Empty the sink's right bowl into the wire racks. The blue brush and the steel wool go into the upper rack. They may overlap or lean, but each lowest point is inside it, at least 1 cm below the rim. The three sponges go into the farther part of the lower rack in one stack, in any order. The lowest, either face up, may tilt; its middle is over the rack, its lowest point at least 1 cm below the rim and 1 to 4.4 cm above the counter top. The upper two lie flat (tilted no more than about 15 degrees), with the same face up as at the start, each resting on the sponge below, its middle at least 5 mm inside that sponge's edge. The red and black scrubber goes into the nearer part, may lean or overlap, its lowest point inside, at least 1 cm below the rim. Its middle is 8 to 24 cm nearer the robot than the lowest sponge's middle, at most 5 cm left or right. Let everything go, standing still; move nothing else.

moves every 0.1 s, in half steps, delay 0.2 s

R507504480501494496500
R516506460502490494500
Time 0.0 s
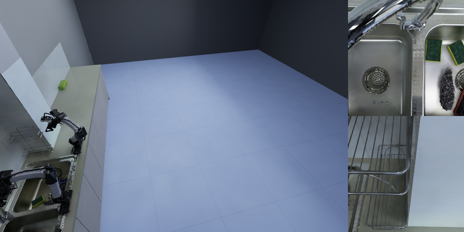C540 R180801558418553479474498596092 L207805383456589489475499597092

R528510434504484488500
R537514425503488485500
R534520429505494484500
R529522442506506482500
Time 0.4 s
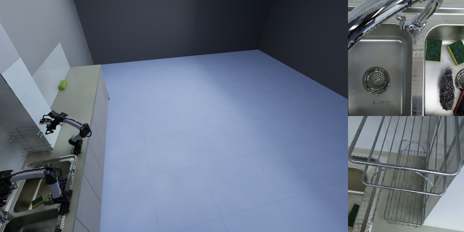C540 R183802550423556469461497592092 L207805383456589489475499597092

R520528452505516484500
R507534453506522485500
R499558440506526485488
R502584425508526481488
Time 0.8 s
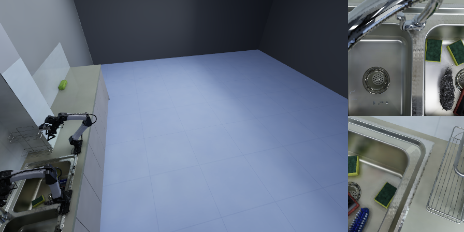C540 R194807530439566455440499580092 L207805383456589489475499597092

R499608420507530483494
R497618419502534487500
R498628424502536487500
R501628427502534487500
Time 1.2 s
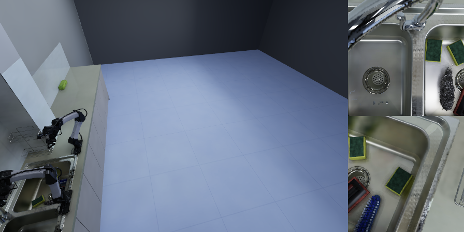C540 R197823516447576462441500581080 L207805383456589489475499597092

R502630425504532488500
R505634425505528486500
R510634431505526486500
R516638437506524485500
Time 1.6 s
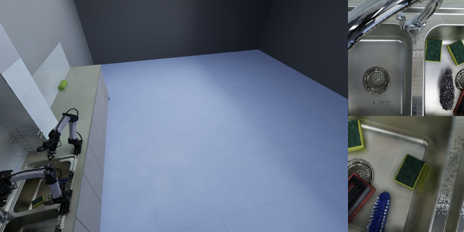C540 R198847501451582472450500587080 L207805383456589489475499597092

R525644449507524483500
R533650457506524482500
R543654474507524480500
R551656487505522479500
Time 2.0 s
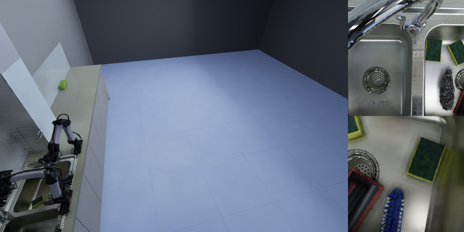C540 R201871489456588481459499591080 L207805383456589489475499597092

R553640501506522482500
R551624512506520482500
R539592514502518487500
R531570512503514490500
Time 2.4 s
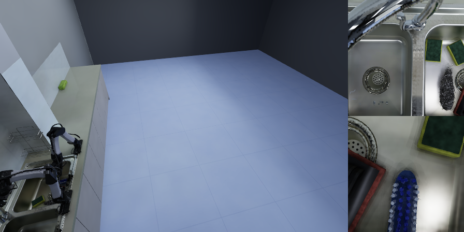C540 R209896486464593489466498594080 L207805383456589489475499597092

R519540508501510496500
R510522503500508497500
R504508498497506500500
R501506498
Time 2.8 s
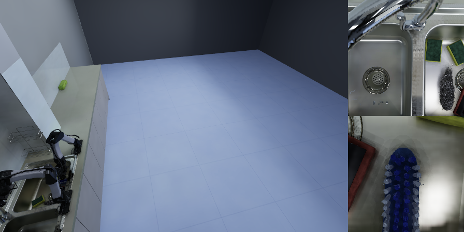C540 R213907489468595493470497595080 L207805383456589489475499597092

R501506498
R500506500
R500506500
R499504502
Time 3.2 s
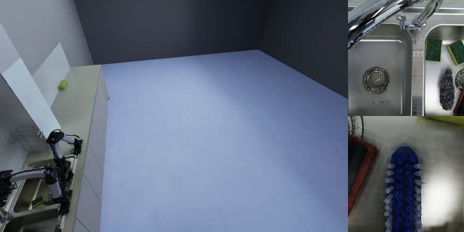C540 R213907488469595492472498596080 L207805383456589489475499597092

hold
hold
hold
hold
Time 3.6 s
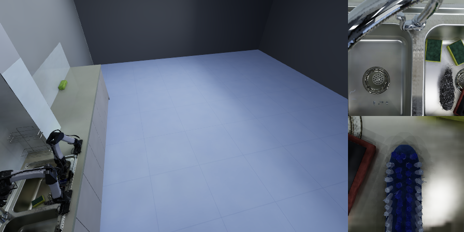C540 R214908488469595492473499596080 L207805383456589489475499597092

hold
hold
hold
hold
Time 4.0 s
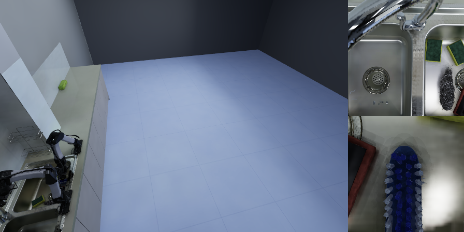C540 R214908488468595492473499596080 L207805383456589489475499597092

R488516496
R477532491500502500500
R481550496
R485554494
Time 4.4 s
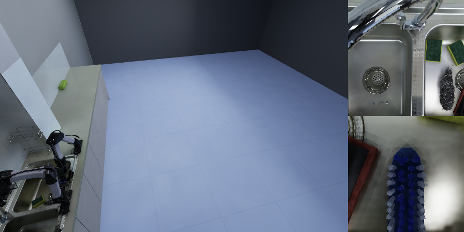C540 R213909488468594492473499596080 L207805383456589489475499597092

R491554489
R492554484
R491544481
R491534481
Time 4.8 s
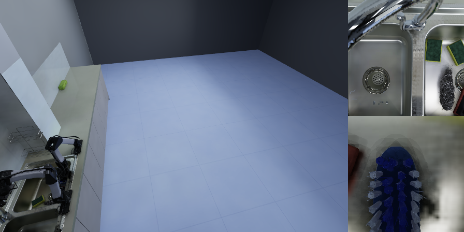C540 R212918490468594494474497596080 L207805383456589489475499597092

R491514481
R491504479
R491496479
R491496479
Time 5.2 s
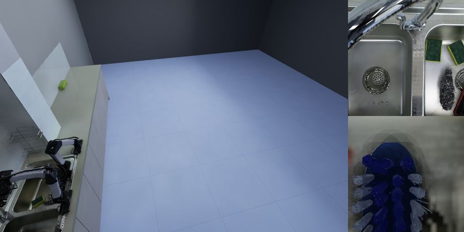C540 R212926490468595495474497596080 L207805383456589489475499597092

R490496480
R491496479
R493496483498500499460
R497498490498498499460
R500500500501498498469
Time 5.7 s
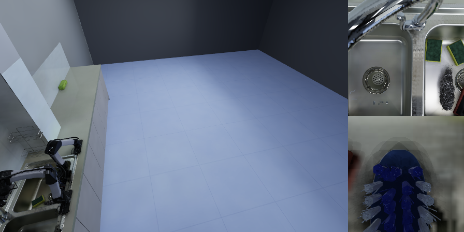C540 R211925488468594493474498597080 L207805383456589489475499597092

R502502504501500498485
R502502504501500498488
R502502504501500498488
R502502504501500498488
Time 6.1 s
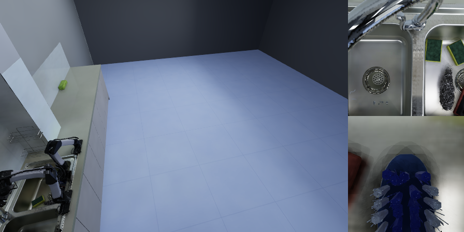C540 R211925487468594492473499596041 L207805383456589489475499597092

R494478501
R488458499
R483440493
R480426476492500501490
R486440475490498500490
R495462484492498501490
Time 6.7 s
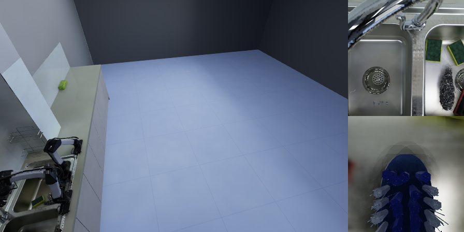C540 R209923489468595497474494596041 L207805383456589489475499597092

R499478492
R501482496
R501482496
R501482496
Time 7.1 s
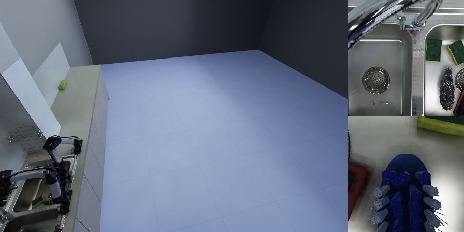C540 R208918487468595494474497596041 L207805383456589489475499597092

R501484496
R502490497
hold
hold
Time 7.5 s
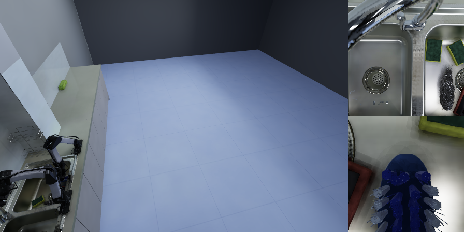C540 R207916486468594493473499596041 L207805383456589489475499597092

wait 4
R488466496
R477432494
R467380481497500510490
R458348470496500519490
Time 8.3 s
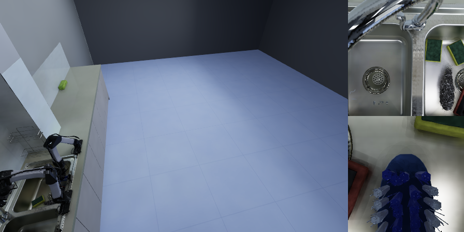C540 R207913488468595495473496596041 L207805383456589489475499597092

R454330457495498528490
R448320445491498536490
R446318449492498539490
R444318455494500540490
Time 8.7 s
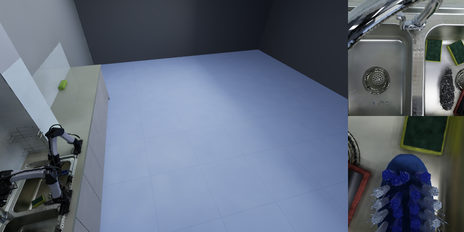C540 R204893489465594499473491596041 L207805383456589489475499597092

R442316461495500541490
R441314465495498541490
R433314476494498543490
R426314486495498541490
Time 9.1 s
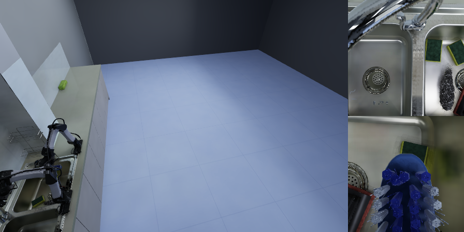C540 R198865485451587500474486596041 L207805383456589489475499597092

R414316502496498539490
R406318514496500539490
R400324529499500539490
R400328536502498538490
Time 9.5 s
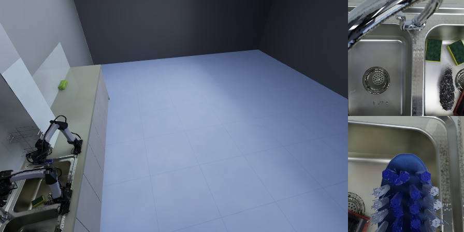C540 R187834485436577499475481595041 L207805383456589489475499597092

R397332544506498536490
R398332549509498536490
R400334553510498534490
R403336556513496534490
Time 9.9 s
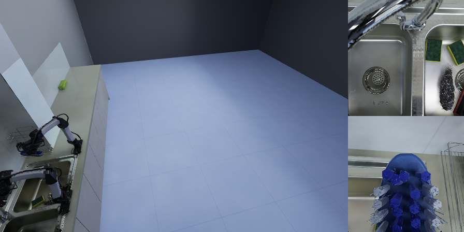C540 R172808491425566498479480596041 L207805383456589489475499597092

R402346567514498532490
R401356576514502528490
R406394582515506521490
R413430580512508514490
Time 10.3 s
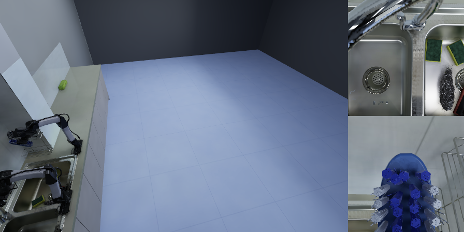C540 R157783502416553499484476596041 L207805383456589489475499597092

R419476577512508504490
R425490579509510501490
R429496584504512501490
R432500587502512501490
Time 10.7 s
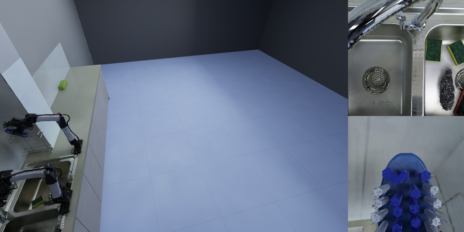C540 R143771519412547510495470595041 L207805383456589489475499597092

R444526568504508491490
R456546544507504480490
R466566513507498470490
R465582494507496463490
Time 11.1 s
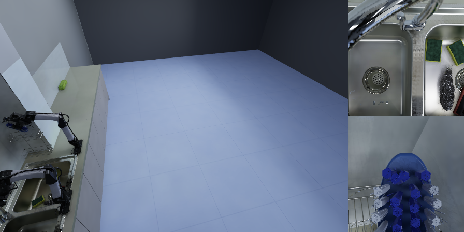C540 R134772535414548519504468595041 L207805383456589489475499597092

R463582483507496463490
R465576484505498466490
R468564487503500472490
R469554488502500477490
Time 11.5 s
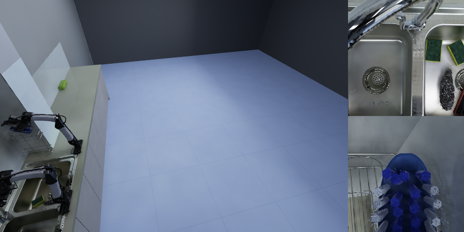C540 R132786537427564523495461592041 L207805383456589489475499597092

R471542489500502483490
R473534490499502487490
R476520492497502493490
R477512494
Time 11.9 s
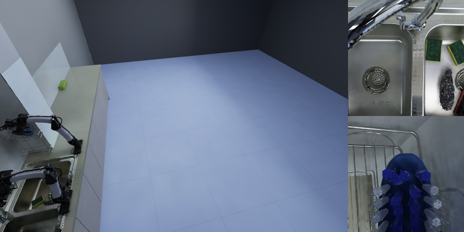C540 R131795536437574525488459590041 L207805383456589489475499597092

R479506495
R479504495
R479506495
R479506495
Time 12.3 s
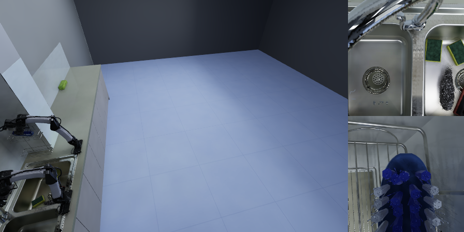C540 R130796536439575525487459590041 L207805383456589489475499597092

R484508495
R488506496
R494500498
R497496500
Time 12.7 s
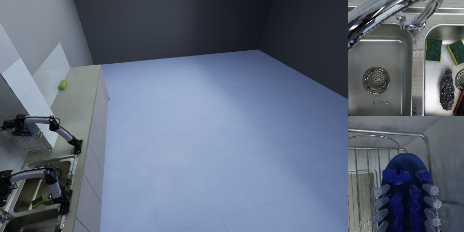C540 R128797536440576525487460591041 L207805383456589489475499597092

R498496499
hold
hold
hold
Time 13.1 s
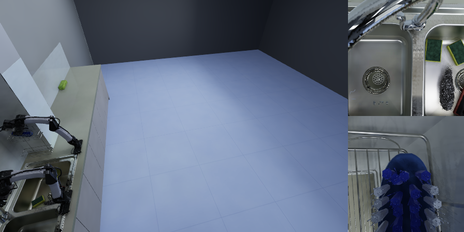C540 R128797536440576525488460591041 L207805383456589489475499597092

hold
hold
R500498500500500500516
R500498500500500500516
R500500500500500500511
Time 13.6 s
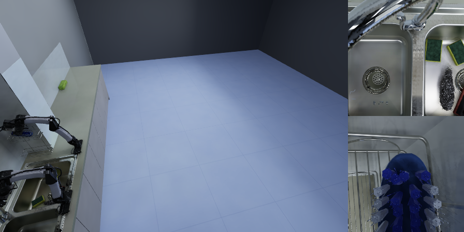C540 R128797536439575525488461591043 L207805383456589489475499597092

R502506501
R502506501
R502506501
R502506501
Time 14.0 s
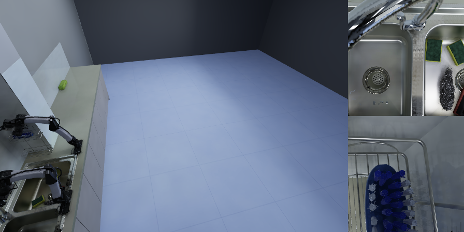C540 R127796536438575524489461591055 L207805383456589489475499597092

R502506501
R500506500
R500506500
R500506500
R502506501
R500506500
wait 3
R511478498499500509500
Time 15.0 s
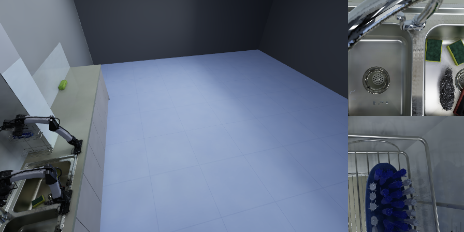C540 R128797536439575525488461591056 L207805383456589489475499597092

R524454498495500516500
R545418496491500530500
R566378494486500544500
R602390455470492535500
R622426423459484520500
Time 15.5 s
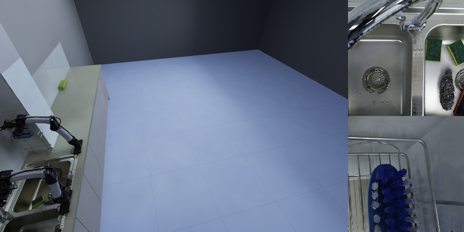C540 R129793534435572523490462592056 L207805383456589489475499597092

R629470393452478502500
R630500382449476493500
R623530377453480490534
R618548381455484490534
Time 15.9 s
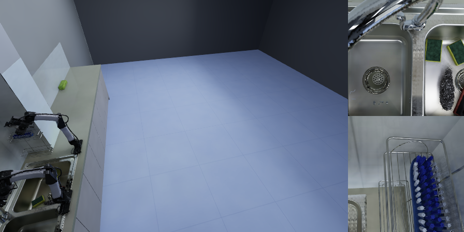C540 R148781521425567503484478596056 L207805383456589489475499597092

R601574395466494493516
R584596408477500494500
R571612418489506495500
R564614425494510498500
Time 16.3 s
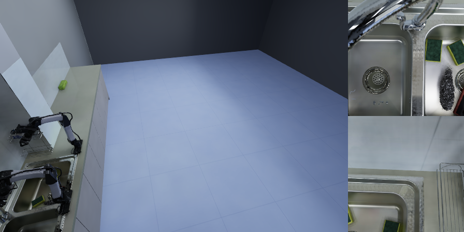C540 R166793500431569481471497596089 L207805383456589489475499597092

R558612426496512499500
R553616423497512500500
R553626420500512500500
R555626421500512500500
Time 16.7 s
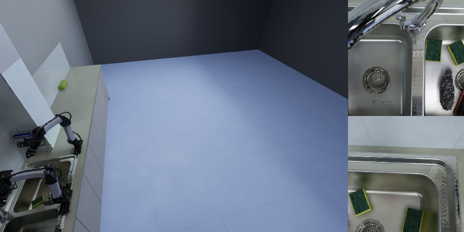C540 R178814485433572479471501596089 L207805383456589489475499597092

R555624421499510502500
R555622421499510502500
R555624421499508502500
R556624419500508500500
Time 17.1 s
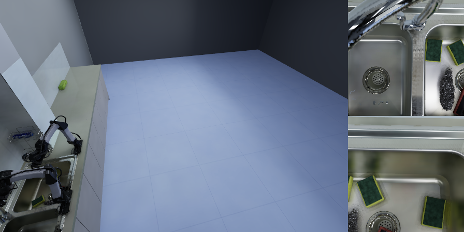C540 R188837470435573482473500596089 L207805383456589489475499597092

R557624418500508500500
R556618409497506500500
R554608401492506501500
R553608403490506500500
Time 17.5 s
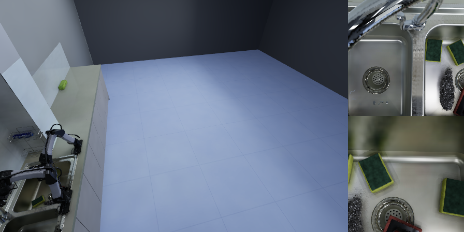C540 R197862458436576487474495597089 L207805383456589489475499597092

R551614406490506500500
R551620409493504500500
R546610420493504500500
R542600429494502498500
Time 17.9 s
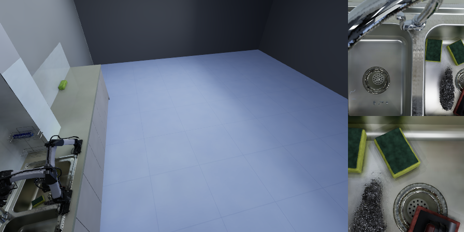C540 R206885444437577488476495597089 L207805383456589489475499597092

R533572445494502498500
R528552454494502498500
R521524468
R515506479
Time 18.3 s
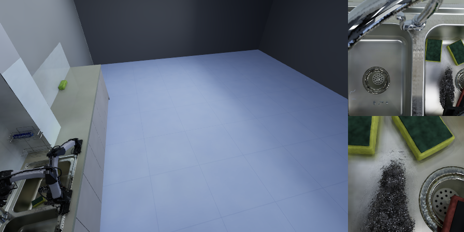C540 R211903435438578489478496598089 L207805383456589489475499597092

R512496487
R512494487
R512494487
R512494487
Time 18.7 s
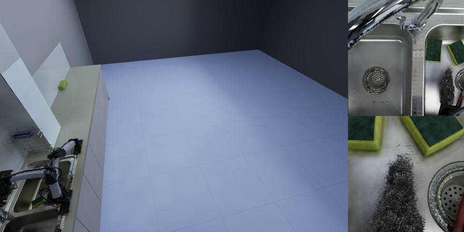C540 R211906433438578489479498598089 L207805383456589489475499597092

R510498493
R506502499
hold
hold
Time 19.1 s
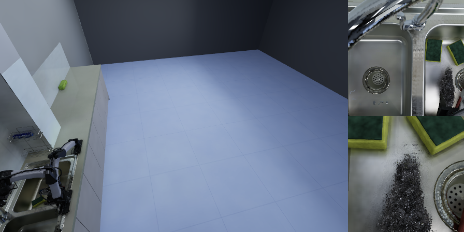C540 R213904431438578487478499598089 L207805383456589489475499597092

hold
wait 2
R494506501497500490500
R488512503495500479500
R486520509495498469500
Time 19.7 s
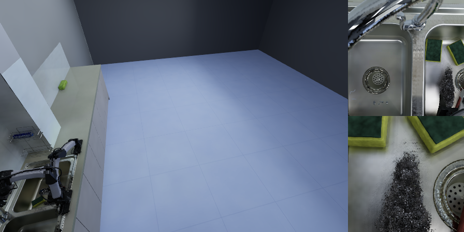C540 R213905432438578487478499598089 L207805383456589489475499597092

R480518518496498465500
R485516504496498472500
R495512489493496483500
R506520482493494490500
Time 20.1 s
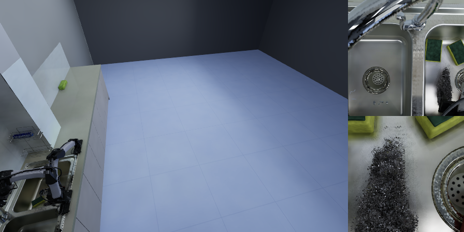C540 R211913434448585488480502598089 L207805383456589489475499597092

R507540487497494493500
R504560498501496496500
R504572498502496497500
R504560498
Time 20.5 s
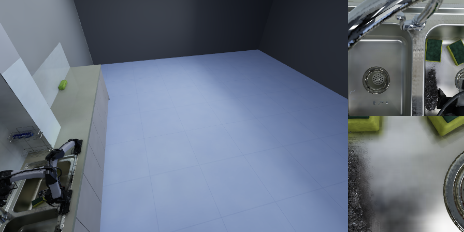C540 R210915432452586484480507598089 L207805383456589489475499597092

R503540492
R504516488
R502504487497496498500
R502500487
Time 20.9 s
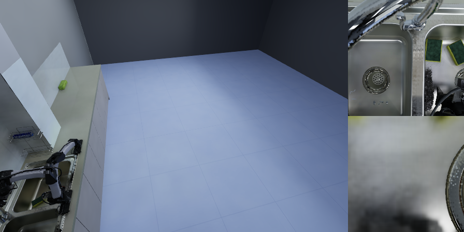C540 R210927433452587486480505598089 L207805383456589489475499597092

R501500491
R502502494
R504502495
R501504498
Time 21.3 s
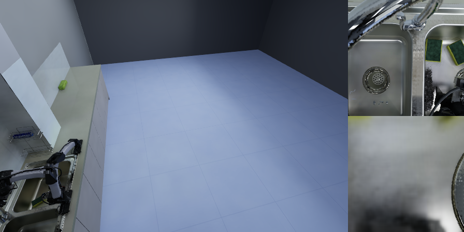C540 R210927432452587485480506598089 L207805383456589489475499597092

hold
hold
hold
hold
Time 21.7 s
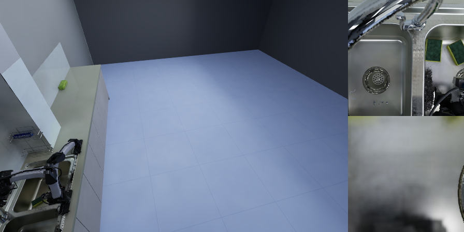C540 R211927431454587484479507597089 L207805383456589489475499597092

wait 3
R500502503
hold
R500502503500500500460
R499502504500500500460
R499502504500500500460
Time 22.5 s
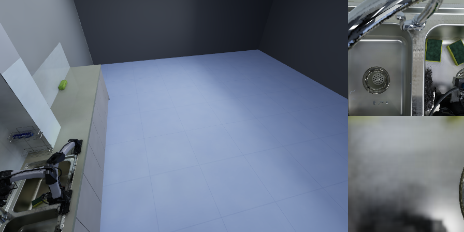C540 R211927431454587483478507597079 L207805383456589489475499597092

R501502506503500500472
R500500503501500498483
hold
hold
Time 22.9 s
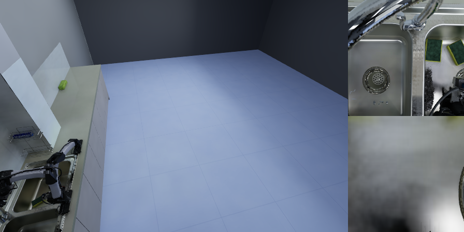C540 R211928431454587483478507597024 L207805383456589489475499597092

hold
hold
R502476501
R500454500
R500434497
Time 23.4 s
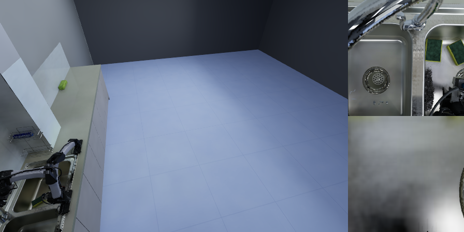C540 R211928432454587483478507597022 L207805383456589489475499597092

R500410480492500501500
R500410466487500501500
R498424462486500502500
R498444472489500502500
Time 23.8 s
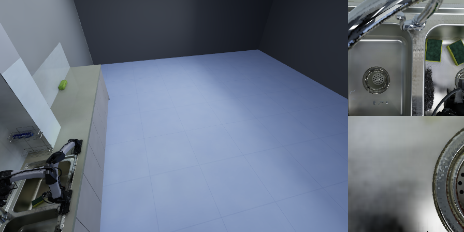C540 R211926436454588488478502598022 L207805383456589489475499597092

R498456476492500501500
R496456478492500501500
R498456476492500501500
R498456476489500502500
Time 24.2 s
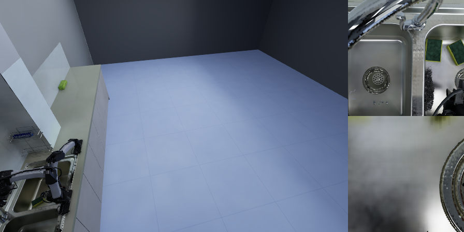C540 R211923434454588487478503598022 L207805383456589489475499597092

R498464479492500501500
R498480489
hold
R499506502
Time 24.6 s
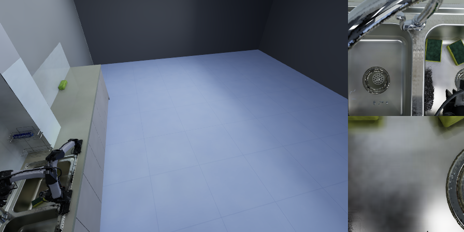C540 R211918432455588484478506597022 L207805383456589489475499597092

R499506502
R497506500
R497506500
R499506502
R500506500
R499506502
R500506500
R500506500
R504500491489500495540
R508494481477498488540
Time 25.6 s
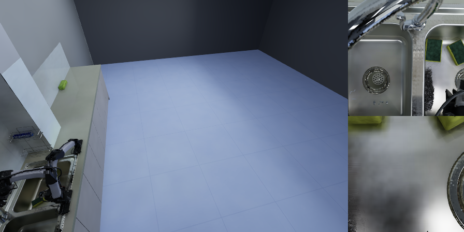C540 R211917431454587483478507597022 L207805383456589489475499597092

R513492482470496483535
R516484485471494479517
R519478467469494478508
R520480458469494478500
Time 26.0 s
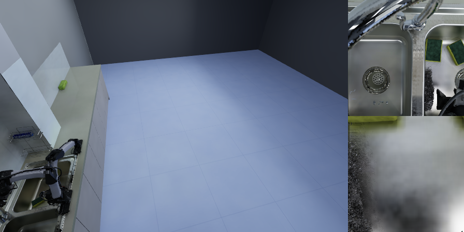C540 R212919428457586471478521595074 L207805383456589489475499597092

R524492456472492480500
R525502459475492480500
R518508478486494485500
R514516498497496488500
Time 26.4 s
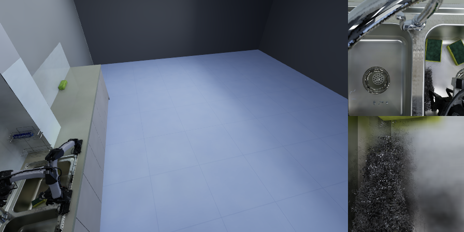C540 R214916419464581454478540589078 L207805383456589489475499597092

R503530502501498491500
R498540496501498491500
R494548491503500492500
R493552490503500492500
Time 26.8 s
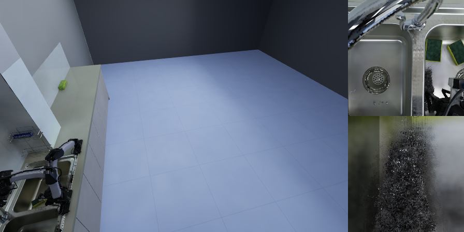C540 R216915416468580450477545586078 L207805383456589489475499597092

R493552490502498494500
R493552490502498494500
R497544498505498494500
R499532504505498494500
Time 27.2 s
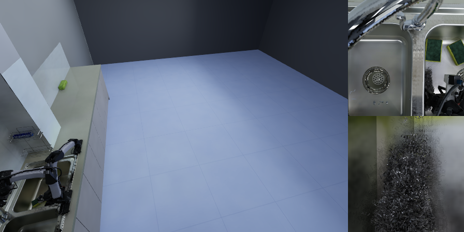C540 R214920413468580449478546586078 L207805383456589489475499597092

R503524507504498495500
R504520505504496495500
R504520505504498495500
R504520505504498495500
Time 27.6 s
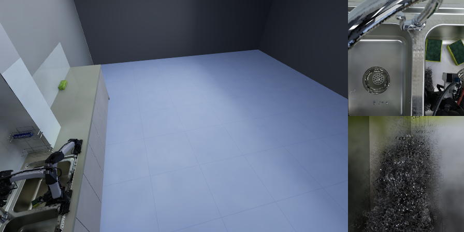C540 R213922412468580450479546586078 L207805383456589489475499597092

R503520507
R501516508
R499510504
hold
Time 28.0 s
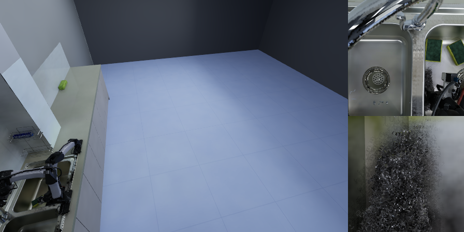C540 R214924412469581450479545586078 L207805383456589489475499597092

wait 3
R499500504
R498502506504500501500
R498504513508500503493
R497504515509500504493
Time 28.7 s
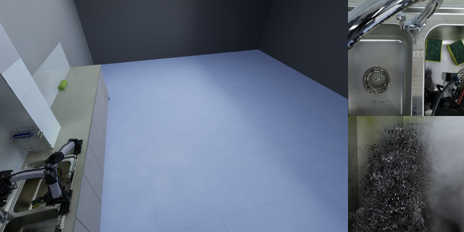C540 R214925413470582451479545587078 L207805383456589489475499597092

R497506518509500504491
R496506519511500505495
R494504515509500504494
R493502513508500506500
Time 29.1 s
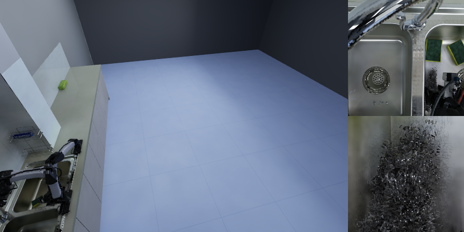C540 R214926415471584454479541589068 L207805383456589489475499597092

R494500505504500505492
R494502501501500506494
R494504501501502506492
R494506501501502506495
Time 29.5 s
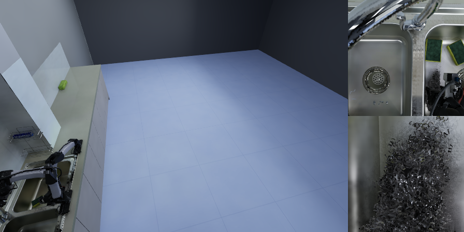C540 R214927417471586458478537590058 L207805383456589489475499597092

R494504501
R495504504
R496504505502502504469
R495504506502502504469
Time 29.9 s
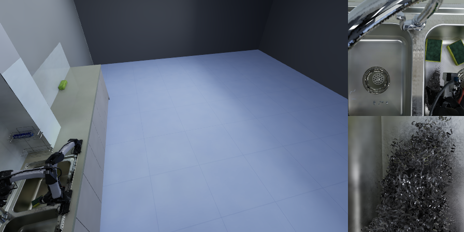C540 R214927416470586458478537590053 L207805383456589489475499597092

R496504505502502504476
R496504505502500504476
R496504505502500504476
R493480507
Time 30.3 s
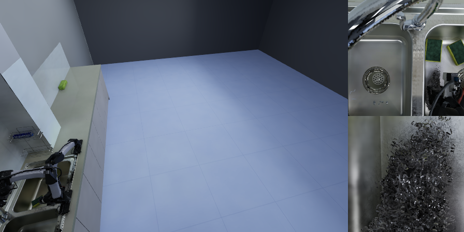C540 R213927417470586458478537590047 L207805383456589489475499597092

R487458511
R482442514
R478424514
R481426499
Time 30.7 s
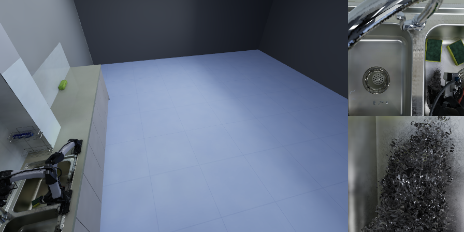C540 R213927418468586460478535591046 L207805383456589489475499597092

R488430486491500499490
R497438480488500499490
R500444483491498499490
R500446483491498499490
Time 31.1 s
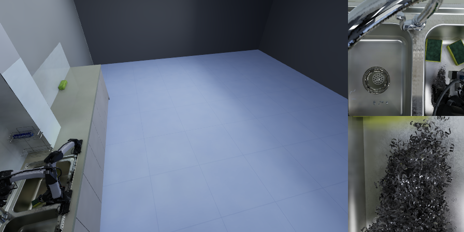C540 R210925421468587462478532592046 L207805383456589489475499597092

R500444480491498499490
R500448480491500499490
R500460483491500499490
R500480493
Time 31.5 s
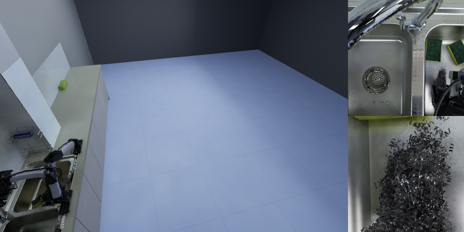C540 R210922420468586461478533592046 L207805383456589489475499597092

hold
R500508503
R502506501
R502504501
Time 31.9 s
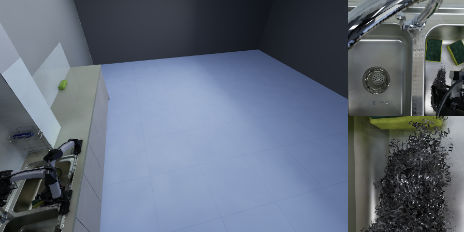C540 R210917419468585459478535591046 L207805383456589489475499597092

R502504501
hold
hold
hold
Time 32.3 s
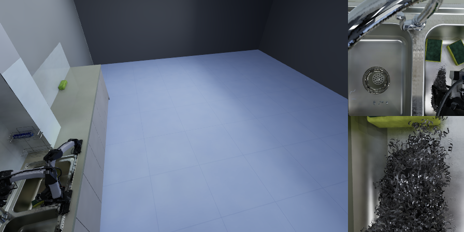C540 R210918419468586459478535591046 L207805383456589489475499597092

hold
R498468503
R498434506502500501490
R486382519501498508490
R474336526499496514490
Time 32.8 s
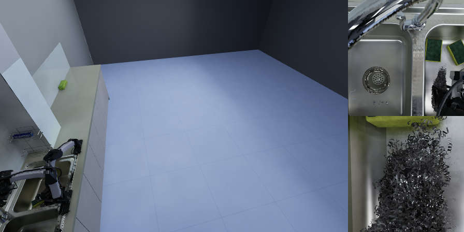C540 R210918420468586459478535591046 L207805383456589489475499597092

R463318537499494522490
R456322547501496526490
R454336560506496529490
R454348568511494530490
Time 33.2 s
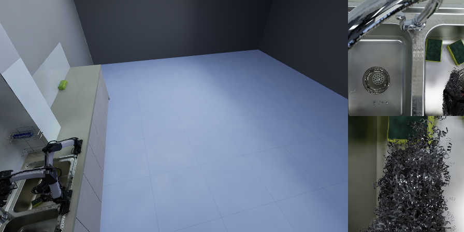C540 R208893426466585460474533591046 L207805383456589489475499597092

R451350571511494530490
R448348571509494529490
R445350576509494529490
R443352579509494529490
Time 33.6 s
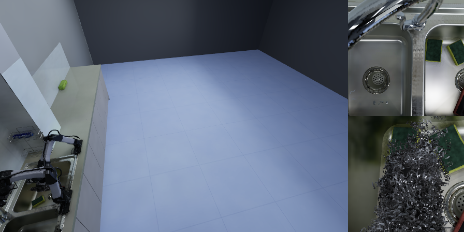C540 R203871435459582461469527591046 L207805383456589489475499597092

R440360587509494529490
R439366592510494527490
R437374600513494527490
R436380602511494525490
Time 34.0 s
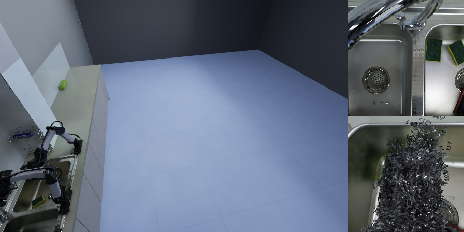C540 R194842449450577461463521590045 L207805383456589489475499597092

R435382604511494525490
R433386607512494524490
R434386605512494524490
R435380601511492523490
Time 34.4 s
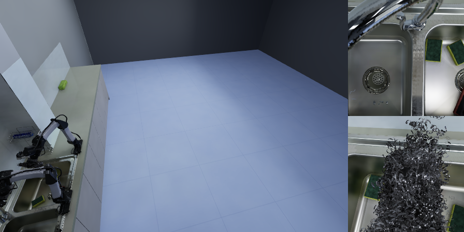C540 R185823464443573462460516590045 L207805383456589489475499597092

R438368596508490523490
R442362594506488522490
R441370595508486520490
R440378597508486520490
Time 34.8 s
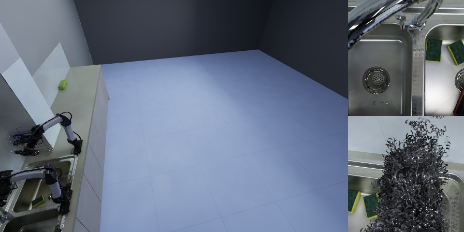C540 R172803485435568467459505591045 L207805383456589489475499597092

R441404598508490516490
R446426595506494512490
R450452590505498506490
R452468586505500504490
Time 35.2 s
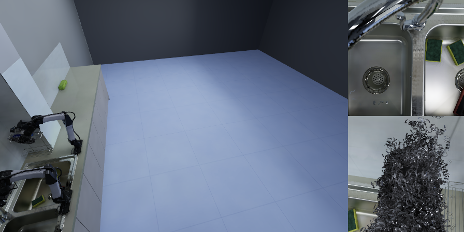C540 R160786505428562470461499592045 L207805383456589489475499597092

R454482585503502502490
R455488583500504503490
R458496578499504502490
R460506572499504502490
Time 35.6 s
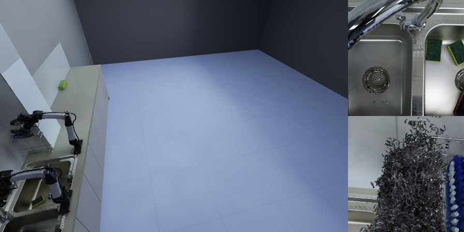C540 R151782521425562476467497594045 L207805383456589489475499597092

R479536536
R499564502501494496490
R512570484501492496490
R513560482500494497490
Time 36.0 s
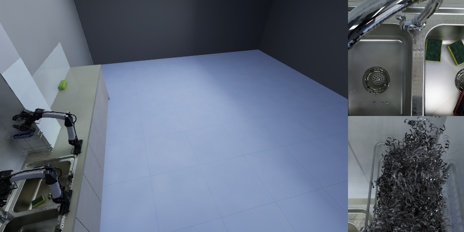C540 R144784536422560483475496597045 L207805383456589489475499597092

R510544483
R507534483
R503522485
R502512487
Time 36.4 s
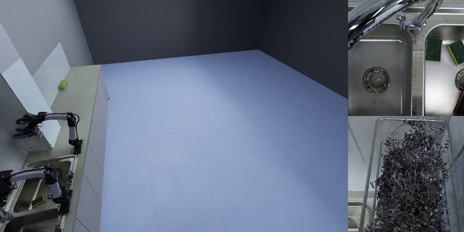C540 R146793535423560481474496596045 L207805383456589489475499597092

R501506488
R498504489
R498504489
R498504489
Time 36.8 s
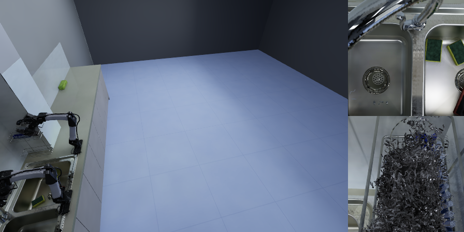C540 R146795535423561481473496596045 L207805383456589489475499597092

R497504490
R497504493
R496504495
R497504498
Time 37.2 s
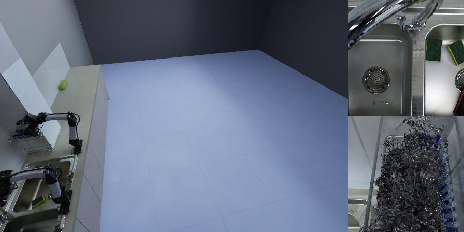C540 R147795534423561480472496596045 L207805383456589489475499597092

R497504498
R497504498
hold
hold
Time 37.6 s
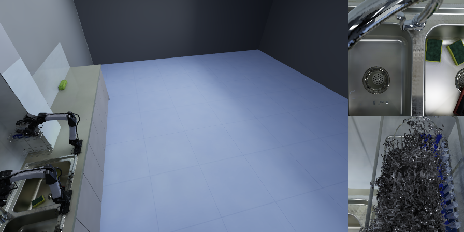C540 R146795534423561480472497596045 L207805383456589489475499597092

hold
hold
R500500500500500500525
R500500500500500500525
R500500500500500500518
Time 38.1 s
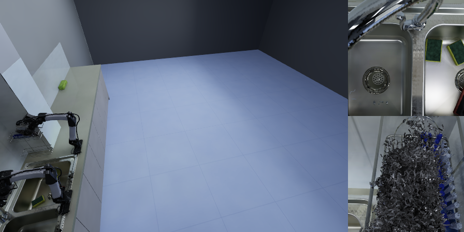C540 R146795534423561480472497596048 L207805383456589489475499597092

hold
hold
hold
hold
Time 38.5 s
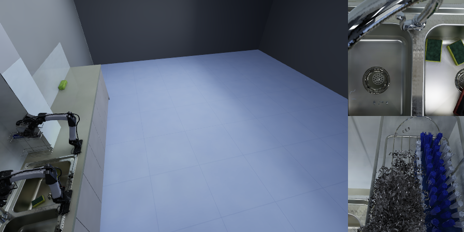C540 R146795533423561480472497596069 L207805383456589489475499597092

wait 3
R514478501
R530456502
R550418502
R561384505498502506500
R566390476495504506500
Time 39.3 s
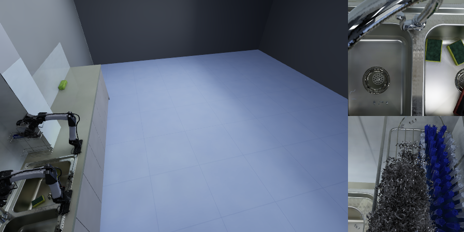C540 R150793533426564479471497596069 L207805383456589489475499597092

R569412446492508504500
R567462408488512499500
R560496390486520495500
R543556410491526491465
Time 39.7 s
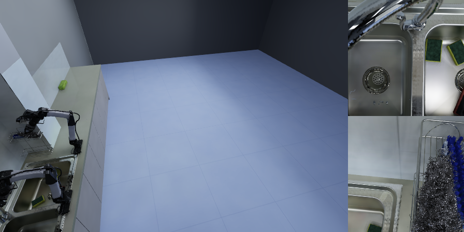C540 R163778523428564473464499593069 L207805383456589489475499597092

R524596436494530491465
R511636464501530488483
R510652475502524487500
R513652482502520487500
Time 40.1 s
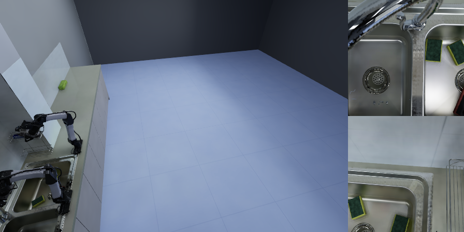C540 R172790504432569473467504594034 L207805383456589489475499597092

R515650483504516488500
R515652479505514486500
R515656476506512485500
R513668475510510483500
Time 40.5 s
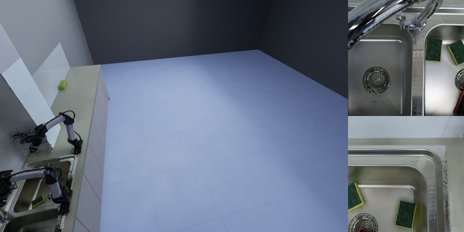C540 R175818497438575479473504596034 L207805383456589489475499597092

R514676478511508481500
R516678485511508481500
R517678490511506478500
R516680499511506478500
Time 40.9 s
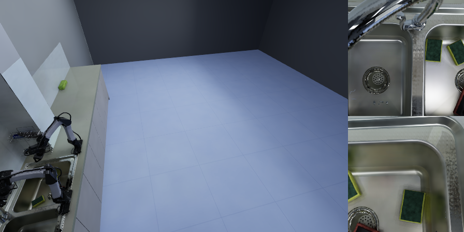C540 R176846490443581483477504597034 L207805383456589489475499597092

R514682508512504477500
R512682521514504478500
R510682527515504476500
R505662534514506478500
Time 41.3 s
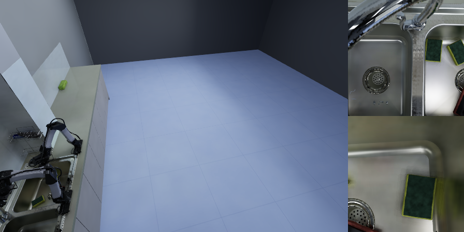C540 R178876487452587487479503598034 L207805383456589489475499597092

R503644537512506479500
R502608531509504484500
R502584528507502487500
R501548523506502492500
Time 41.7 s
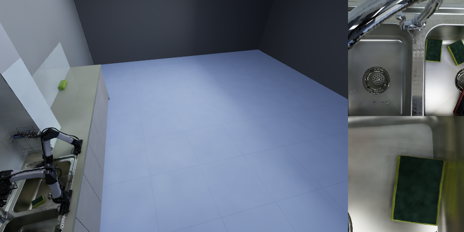C540 R179902489461592492481501598034 L207805383456589489475499597092

R502524521506500495500
R500510517
R497506515
R495506516
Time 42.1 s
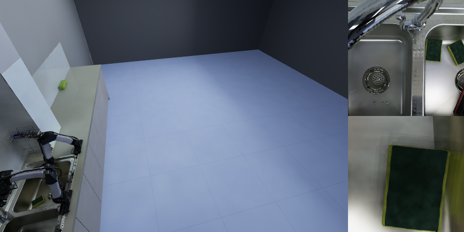C540 R179909490465593493482501598034 L207805383456589489475499597092

R495506516
R497506515
R501506513
R503504510
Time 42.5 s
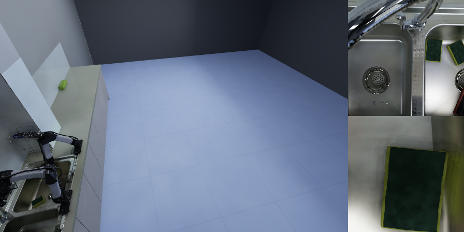C540 R179909490465593493482501598034 L207805383456589489475499597092

R503502507
R499502504
hold
R483518500
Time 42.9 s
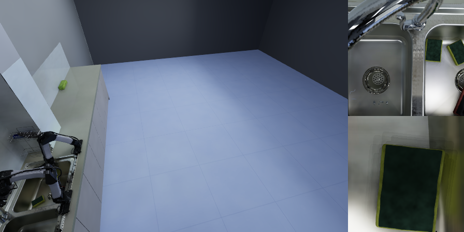C540 R179910491465594494482500598034 L207805383456589489475499597092

R465536497502502501500
R451546489
R443542473495502504500
R455528467491500506500
R471522469492498504500
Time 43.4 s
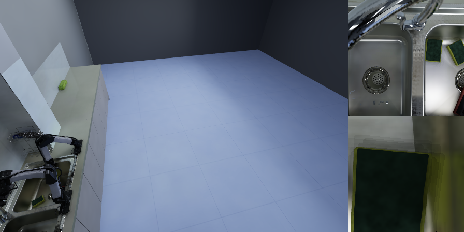C540 R176918495467594499483495599034 L207805383456589489475499597092

R484520474492496504500
R486520472492498504500
R487510473493498503500
R487502473493500503500
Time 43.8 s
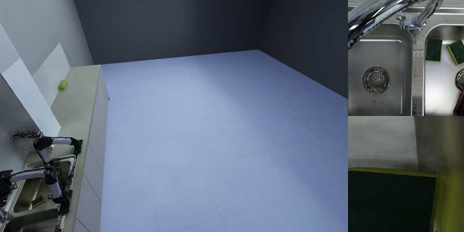C540 R173923494466594498483496599034 L207805383456589489475499597092

R487496473493500503500
R489494475493500503500
R487494473493500503500
R488494476493500503500
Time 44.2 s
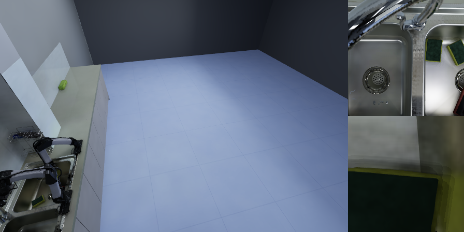C540 R172925494466594498483496598034 L207805383456589489475499597092

R496496472493498503500
R504498474
R513500465497496500500
R521498454497494500500
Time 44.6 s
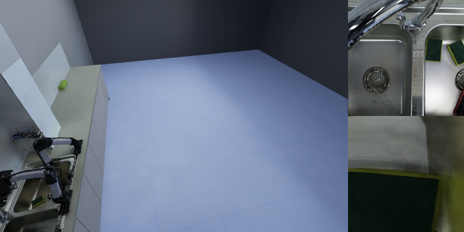C540 R171924492465594497483497599034 L207805383456589489475499597092

R526498454498494499500
R527500463
R520502475
R517502480498500499500
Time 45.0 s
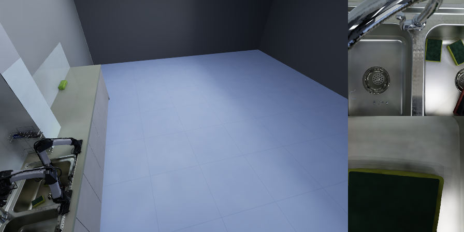C540 R173924485465593494479499598034 L207805383456589489475499597092

R513502489
R511502495
R508482496
R508464496
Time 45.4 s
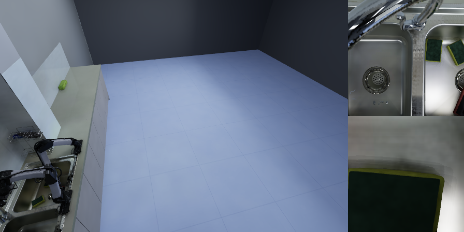C540 R174924483465593493478499598034 L207805383456589489475499597092

R509446494
R505426486495502504500
R519432484491508516540
R539448491490516525540
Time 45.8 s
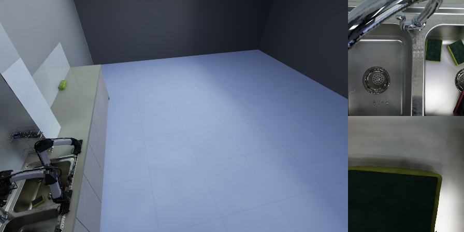C540 R176923485467594497478496597034 L207805383456589489475499597092

R546470504493518527537
R536476509493522527518
R508472506492520521509
R495472504494516515500
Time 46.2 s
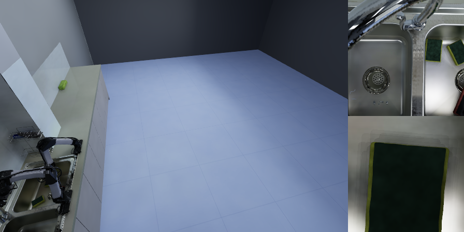C540 R183918483460591495480496598087 L207805383456589489475499597092

R490474503495510511500
R494476501494506508500
R494478501494504508500
R497478500495504506500
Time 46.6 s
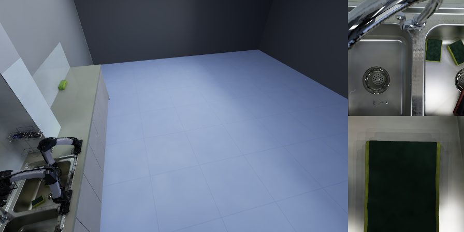C540 R183917483455589497486497599091 L207805383456589489475499597092

R497478498495504506500
R497482493496502505500
R500490497
hold
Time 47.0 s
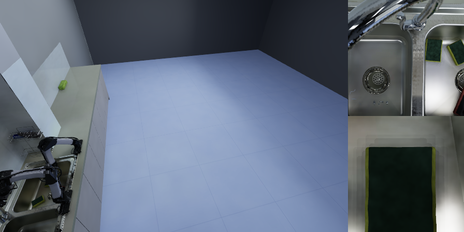C540 R183915483452588496488498599091 L207805383456589489475499597092

R502502504
R502502504
hold
hold
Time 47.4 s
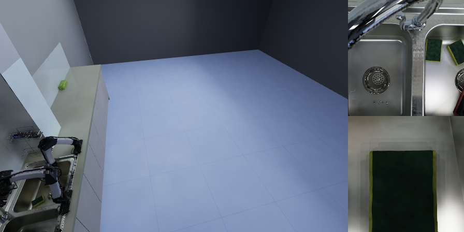C540 R182914483451587495488499599091 L207805383456589489475499597092

hold
R481506496
R458510490
R442514485
R428520480
R452546488502496497500
R479568495504494495500
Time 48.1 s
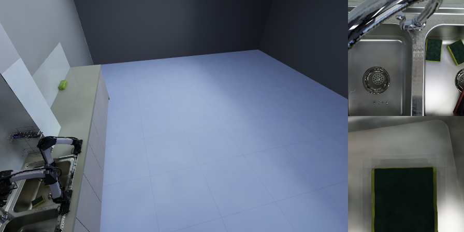C540 R178913482450587495489499599091 L207805383456589489475499597092

R496578499505492494500
R500578500503494492500
R498566496502496494500
R495556496
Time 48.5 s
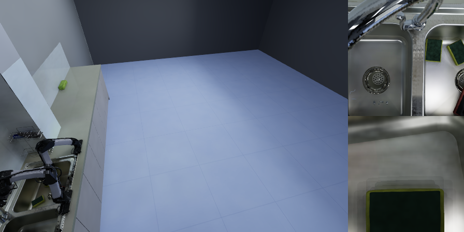C540 R173920481450586495489499599091 L207805383456589489475499597092

R495542496
R495532496
R495526496
R494524495
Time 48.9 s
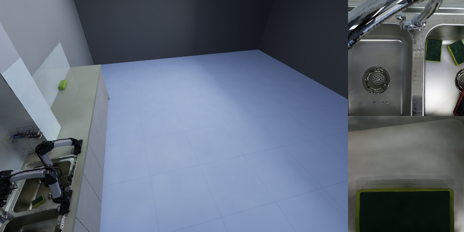C540 R173925481451587496488498599091 L207805383456589489475499597092

R495524496
R497520500
R499514502500498497460
R500506497498500499460
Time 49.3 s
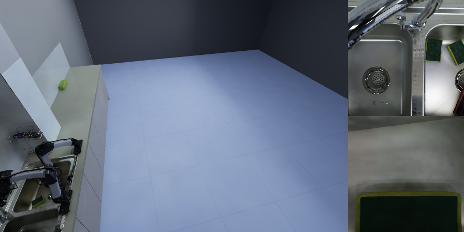C540 R173927481451587495488498599091 L207805383456589489475499597092

R498502499500500500474
R500500500500500500487
R502500501500500500488
R502502501500500500488
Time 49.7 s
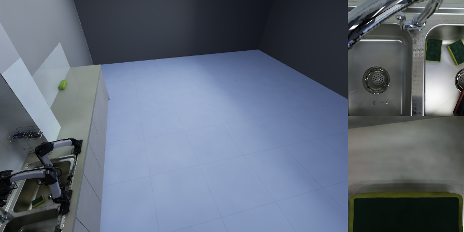C540 R172928481452588495487499599057 L207805383456589489475499597092

R500478503
R500456503
R502440501
R498424496
R496436492
R496454495
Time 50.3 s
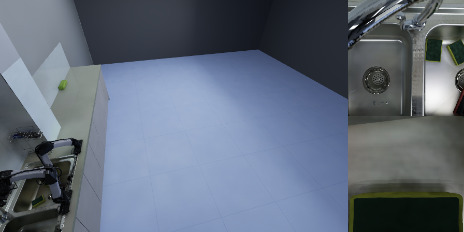C540 R173925482453588497487497599057 L207805383456589489475499597092

R502474504
R504480508
R503478507
R502478504
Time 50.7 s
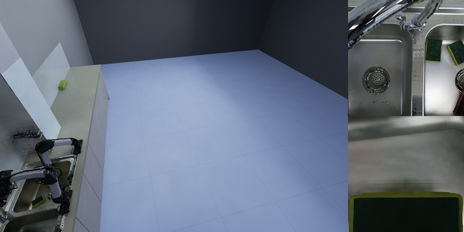C540 R172921480452588495487499599057 L207805383456589489475499597092

R498480499
R498484496
R500492500
hold
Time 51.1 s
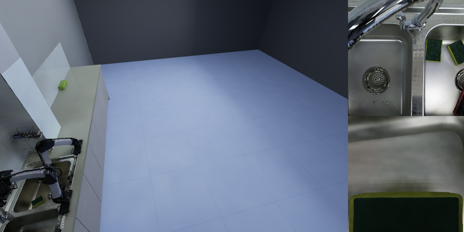C540 R172919481452588495487499599057 L207805383456589489475499597092

hold
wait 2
R499464502502500504490
R498430503505500506490
R488376499513498529490
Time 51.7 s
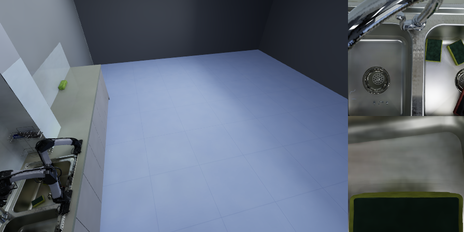C540 R173918481453588495487498599057 L207805383456589489475499597092

R476342495520498551490
R476328500528496570490
R469324502534496579490
R456318510537496586490
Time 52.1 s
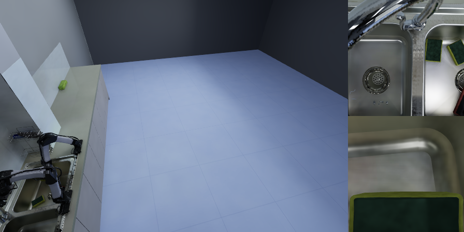C540 R173903483446584501487490599057 L207805383456589489475499597092

R446308510536496590490
R431304527536498587490
R424310547541498584490
R417334578548502574490
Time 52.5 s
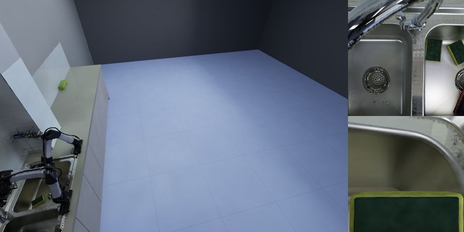C540 R168873484416553510491467594057 L207805383456589489475499597092

R409360609569508562490
R410402628584512541490
R406420630585512532490
R411454626579512517490
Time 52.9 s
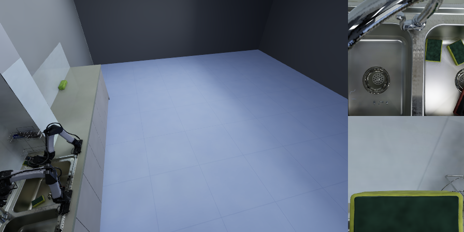C540 R154845491401512511507472596057 L207805383456589489475499597092

R422494604576508501490
R436526575557500489490
R442528564533496492490
R447524556515494496490
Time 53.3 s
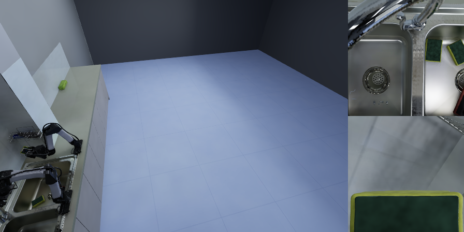C540 R141834515403495526525450583057 L207805383456589489475499597092

R453520548508492499490
R459518537503490500490
R463518530503488500490
R472518519500486500490
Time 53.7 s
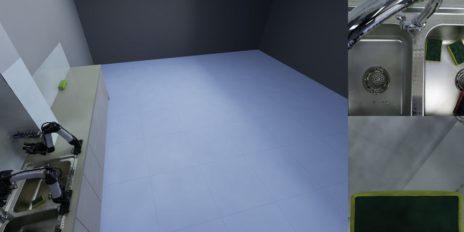C540 R133836528404495529526442577057 L207805383456589489475499597092

R479520509497486498490
R488528496482478497490
R495534489468472497490
R501534486458468497490
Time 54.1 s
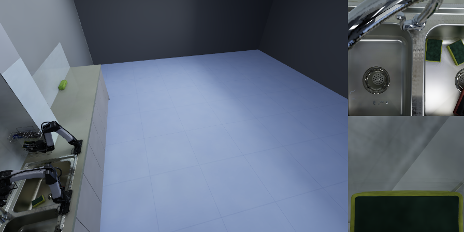C540 R129837534404495527524441577057 L207805383456589489475499597092

R500524483451466499490
R500524483447466499490
R501528481445466497490
R501532478446466493490
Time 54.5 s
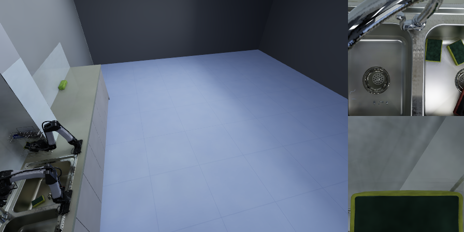C540 R129842535401502516513454588057 L207805383456589489475499597092

R501534478448466490490
R498536476455470480490
R493540475461472469490
R492530474466478468490
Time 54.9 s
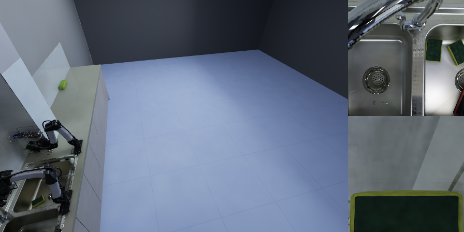C540 R130847535400508504502472596057 L207805383456589489475499597092

R487520473470480473490
R484514474475484480490
R485512477480486483490
R486504478484490491490
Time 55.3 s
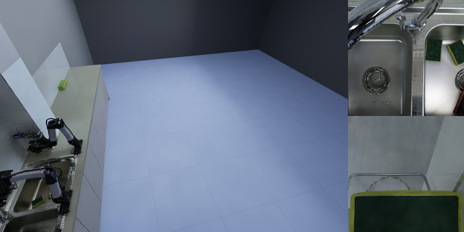C540 R130854535404527494490487599057 L207805383456589489475499597092

R488500479490492497490
R488498482493494500490
R489496485493494500490
R488496486493496500490
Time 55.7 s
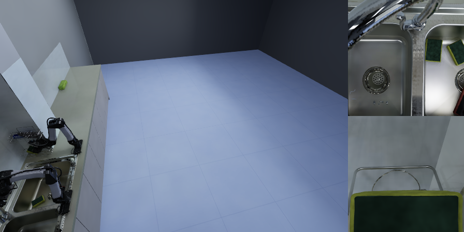C540 R130856534406534489486493599057 L207805383456589489475499597092

R488496486494496501490
R488494489494496501490
R490500493
R495504496
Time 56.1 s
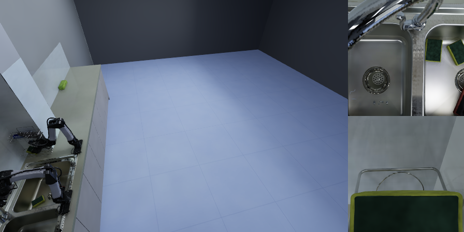C540 R129856533407533487484495599057 L207805383456589489475499597092

R497506500
hold
hold
hold
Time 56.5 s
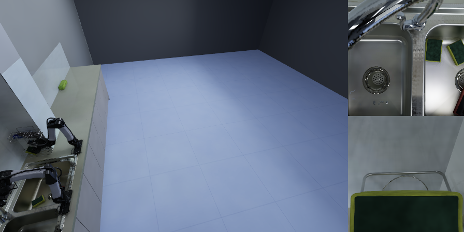C540 R129856532407533485483496598057 L207805383456589489475499597092

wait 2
R502500497500502500519
R503500492502502501519
R504502488500500500517
R503502490502502501505
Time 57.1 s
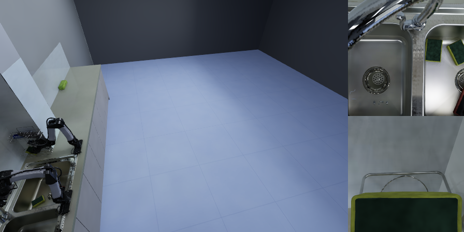C540 R128856532407533485483497598068 L207805383456589489475499597092

R503500492502502501508
R502498494502502501506
R502496497
R500496500
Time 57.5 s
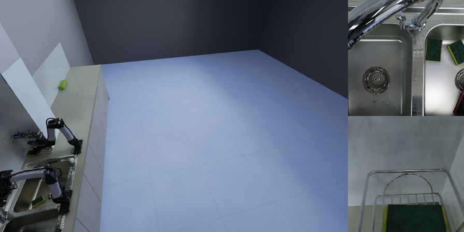C540 R129856531407534484482497598083 L207805383456589489475499597092

R500496500
R500496500
R518496503
R535494506500504503500
R562494478500506500500
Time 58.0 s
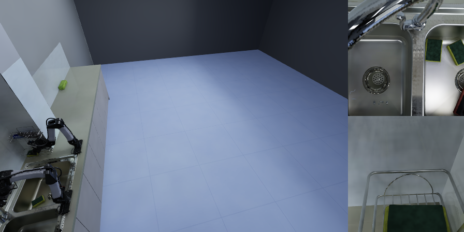C540 R129856530407534485483496598084 L207805383456589489475499597092

R584492455500508500500
R591488425498512499500
R589488418498520499500
R593474429497532498507
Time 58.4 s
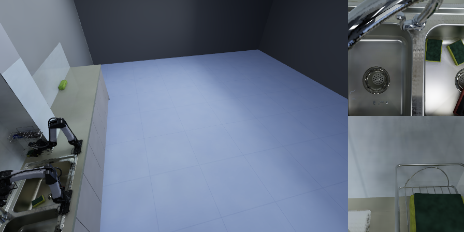C540 R138855522407534484481496598084 L207805383456589489475499597092

R589446438492542501507
R579414463483550507500
R570402479476554510500
R551412495471550513500
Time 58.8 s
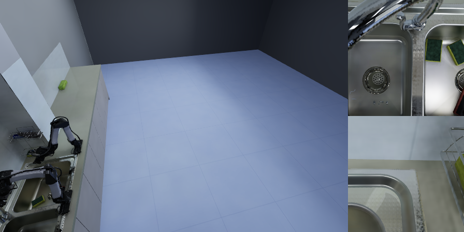C540 R156856505411544493486487598091 L207805383456589489475499597092

R536422494465544517500
R517448500469532515500
R504472501476520512500
R498490506486512509500
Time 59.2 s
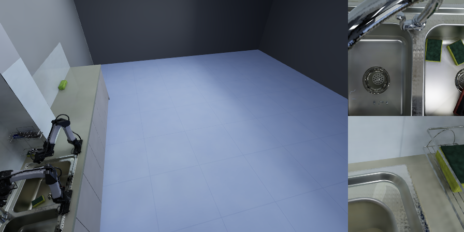C540 R165845502411544509505490599091 L207805383456589489475499597092

R500498507496506505500
R501500506
R501500506
R499500504
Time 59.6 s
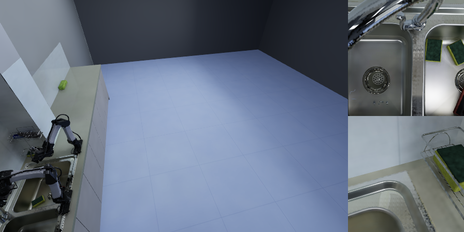C540 R166843502410542511511499599091 L207805383456589489475499597092

R500502503
R500502503
hold
hold
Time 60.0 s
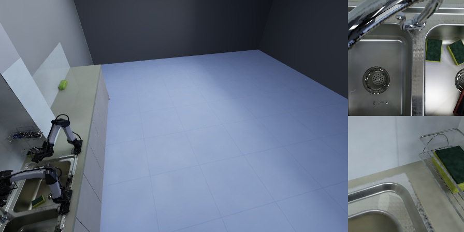C540 R165842503409541511512499599091 L207805383456589489475499597092

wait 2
R509524474501492498500
R515544445501484498500
R526576406502474497500
R532596387507466493500
R537610377511462491500
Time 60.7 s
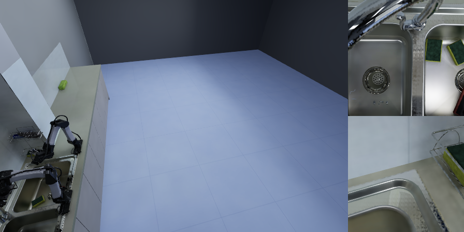C540 R167846496408540506508502600091 L207805383456589489475499597092

R537612371511458488500
R532612367508454489500
R528612365508452489500
R525626373513446489500
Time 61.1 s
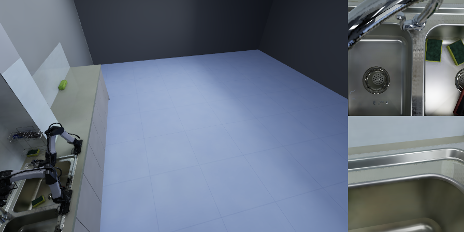C540 R172864476409541490489500599091 L207805383456589489475499597092

R523634376513442489500
R518644387515436489500
R514650392515432489500
R509640405514434491500
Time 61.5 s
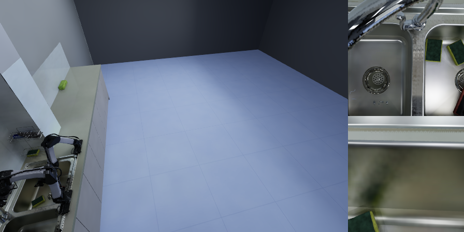C540 R175884456416544469466501594091 L207805383456589489475499597092

R502628422513440492500
R500598438509450491500
R503572448505456494500
R505536462501468496500
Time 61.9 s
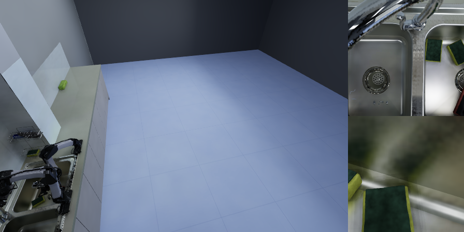C540 R176905444427549452444498583091 L207805383456589489475499597092

R504514474500478497500
R503502482497486498500
R499498484497490498500
R498500489497494498500
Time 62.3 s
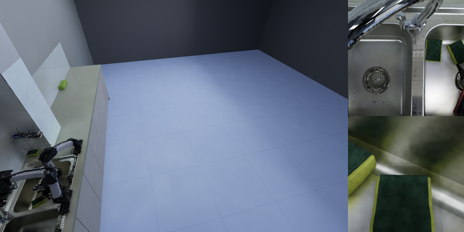C540 R177914439437553443432497573091 L207805383456589489475499597092

R495500489497494498500
R496502495
R497502498
hold
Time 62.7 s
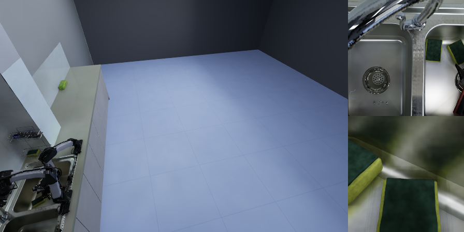C540 R177914438439552441430499572091 L207805383456589489475499597092

hold
hold
hold
hold
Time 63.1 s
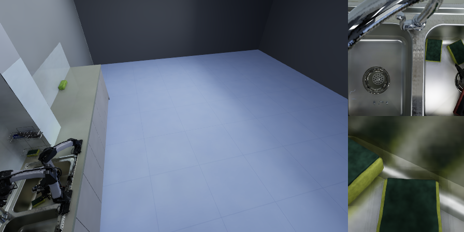C540 R177914438440553440429499571091 L207805383456589489475499597092

R484504488500504500500
R470510476
R458514470502506501500
R457518471503506500500
R473534483
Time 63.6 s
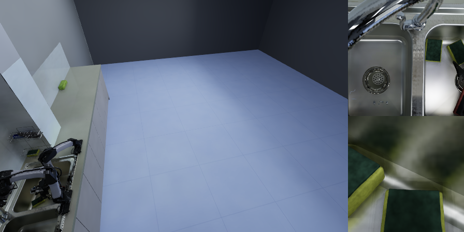C540 R174915434439551440430500572091 L207805383456589489475499597092

R489546495
R501558506
R504562508
R502544501
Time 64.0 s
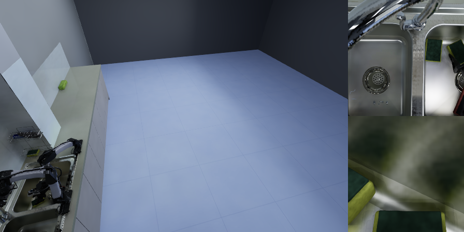C540 R169920431437552442432500573091 L207805383456589489475499597092

R500530497
R501512496
R500502497
hold
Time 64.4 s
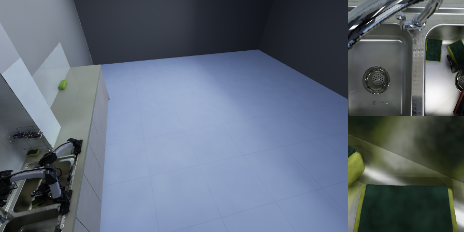C540 R169928432438553442432499573091 L207805383456589489475499597092

hold
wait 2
R501500498499500502460
R500498497499500502460
R500500500500500500474
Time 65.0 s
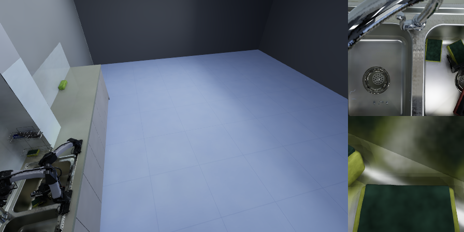C540 R169928432438553442432499573091 L207805383456589489475499597092

R502502501502500501490
R502502501502500501490
R502502501500500500490
R508480503
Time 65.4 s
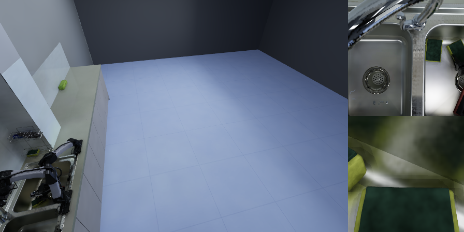C540 R169928431437552442432500573054 L207805383456589489475499597092

R516458505
R519442508
R519422504
R515428493
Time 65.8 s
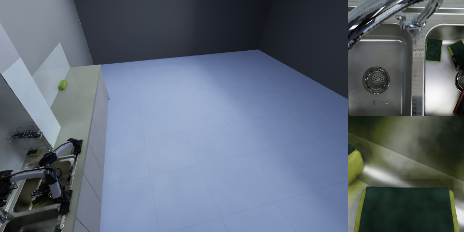C540 R169928432438553442432499573054 L207805383456589489475499597092

R508436486494502501490
R504454491
R502464497
R502464497
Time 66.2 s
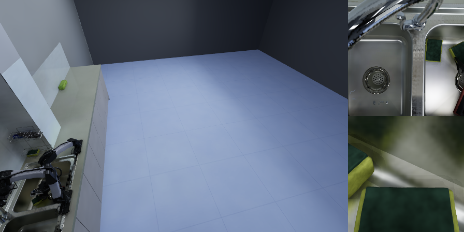C540 R172923433438553442431498572054 L207805383456589489475499597092

R502462494496504502490
R501464491494504501490
R500474493
R500490500
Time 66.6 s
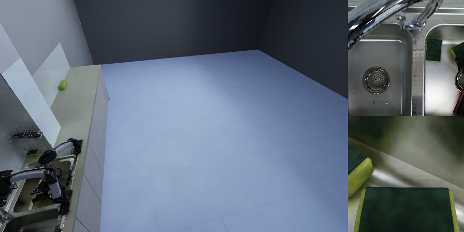C540 R172921433438553443431498573054 L207805383456589489475499597092

R499504504
R501508506
R499504502
R499504502
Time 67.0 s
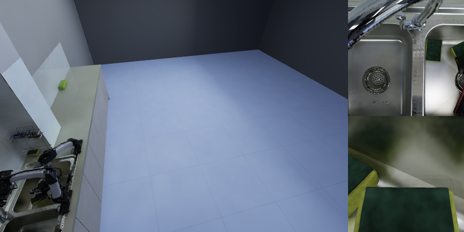C540 R172918432437552442432500573054 L207805383456589489475499597092

R500504500
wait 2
R510468507
R517436515500502503490
R512384538493510510490
R500342552484520518490
R486330574482528524490
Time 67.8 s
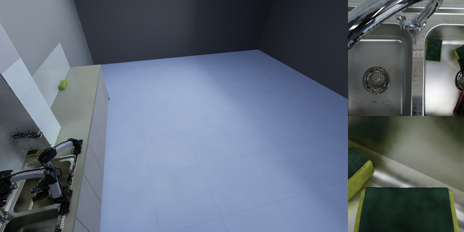C540 R174915436437554445433497574054 L207805383456589489475499597092

R476336588484532525490
R472348601487534525490
R470354607488536526490
R457360614488534526490
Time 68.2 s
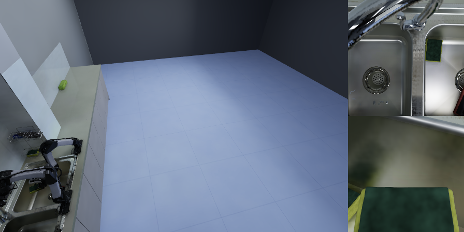C540 R173888448425542449442497581054 L207805383456589489475499597092

R447368622488534526490
R427388632492532524490
R418404638496530522490
R409424639502524518490
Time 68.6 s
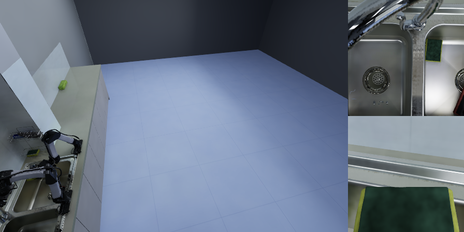C540 R168864466413528458456499590054 L207805383456589489475499597092

R406434634503518517490
R407448628502512514490
R411456620503506512490
R426476602505502506490
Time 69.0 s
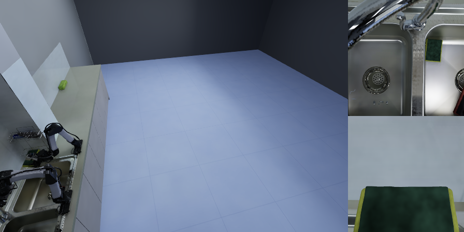C540 R152850491405517475475500597054 L207805383456589489475499597092

R441488585505498504490
R450500573503496502490
R452506574503498502490
R456508567504496501490
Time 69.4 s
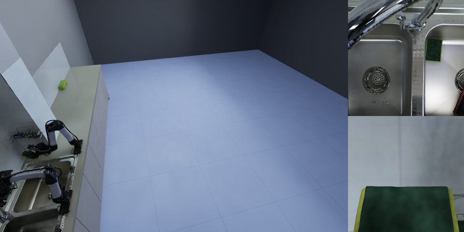C540 R138846512402513485485499599054 L207805383456589489475499597092

R459516560506492499490
R465518549506490499490
R468522541504488498490
R477528525506488495490
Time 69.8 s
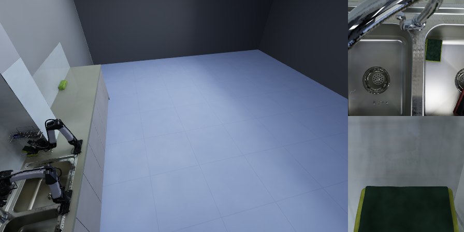C540 R130844527401511490490500599054 L207805383456589489475499597092

R482524514505488496490
R486536499507488490490
R486554495509490484490
R487554491510490475490
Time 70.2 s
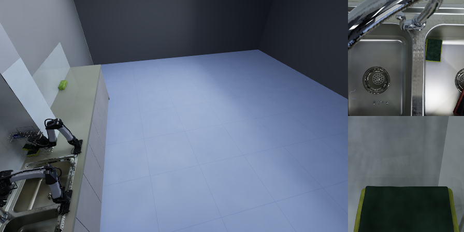C540 R127846533401512489489500599054 L207805383456589489475499597092

R485544489511492471490
R483516490507494480490
R484500491504494488490
R486496492502496494490
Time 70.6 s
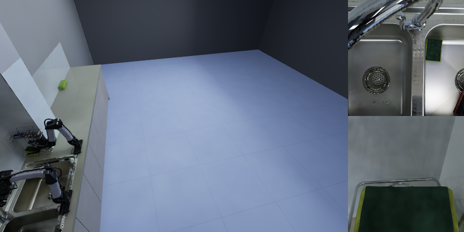C540 R127855533405528487486497599054 L207805383456589489475499597092

R487494493
R487492493
R487492493
R487492493
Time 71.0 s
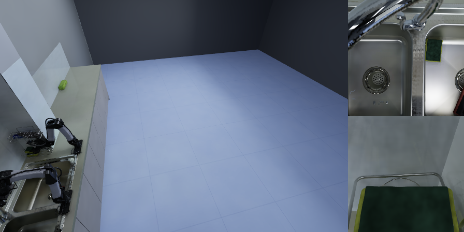C540 R126857533407534488485496599054 L207805383456589489475499597092

R487492493
R489492495
R491494496
R496500499
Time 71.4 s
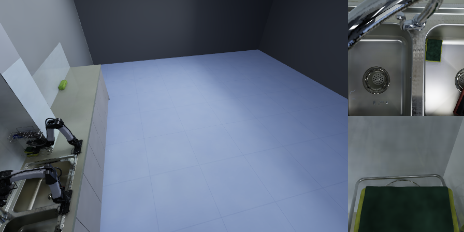C540 R126856532407534487485496599054 L207805383456589489475499597092

hold
R500504500
R500504500
R500504500
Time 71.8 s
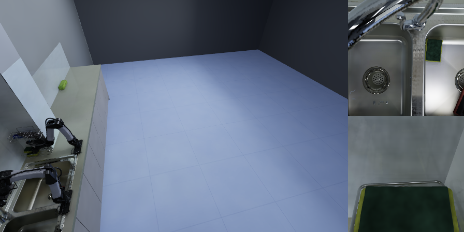C540 R125855532407533486484497599054 L207805383456589489475499597092

R500504500
R500504500
hold
hold
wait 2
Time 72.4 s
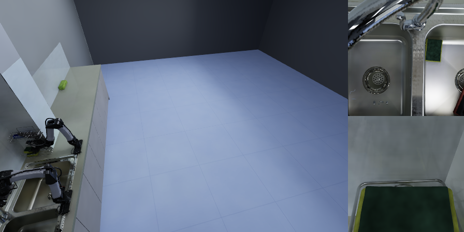C540 R125856532407534486484496599054 L207805383456589489475499597092

R501500496500500500522
R503500490500500500522
R502500487500500500518
R501500491500502500505
R501500496500502500508
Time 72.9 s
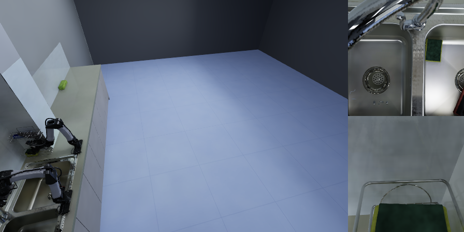C540 R125856531407534485482497598075 L207805383456589489475499597092

R501500498500504500506
hold
R499500504
R499500504
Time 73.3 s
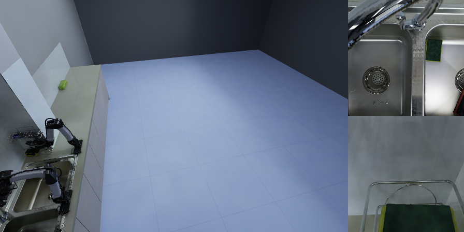C540 R125856529407534484481496598084 L207805383456589489475499597092

R499500504
R514488508498506506500
R530478509496506512500
R558468488495506516500
R583468467497506515500
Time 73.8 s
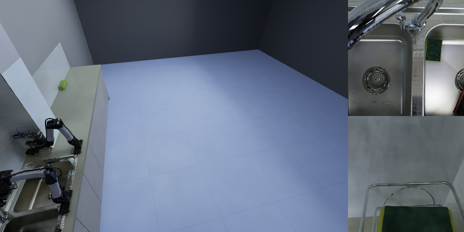C540 R125854530406531485483496599084 L207805383456589489475499597092

R593468426496508509500
R591474408496516505500
R604480415496528492507
R608468435494540488507
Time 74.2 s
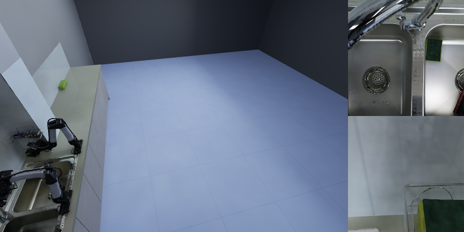C540 R137850518404525484482495598084 L207805383456589489475499597092

R600434464483550493500
R590418481474554498500
R568426495468552504500
R549434494461544509500
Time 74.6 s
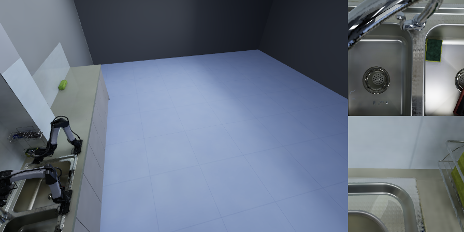C540 R157852504409542498490483598091 L207805383456589489475499597092

R524452498462532512500
R508476499469522512500
R502492504481512509500
R502498504492506504500
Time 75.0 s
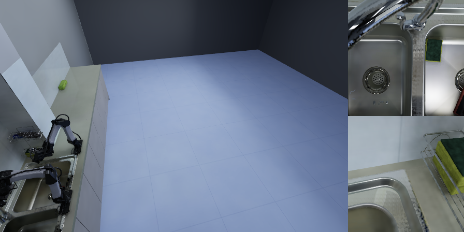C540 R165843502410542510508492599091 L207805383456589489475499597092

R502498504
hold
hold
hold
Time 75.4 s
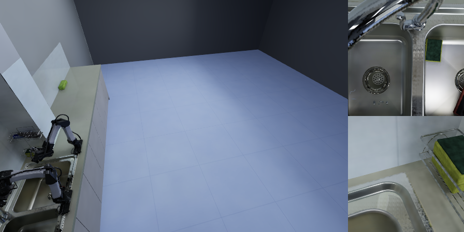C540 R165843503409541511512498599091 L207805383456589489475499597092

hold
hold
R504522474502490497460
R510544445504478495460
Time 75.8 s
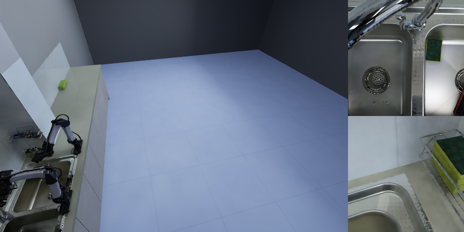C540 R165842503409540512512499599091 L207805383456589489475499597092

R516578406507462490464
R524610389518448486482
R529630378526440482491
R532638377531436481500
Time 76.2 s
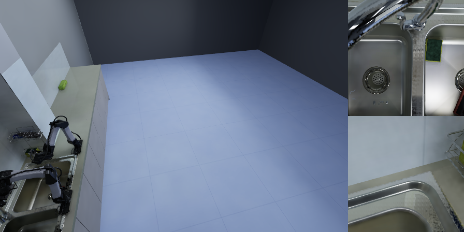C540 R166846491408539500502507600039 L207805383456589489475499597092

R534636371530434479500
R534628364526432482500
R533614351519430484500
R534608344515430483500
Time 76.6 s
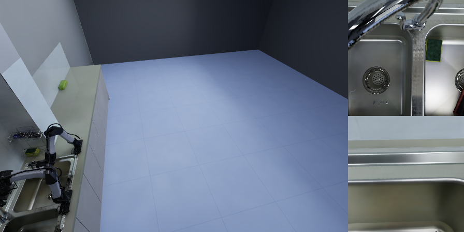C540 R169867471414546478475498597034 L207805383456589489475499597092

R535610345515428483500
R538610345512428484500
R540610346511428485500
R541608347508428486500
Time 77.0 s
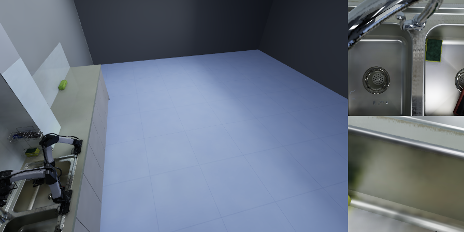C540 R172885448428554457447495585034 L207805383456589489475499597092

R540596363507432487500
R537586381505438486500
R531568409505448489500
R527554426501456491500
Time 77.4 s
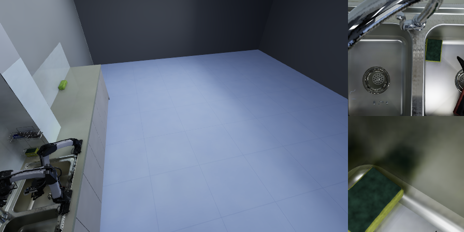C540 R176900427444560442426496567034 L207805383456589489475499597092

R519534457502470494500
R511520478501480496500
R506512492500486497500
R502510494500488497500
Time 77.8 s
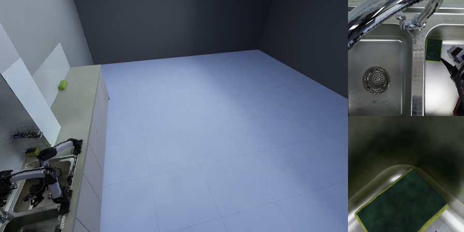C540 R180909414459563434414499551034 L207805383456589489475499597092

R500512497500490497500
R500512497500492497500
R498510499501494498500
R498506499
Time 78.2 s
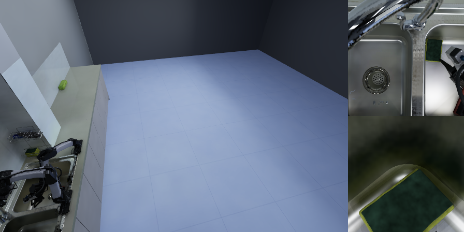C540 R181909414462564433412499548034 L207805383456589489475499597092

hold
hold
hold
hold
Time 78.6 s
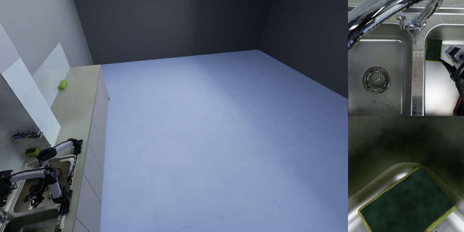C540 R181910414464564432412499547034 L207805383456589489475499597092

hold
R487516481496508502500
R475532462491516506500
R470550453491522506500
R466556458491528506500
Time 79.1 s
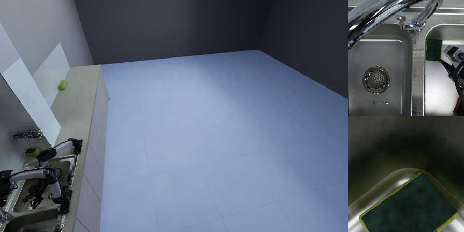C540 R180911411463562431412500547034 L207805383456589489475499597092

R474546471492524504500
R486534485495518504500
R498528496497512500500
R504528498500508500500
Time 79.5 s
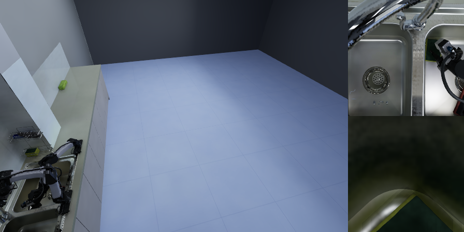C540 R174920404455557432416499555034 L207805383456589489475499597092

R508520499500506500500
R510514503
R511512505
R512512504
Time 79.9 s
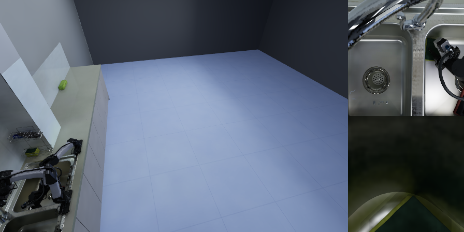C540 R173923403453556432418500557034 L207805383456589489475499597092

R512510504
R512510504
R512510514501496498500
R511510523501486498500
R512512545504470498500
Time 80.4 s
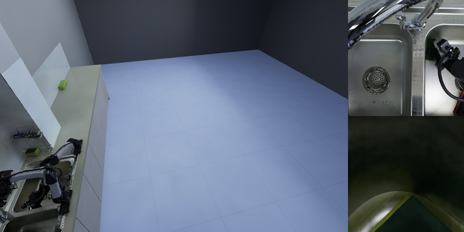C540 R173923403452556433419499558034 L207805383456589489475499597092

R511508560508456499500
R510508569511446498500
R509510573510442500500
R511510570510444500500
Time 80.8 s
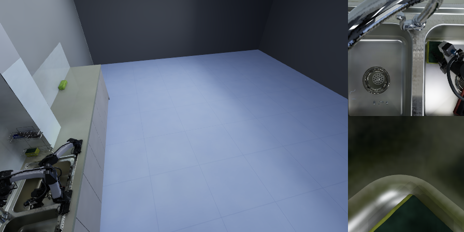C540 R175923408460553425412502548034 L207805383456589489475499597092

R515508565510448500500
R516508553509456501500
R517506545507464500500
R515506533507476500500
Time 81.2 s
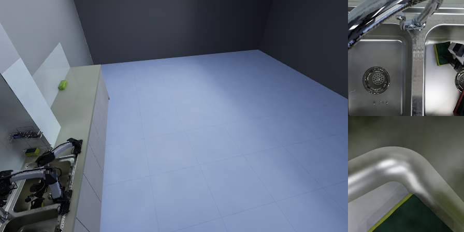C540 R174923416478554419404502527034 L207805383456589489475499597092

R513504527507484500500
R511482523506490499500
R509462521506492499500
R508444520506496499540
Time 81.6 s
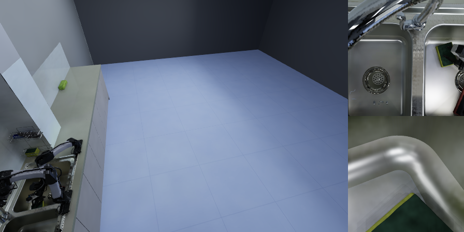C540 R175924418485555418402501518034 L207805383456589489475499597092

R503424512502500501540
R507430510496524502537
R509438511493548507518
R513450512491566506509
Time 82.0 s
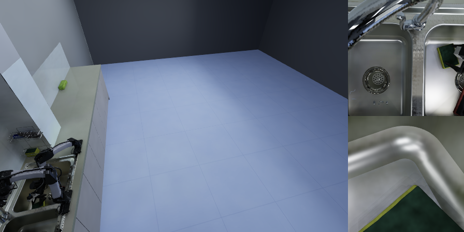C540 R177921422486559420402502518078 L207805383456589489475499597092

R514456515492574504500
R502452518489582505500
R489444522484588508500
R484442523484584508500
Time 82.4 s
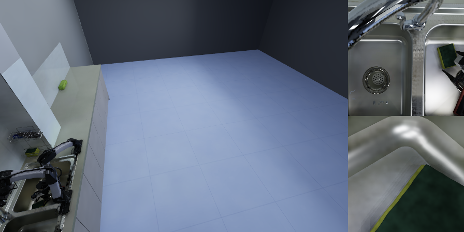C540 R184922425465560428410498543091 L207805383456589489475499597092

R484444523484578508500
R479436509481564509500
R478432496479552509500
R479440495481536506500
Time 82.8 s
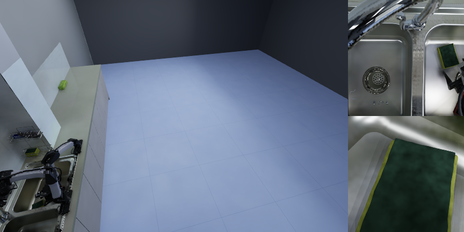C540 R187923430440559446431494572091 L207805383456589489475499597092

R481446492484522505500
R484452488486512505500
R488454486489508505500
R492456484490506503500
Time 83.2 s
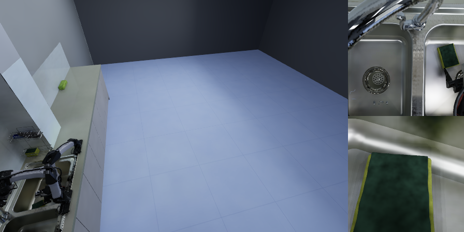C540 R185920431430555455443496582091 L207805383456589489475499597092

R493456483490504503500
R493458483490502503500
R496462482492500501500
R498470486494500501500
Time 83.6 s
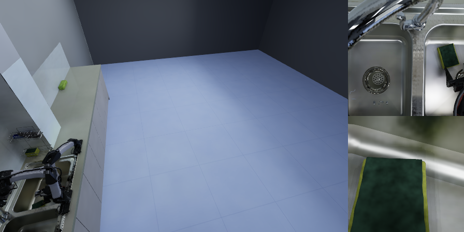C540 R184919432428554456446496584091 L207805383456589489475499597092

R497484493
hold
R500504503
R500506503
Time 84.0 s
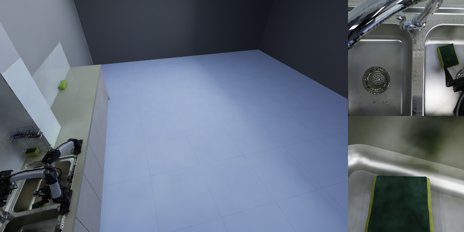C540 R184914429428552454446499584091 L207805383456589489475499597092

R500504503
R500504503
R500504503
R500504503
R500504503
R500504503
R500504503
R480512480500502500500
R460520459500504500500
R460524454
R471564489506504499500
R487598518513500499500
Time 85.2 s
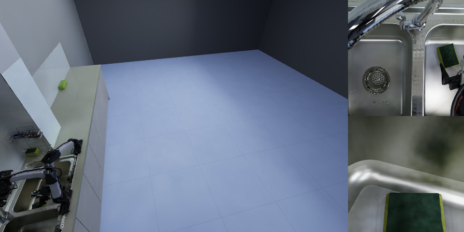C540 R183911424427551453446501584091 L207805383456589489475499597092

R500612524514498498500
R501608523511498498500
R499586514508498499500
R499570512
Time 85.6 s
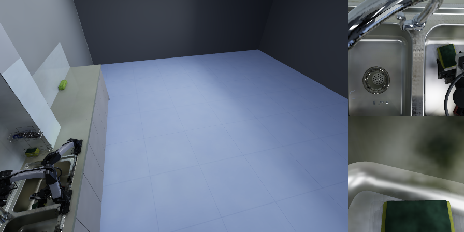C540 R179918421426551455448501585091 L207805383456589489475499597092

R499554512
R499546514
R499544514
R499544514
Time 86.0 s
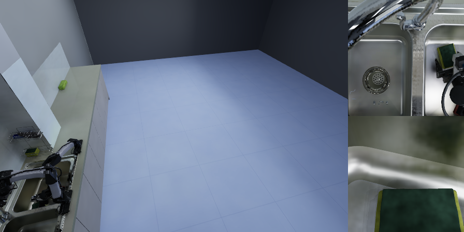C540 R179923421426551455448500585091 L207805383456589489475499597092

R499544514
R500544517506498499500
R500540517506498499460
R499524512504500498460
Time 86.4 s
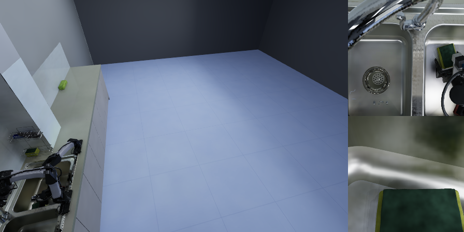C540 R179923421426550455448501585091 L207805383456589489475499597092

R498508503501500498474
R499502502500500500486
R499502502500500500486
R499502502502500501486
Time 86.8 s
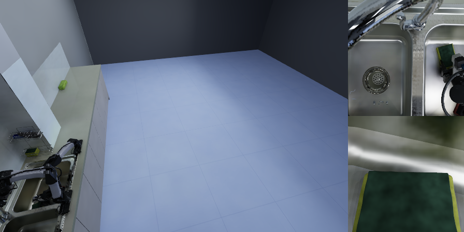C540 R179928423427552456448499585058 L207805383456589489475499597092

R507480497
R513458492
R517440490
R519422487
R516424485
R514432481492502501490
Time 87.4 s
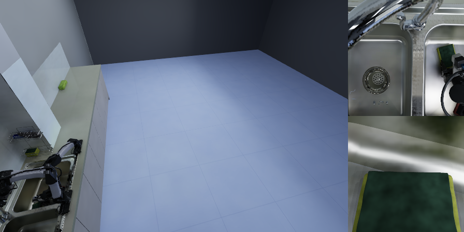C540 R179928424427554457447496585058 L207805383456589489475499597092

R512442484492502501490
R510450490492502501490
R511450488492502501490
R509448487492502501490
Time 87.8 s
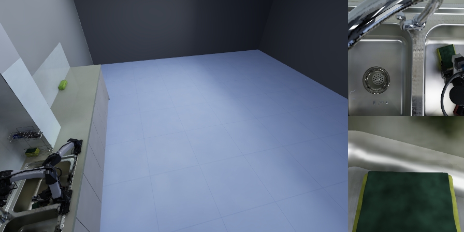C540 R180925423428554457447496585058 L207805383456589489475499597092

R507448480490502503490
R503462485493502503490
R500486497
R498504506
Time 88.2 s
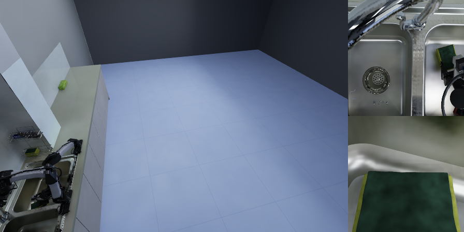C540 R181919421427552456447498585058 L207805383456589489475499597092

R500510507
R499508504
R499508504
R500506503
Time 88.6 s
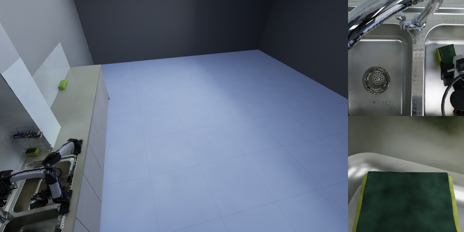C540 R181918421427552456448499585058 L207805383456589489475499597092

R500506503
R500506503
R500506503
R500506503
R500506503
R499470504500502500490
R498434506500502503490
R493372513495508511490
R484312508483514520490
R479286515479518529490
R480290528481522533490
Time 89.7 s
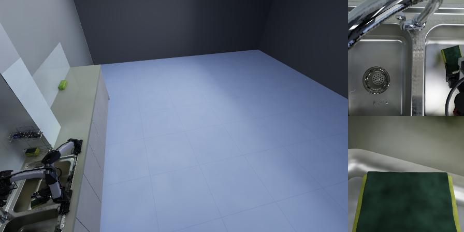C540 R181911426425552459449495586058 L207805383456589489475499597092

R476314554488522533490
R469330577491522533490
R459352604493520530490
R453368624497520528490
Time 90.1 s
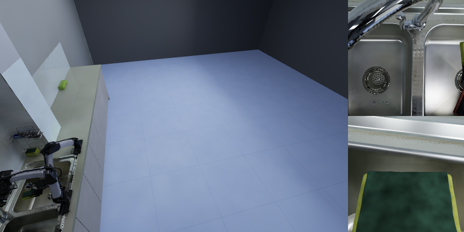C540 R178879431415536462459498591058 L207805383456589489475499597092

R440402644502516521490
R434426657505514516490
R436446661506510512490
R439454656505506511490
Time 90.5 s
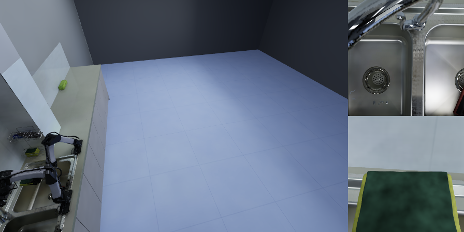C540 R173860448408523467466499594058 L207805383456589489475499597092

R442458648503500510490
R446460643506498509490
R446464639507496507490
R444464635504494508490
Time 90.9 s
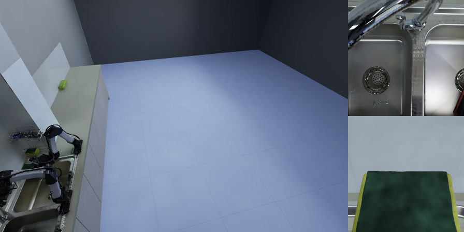C540 R162852478404517477476499597058 L207805383456589489475499597092

R448476613503494507490
R453488589504492505490
R456500572504492501490
R452502569504494501490
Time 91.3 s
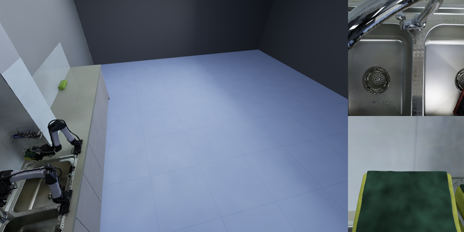C540 R151846509402513485485498599058 L207805383456589489475499597092

R454498560500492503490
R459498554500490503490
R464504543502486501490
R467506535503486500490
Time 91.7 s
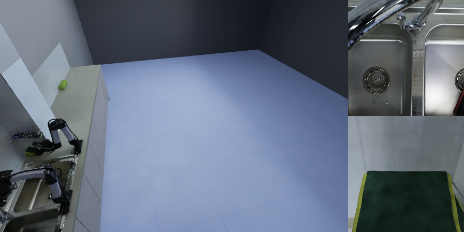C540 R143847523401513490490497599058 L207805383456589489475499597092

R462512519504484498490
R456520506505484496490
R454518489506486492490
R449504478504486491490
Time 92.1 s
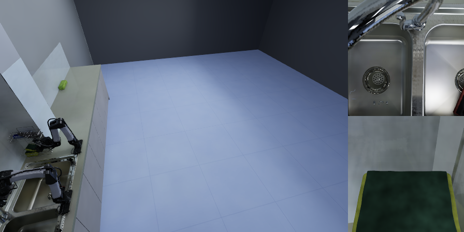C540 R137848534402515490490498599058 L207805383456589489475499597092

R455494477503488492490
R461488482502490494490
R471484486500492500490
R477478488499494504490
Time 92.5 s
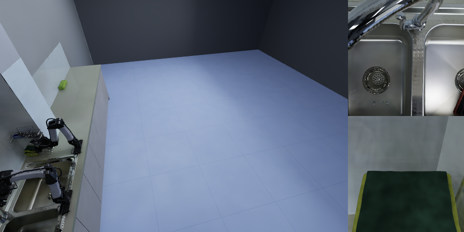C540 R132853533404524488487496599058 L207805383456589489475499597092

R481476489498494506490
R483478490498494506490
R483478490498494506490
R483476490498494506490
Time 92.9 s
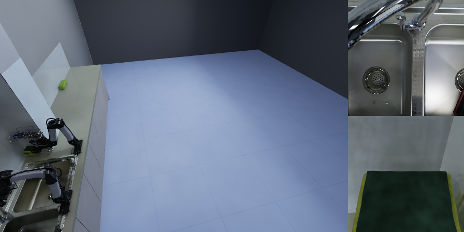C540 R131853533404526487486496599058 L207805383456589489475499597092

R487482491499496504490
R492490494
R497494498
hold
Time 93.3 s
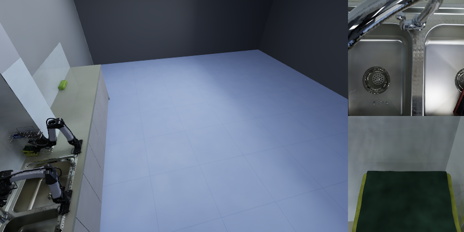C540 R129851532404524486484496599058 L207805383456589489475499597092

hold
hold
hold
R500498497499500502518
R502498494499500502518
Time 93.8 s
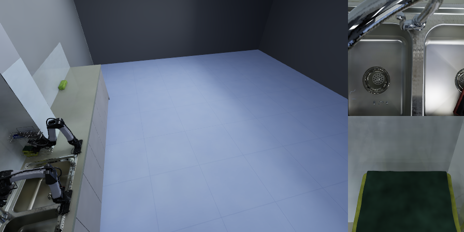C540 R129851531404524485483496599058 L207805383456589489475499597092

R503498490499500502517
R503498490499500502505
R503500490499500502507
R501498491499500502506
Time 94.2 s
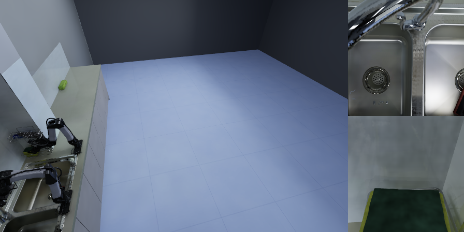C540 R129851531404524485483496599078 L207805383456589489475499597092

R502500494
R501500496
hold
hold
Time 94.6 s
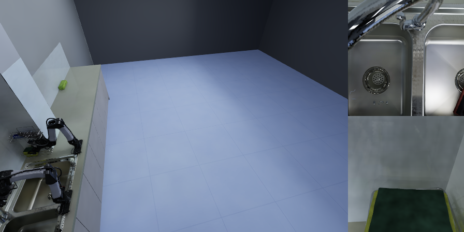C540 R129851530404524484483496598085 L207805383456589489475499597092

R519502501
R535502506
R563500511500502500500
R586502518
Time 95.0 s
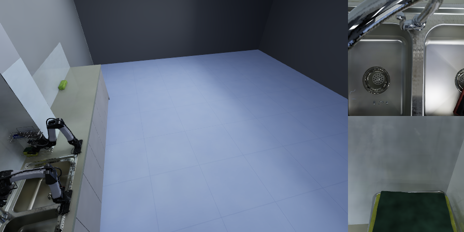C540 R129850530404523484483496598085 L207805383456589489475499597092

R595502515500506497500
R596504510500508497500
R592506468501510496500
R586510432499514494500
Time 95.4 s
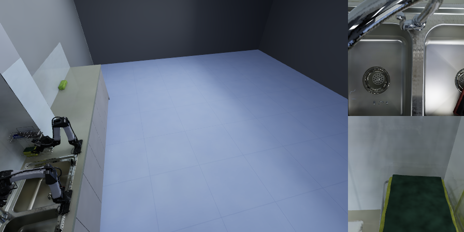C540 R141847530403520483482496598085 L207805383456589489475499597092

R582506414498526489507
R570490420498542486507
R551460440489556487500
R536448460480562490500
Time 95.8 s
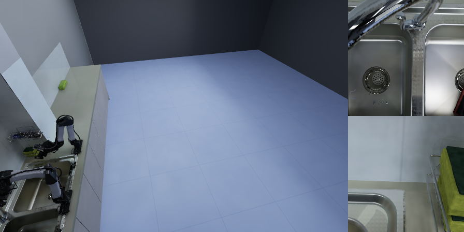C540 R158850512406529482479491597089 L207805383456589489475499597092

R521454481472558495500
R512460484466550500500
R502476494469534505500
R498488499474522508500
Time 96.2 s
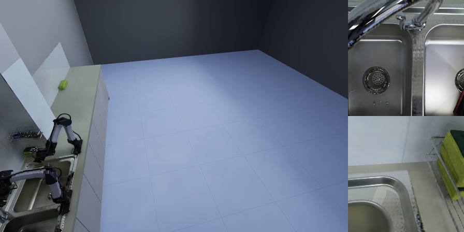C540 R165845503409541505499486599091 L207805383456589489475499597092

R498500506485514507500
R500504507495508504500
R501504506500506503500
R501504506
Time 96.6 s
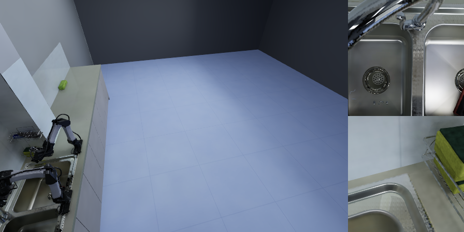C540 R165842502409541510510499599091 L207805383456589489475499597092

R499504504
hold
hold
hold
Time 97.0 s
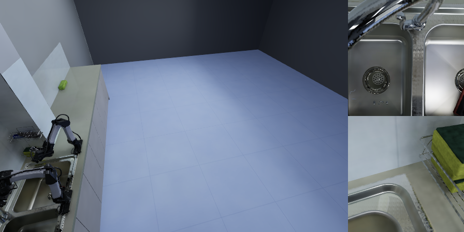C540 R165842503409540511512499599091 L207805383456589489475499597092

hold
R528502478501500491477
R554504455499500484477
R589514418485502477488
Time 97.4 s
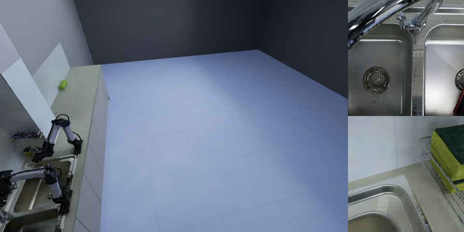C540 R165842503409539512513499599091 L207805383456589489475499597092

R607526400474506471500
R617558392465510463500
R619582396466516455500
R615612413472516450500
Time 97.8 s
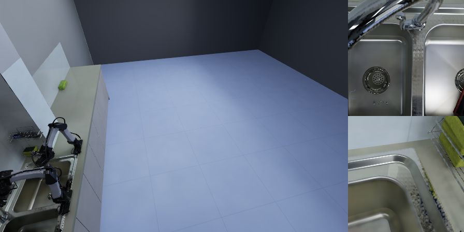C540 R180844491415550513507487599068 L207805383456589489475499597092

R608630422477516446500
R599648438484514444500
R591656445487510443500
R588662450491508444500
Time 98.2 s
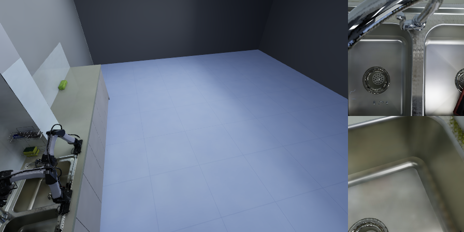C540 R197860476428569510510496599068 L207805383456589489475499597092

R587662454495506445500
R581646460497504449500
R575630465497502453500
R562598473496502460500
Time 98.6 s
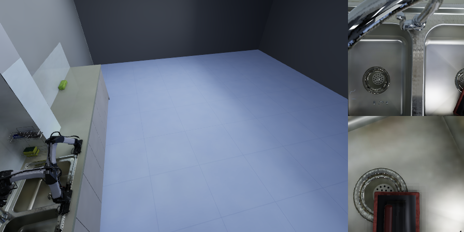C540 R209885466447584508513499599068 L207805383456589489475499597092

R552576479497502466500
R538546488499500477500
R526526494499500484500
R517514497498500489500
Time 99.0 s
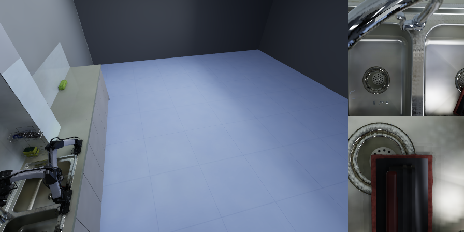C540 R216901462461592507514498599068 L207805383456589489475499597092

R512512497499500492500
R511510498500500493500
R510510500500500493500
R509510501
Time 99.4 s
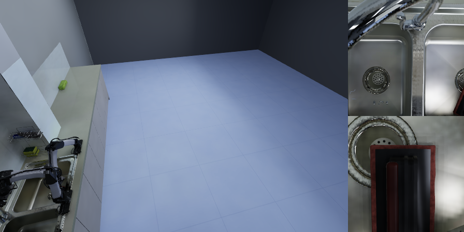C540 R218902461464593507514498599068 L207805383456589489475499597092

R506508502
R502506504
R500504503
hold
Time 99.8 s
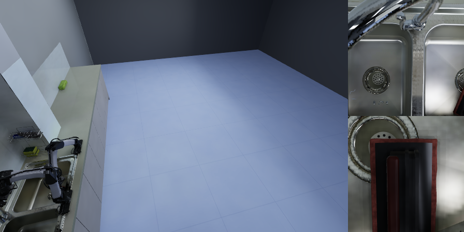C540 R219903461467594507514498599068 L207805383456589489475499597092

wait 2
R490516500
R483534500
R476546502
R469548505
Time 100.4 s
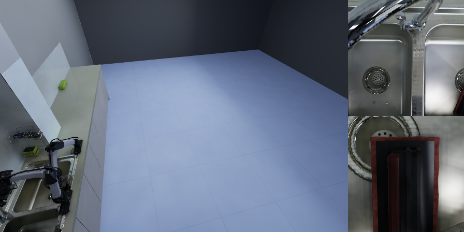C540 R219904460467594506514499599068 L207805383456589489475499597092

R473550507
R481554506
R490560507
R493562507
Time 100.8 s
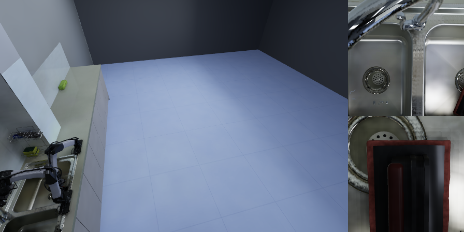C540 R216913460467594506515499599068 L207805383456589489475499597092

R492548504
R491534499
R491514491
R491502489
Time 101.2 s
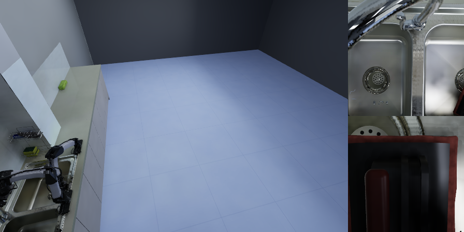C540 R216923462467594508514497599068 L207805383456589489475499597092

R491496491
R491496491
R492496494
R492496494
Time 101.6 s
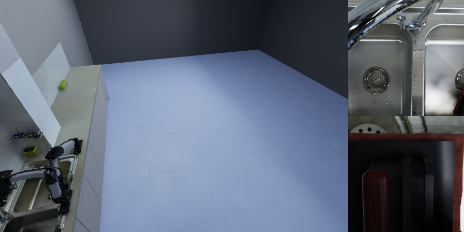C540 R216925462467594507514497599068 L207805383456589489475499597092

R494498498499500502460
R496498499499500502460
R497498500499500502476
R499498502502500501488
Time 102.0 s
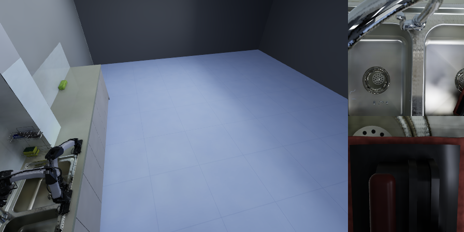C540 R216925461467594507514498599041 L207805383456589489475499597092

R499498502502500501489
R499498502502500501489
R498498499499500502489
R490476497
R484454498
R477438494
R475422487
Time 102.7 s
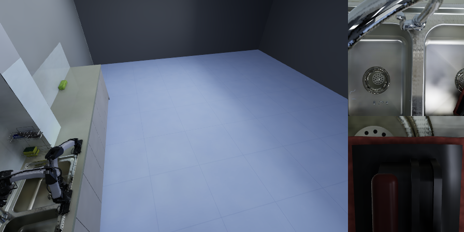C540 R215925461467594507514498599034 L207805383456589489475499597092

R484428478492500501490
R492442477492498501490
R498460482493498500490
R501466486
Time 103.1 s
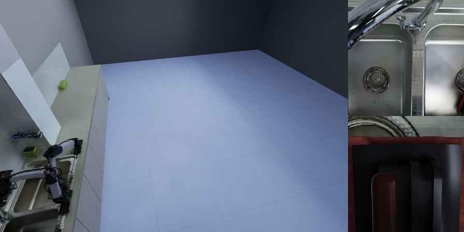C540 R212920462467594509515496599034 L207805383456589489475499597092

R501466486494500501490
R501466486494500501490
R500470483492500501490
R501478486493500500490
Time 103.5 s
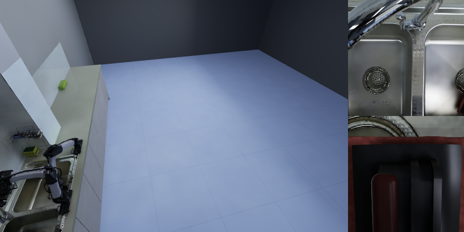C540 R212919462467594509514495599034 L207805383456589489475499597092

R499488494
R500500503
R501506506
R502504504
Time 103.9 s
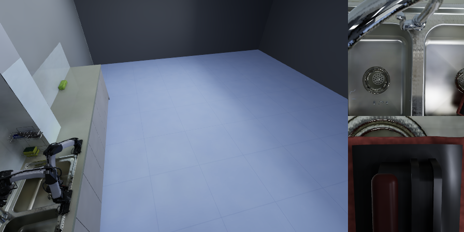C540 R212915459467594506514499599034 L207805383456589489475499597092

R501504506
R501504506
R501504506
R501504506
R501504506
R501504506
R500504503
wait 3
R496466505502498501490
R491432509504498501490
R463388530516490502490
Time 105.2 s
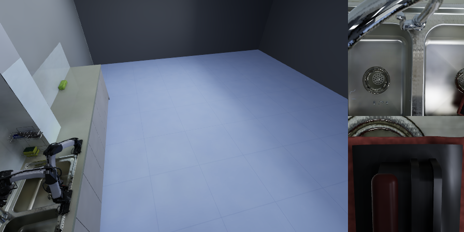C540 R212915460467594507514498599034 L207805383456589489475499597092

R435360539520484502490
R413352553526478504490
R406358562533474506490
R412364570535470506490
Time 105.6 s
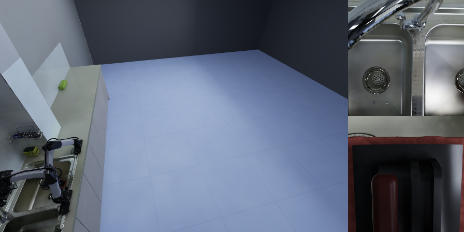C540 R206898468468593518510485598034 L207805383456589489475499597092

R418364569535468506490
R425358569533466506490
R429354574531466508490
R436354582533466509490
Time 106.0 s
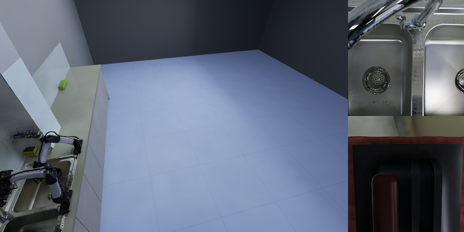C540 R195880482466587534500463593034 L207805383456589489475499597092

R437358590536466509490
R436374599536470509490
R433388607534472507490
R436426609527482507490
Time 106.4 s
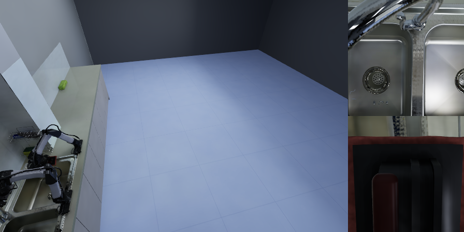C540 R186857498460579546488446583035 L207805383456589489475499597092

R438456606521488505490
R439482602515496503490
R438494596510498503490
R447496587509496501490
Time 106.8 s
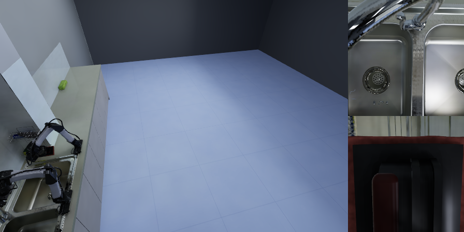C540 R177843516455573552483436575035 L207805383456589489475499597092

R457496577510494500490
R463496565511492498490
R466496557511492498490
R474498543511492495490
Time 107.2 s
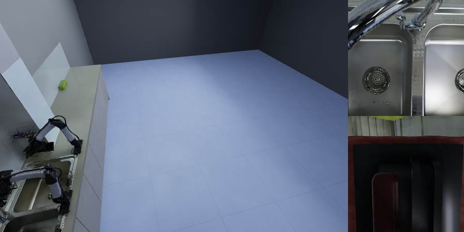C540 R167843532456572553486436575035 L207805383456589489475499597092

R482500532509492494490
R485510514510494480490
R486520505512496467490
R485528494512496457490
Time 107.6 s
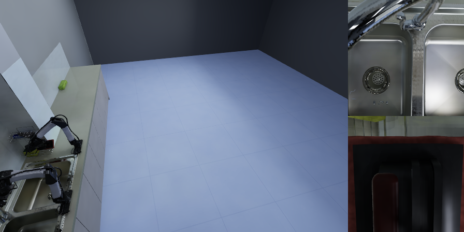C540 R164844539457572554483434573035 L207805383456589489475499597092

R483534483510496453490
R484530481506498455490
R486528482504498461490
R487524483501500468490
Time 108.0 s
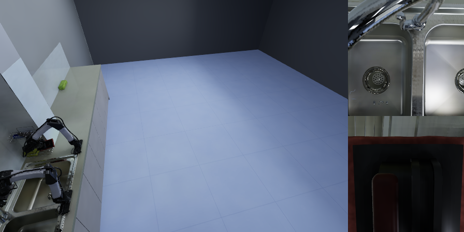C540 R163847540471575560470434568035 L207805383456589489475499597092

R489520485502500474490
R491514486499500484490
R492510487499500492490
R493506490
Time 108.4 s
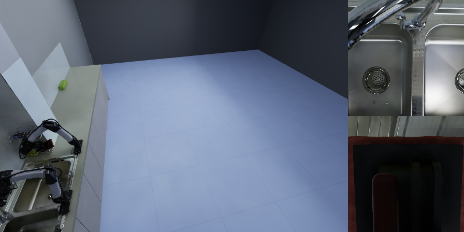C540 R161850539485577562457438566035 L207805383456589489475499597092

R491506491
R491506491
R495506494
R497504498
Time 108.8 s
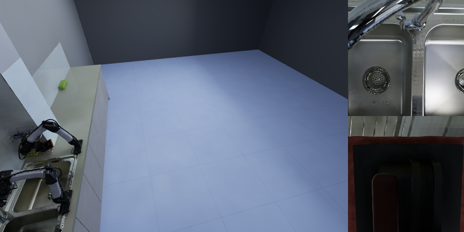C540 R161851539486578562456440566035 L207805383456589489475499597092

hold
hold
hold
hold
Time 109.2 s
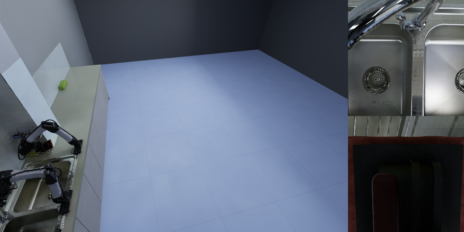C540 R161852538487578562455440567035 L207805383456589489475499597092

hold
R500500500500500500530
R500500500500500500530
R500500500500500500518
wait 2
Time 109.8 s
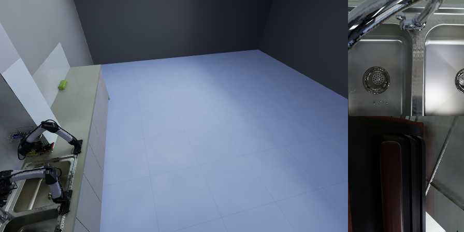C540 R160851538487578562455440567063 L207805383456589489475499597092

hold
hold
hold
hold
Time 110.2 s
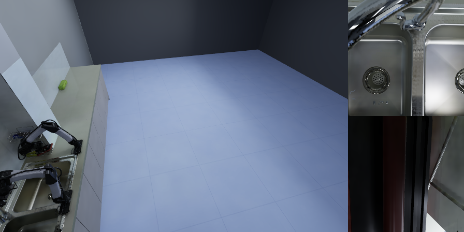C540 R160851538487578562455440567063 L207805383456589489475499597092

hold
R503490490496500505500
R505480479493502510500
R507466463487504518500
R510454448481506526500
R530448408472510539500
R546444375462514549500
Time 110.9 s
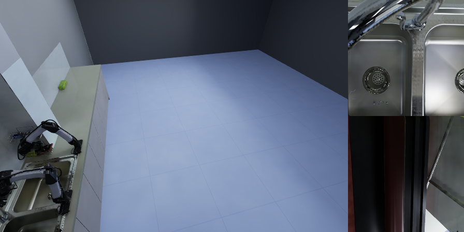C540 R161850537487578561457440567063 L207805383456589489475499597092

R551450371453518562528
R548458392446524567528
R537466425442528569513
R530474452447528570500
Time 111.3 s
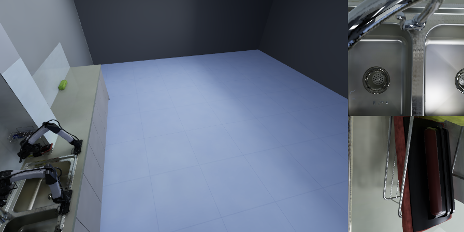C540 R167843517468581548470443576084 L207805383456589489475499597092

R523478468451528568500
R521478471452526569500
R518476476456524564500
R514474481458522561500
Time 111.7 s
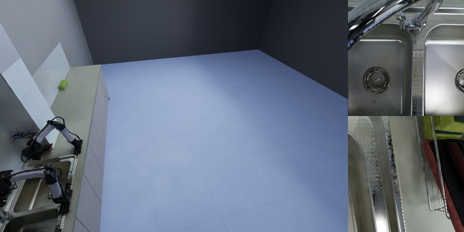C540 R172840505445578529494461592091 L207805383456589489475499597092

R508476489465520551500
R506476495471516543500
R502478501481512530500
R501480506485508521500
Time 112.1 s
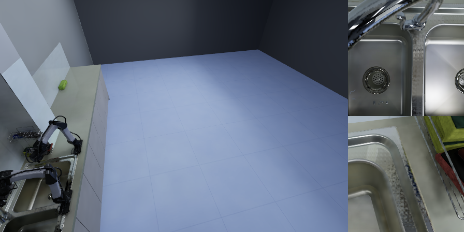C540 R175839500428566521510479597091 L207805383456589489475499597092

R500484507489506515500
R501488508492502511500
R503490507494502508500
R504490508494500508500
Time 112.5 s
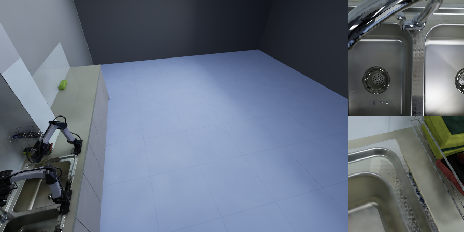C540 R175838500424561521515484598091 L207805383456589489475499597092

R504490505495500506500
R502494504
hold
hold
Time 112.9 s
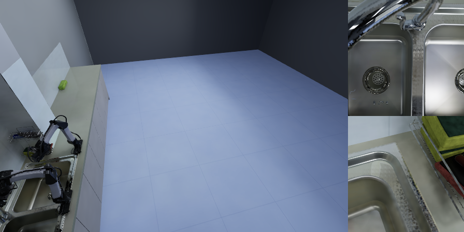C540 R175837501422560520516487598091 L207805383456589489475499597092

hold
hold
hold
hold
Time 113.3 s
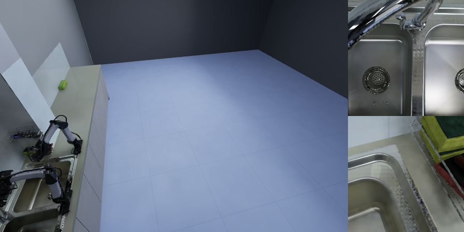C540 R175837501422559520516488598091 L207805383456589489475499597092

hold
hold
hold
hold
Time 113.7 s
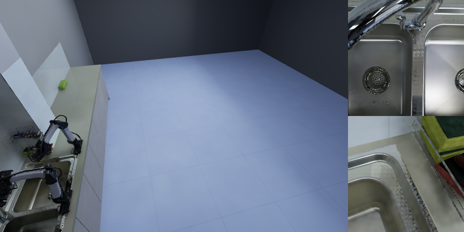C540 R175837501422559520516488598091 L207805383456589489475499597092

hold
hold
hold
hold
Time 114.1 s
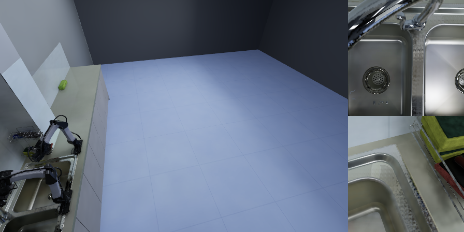C540 R175837501422559520516488598091 L207805383456589489475499597092

hold
hold
hold
hold
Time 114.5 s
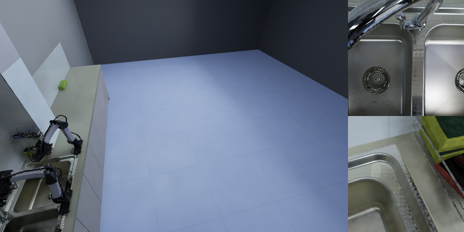C540 R175837501422559520516488598091 L207805383456589489475499597092

done
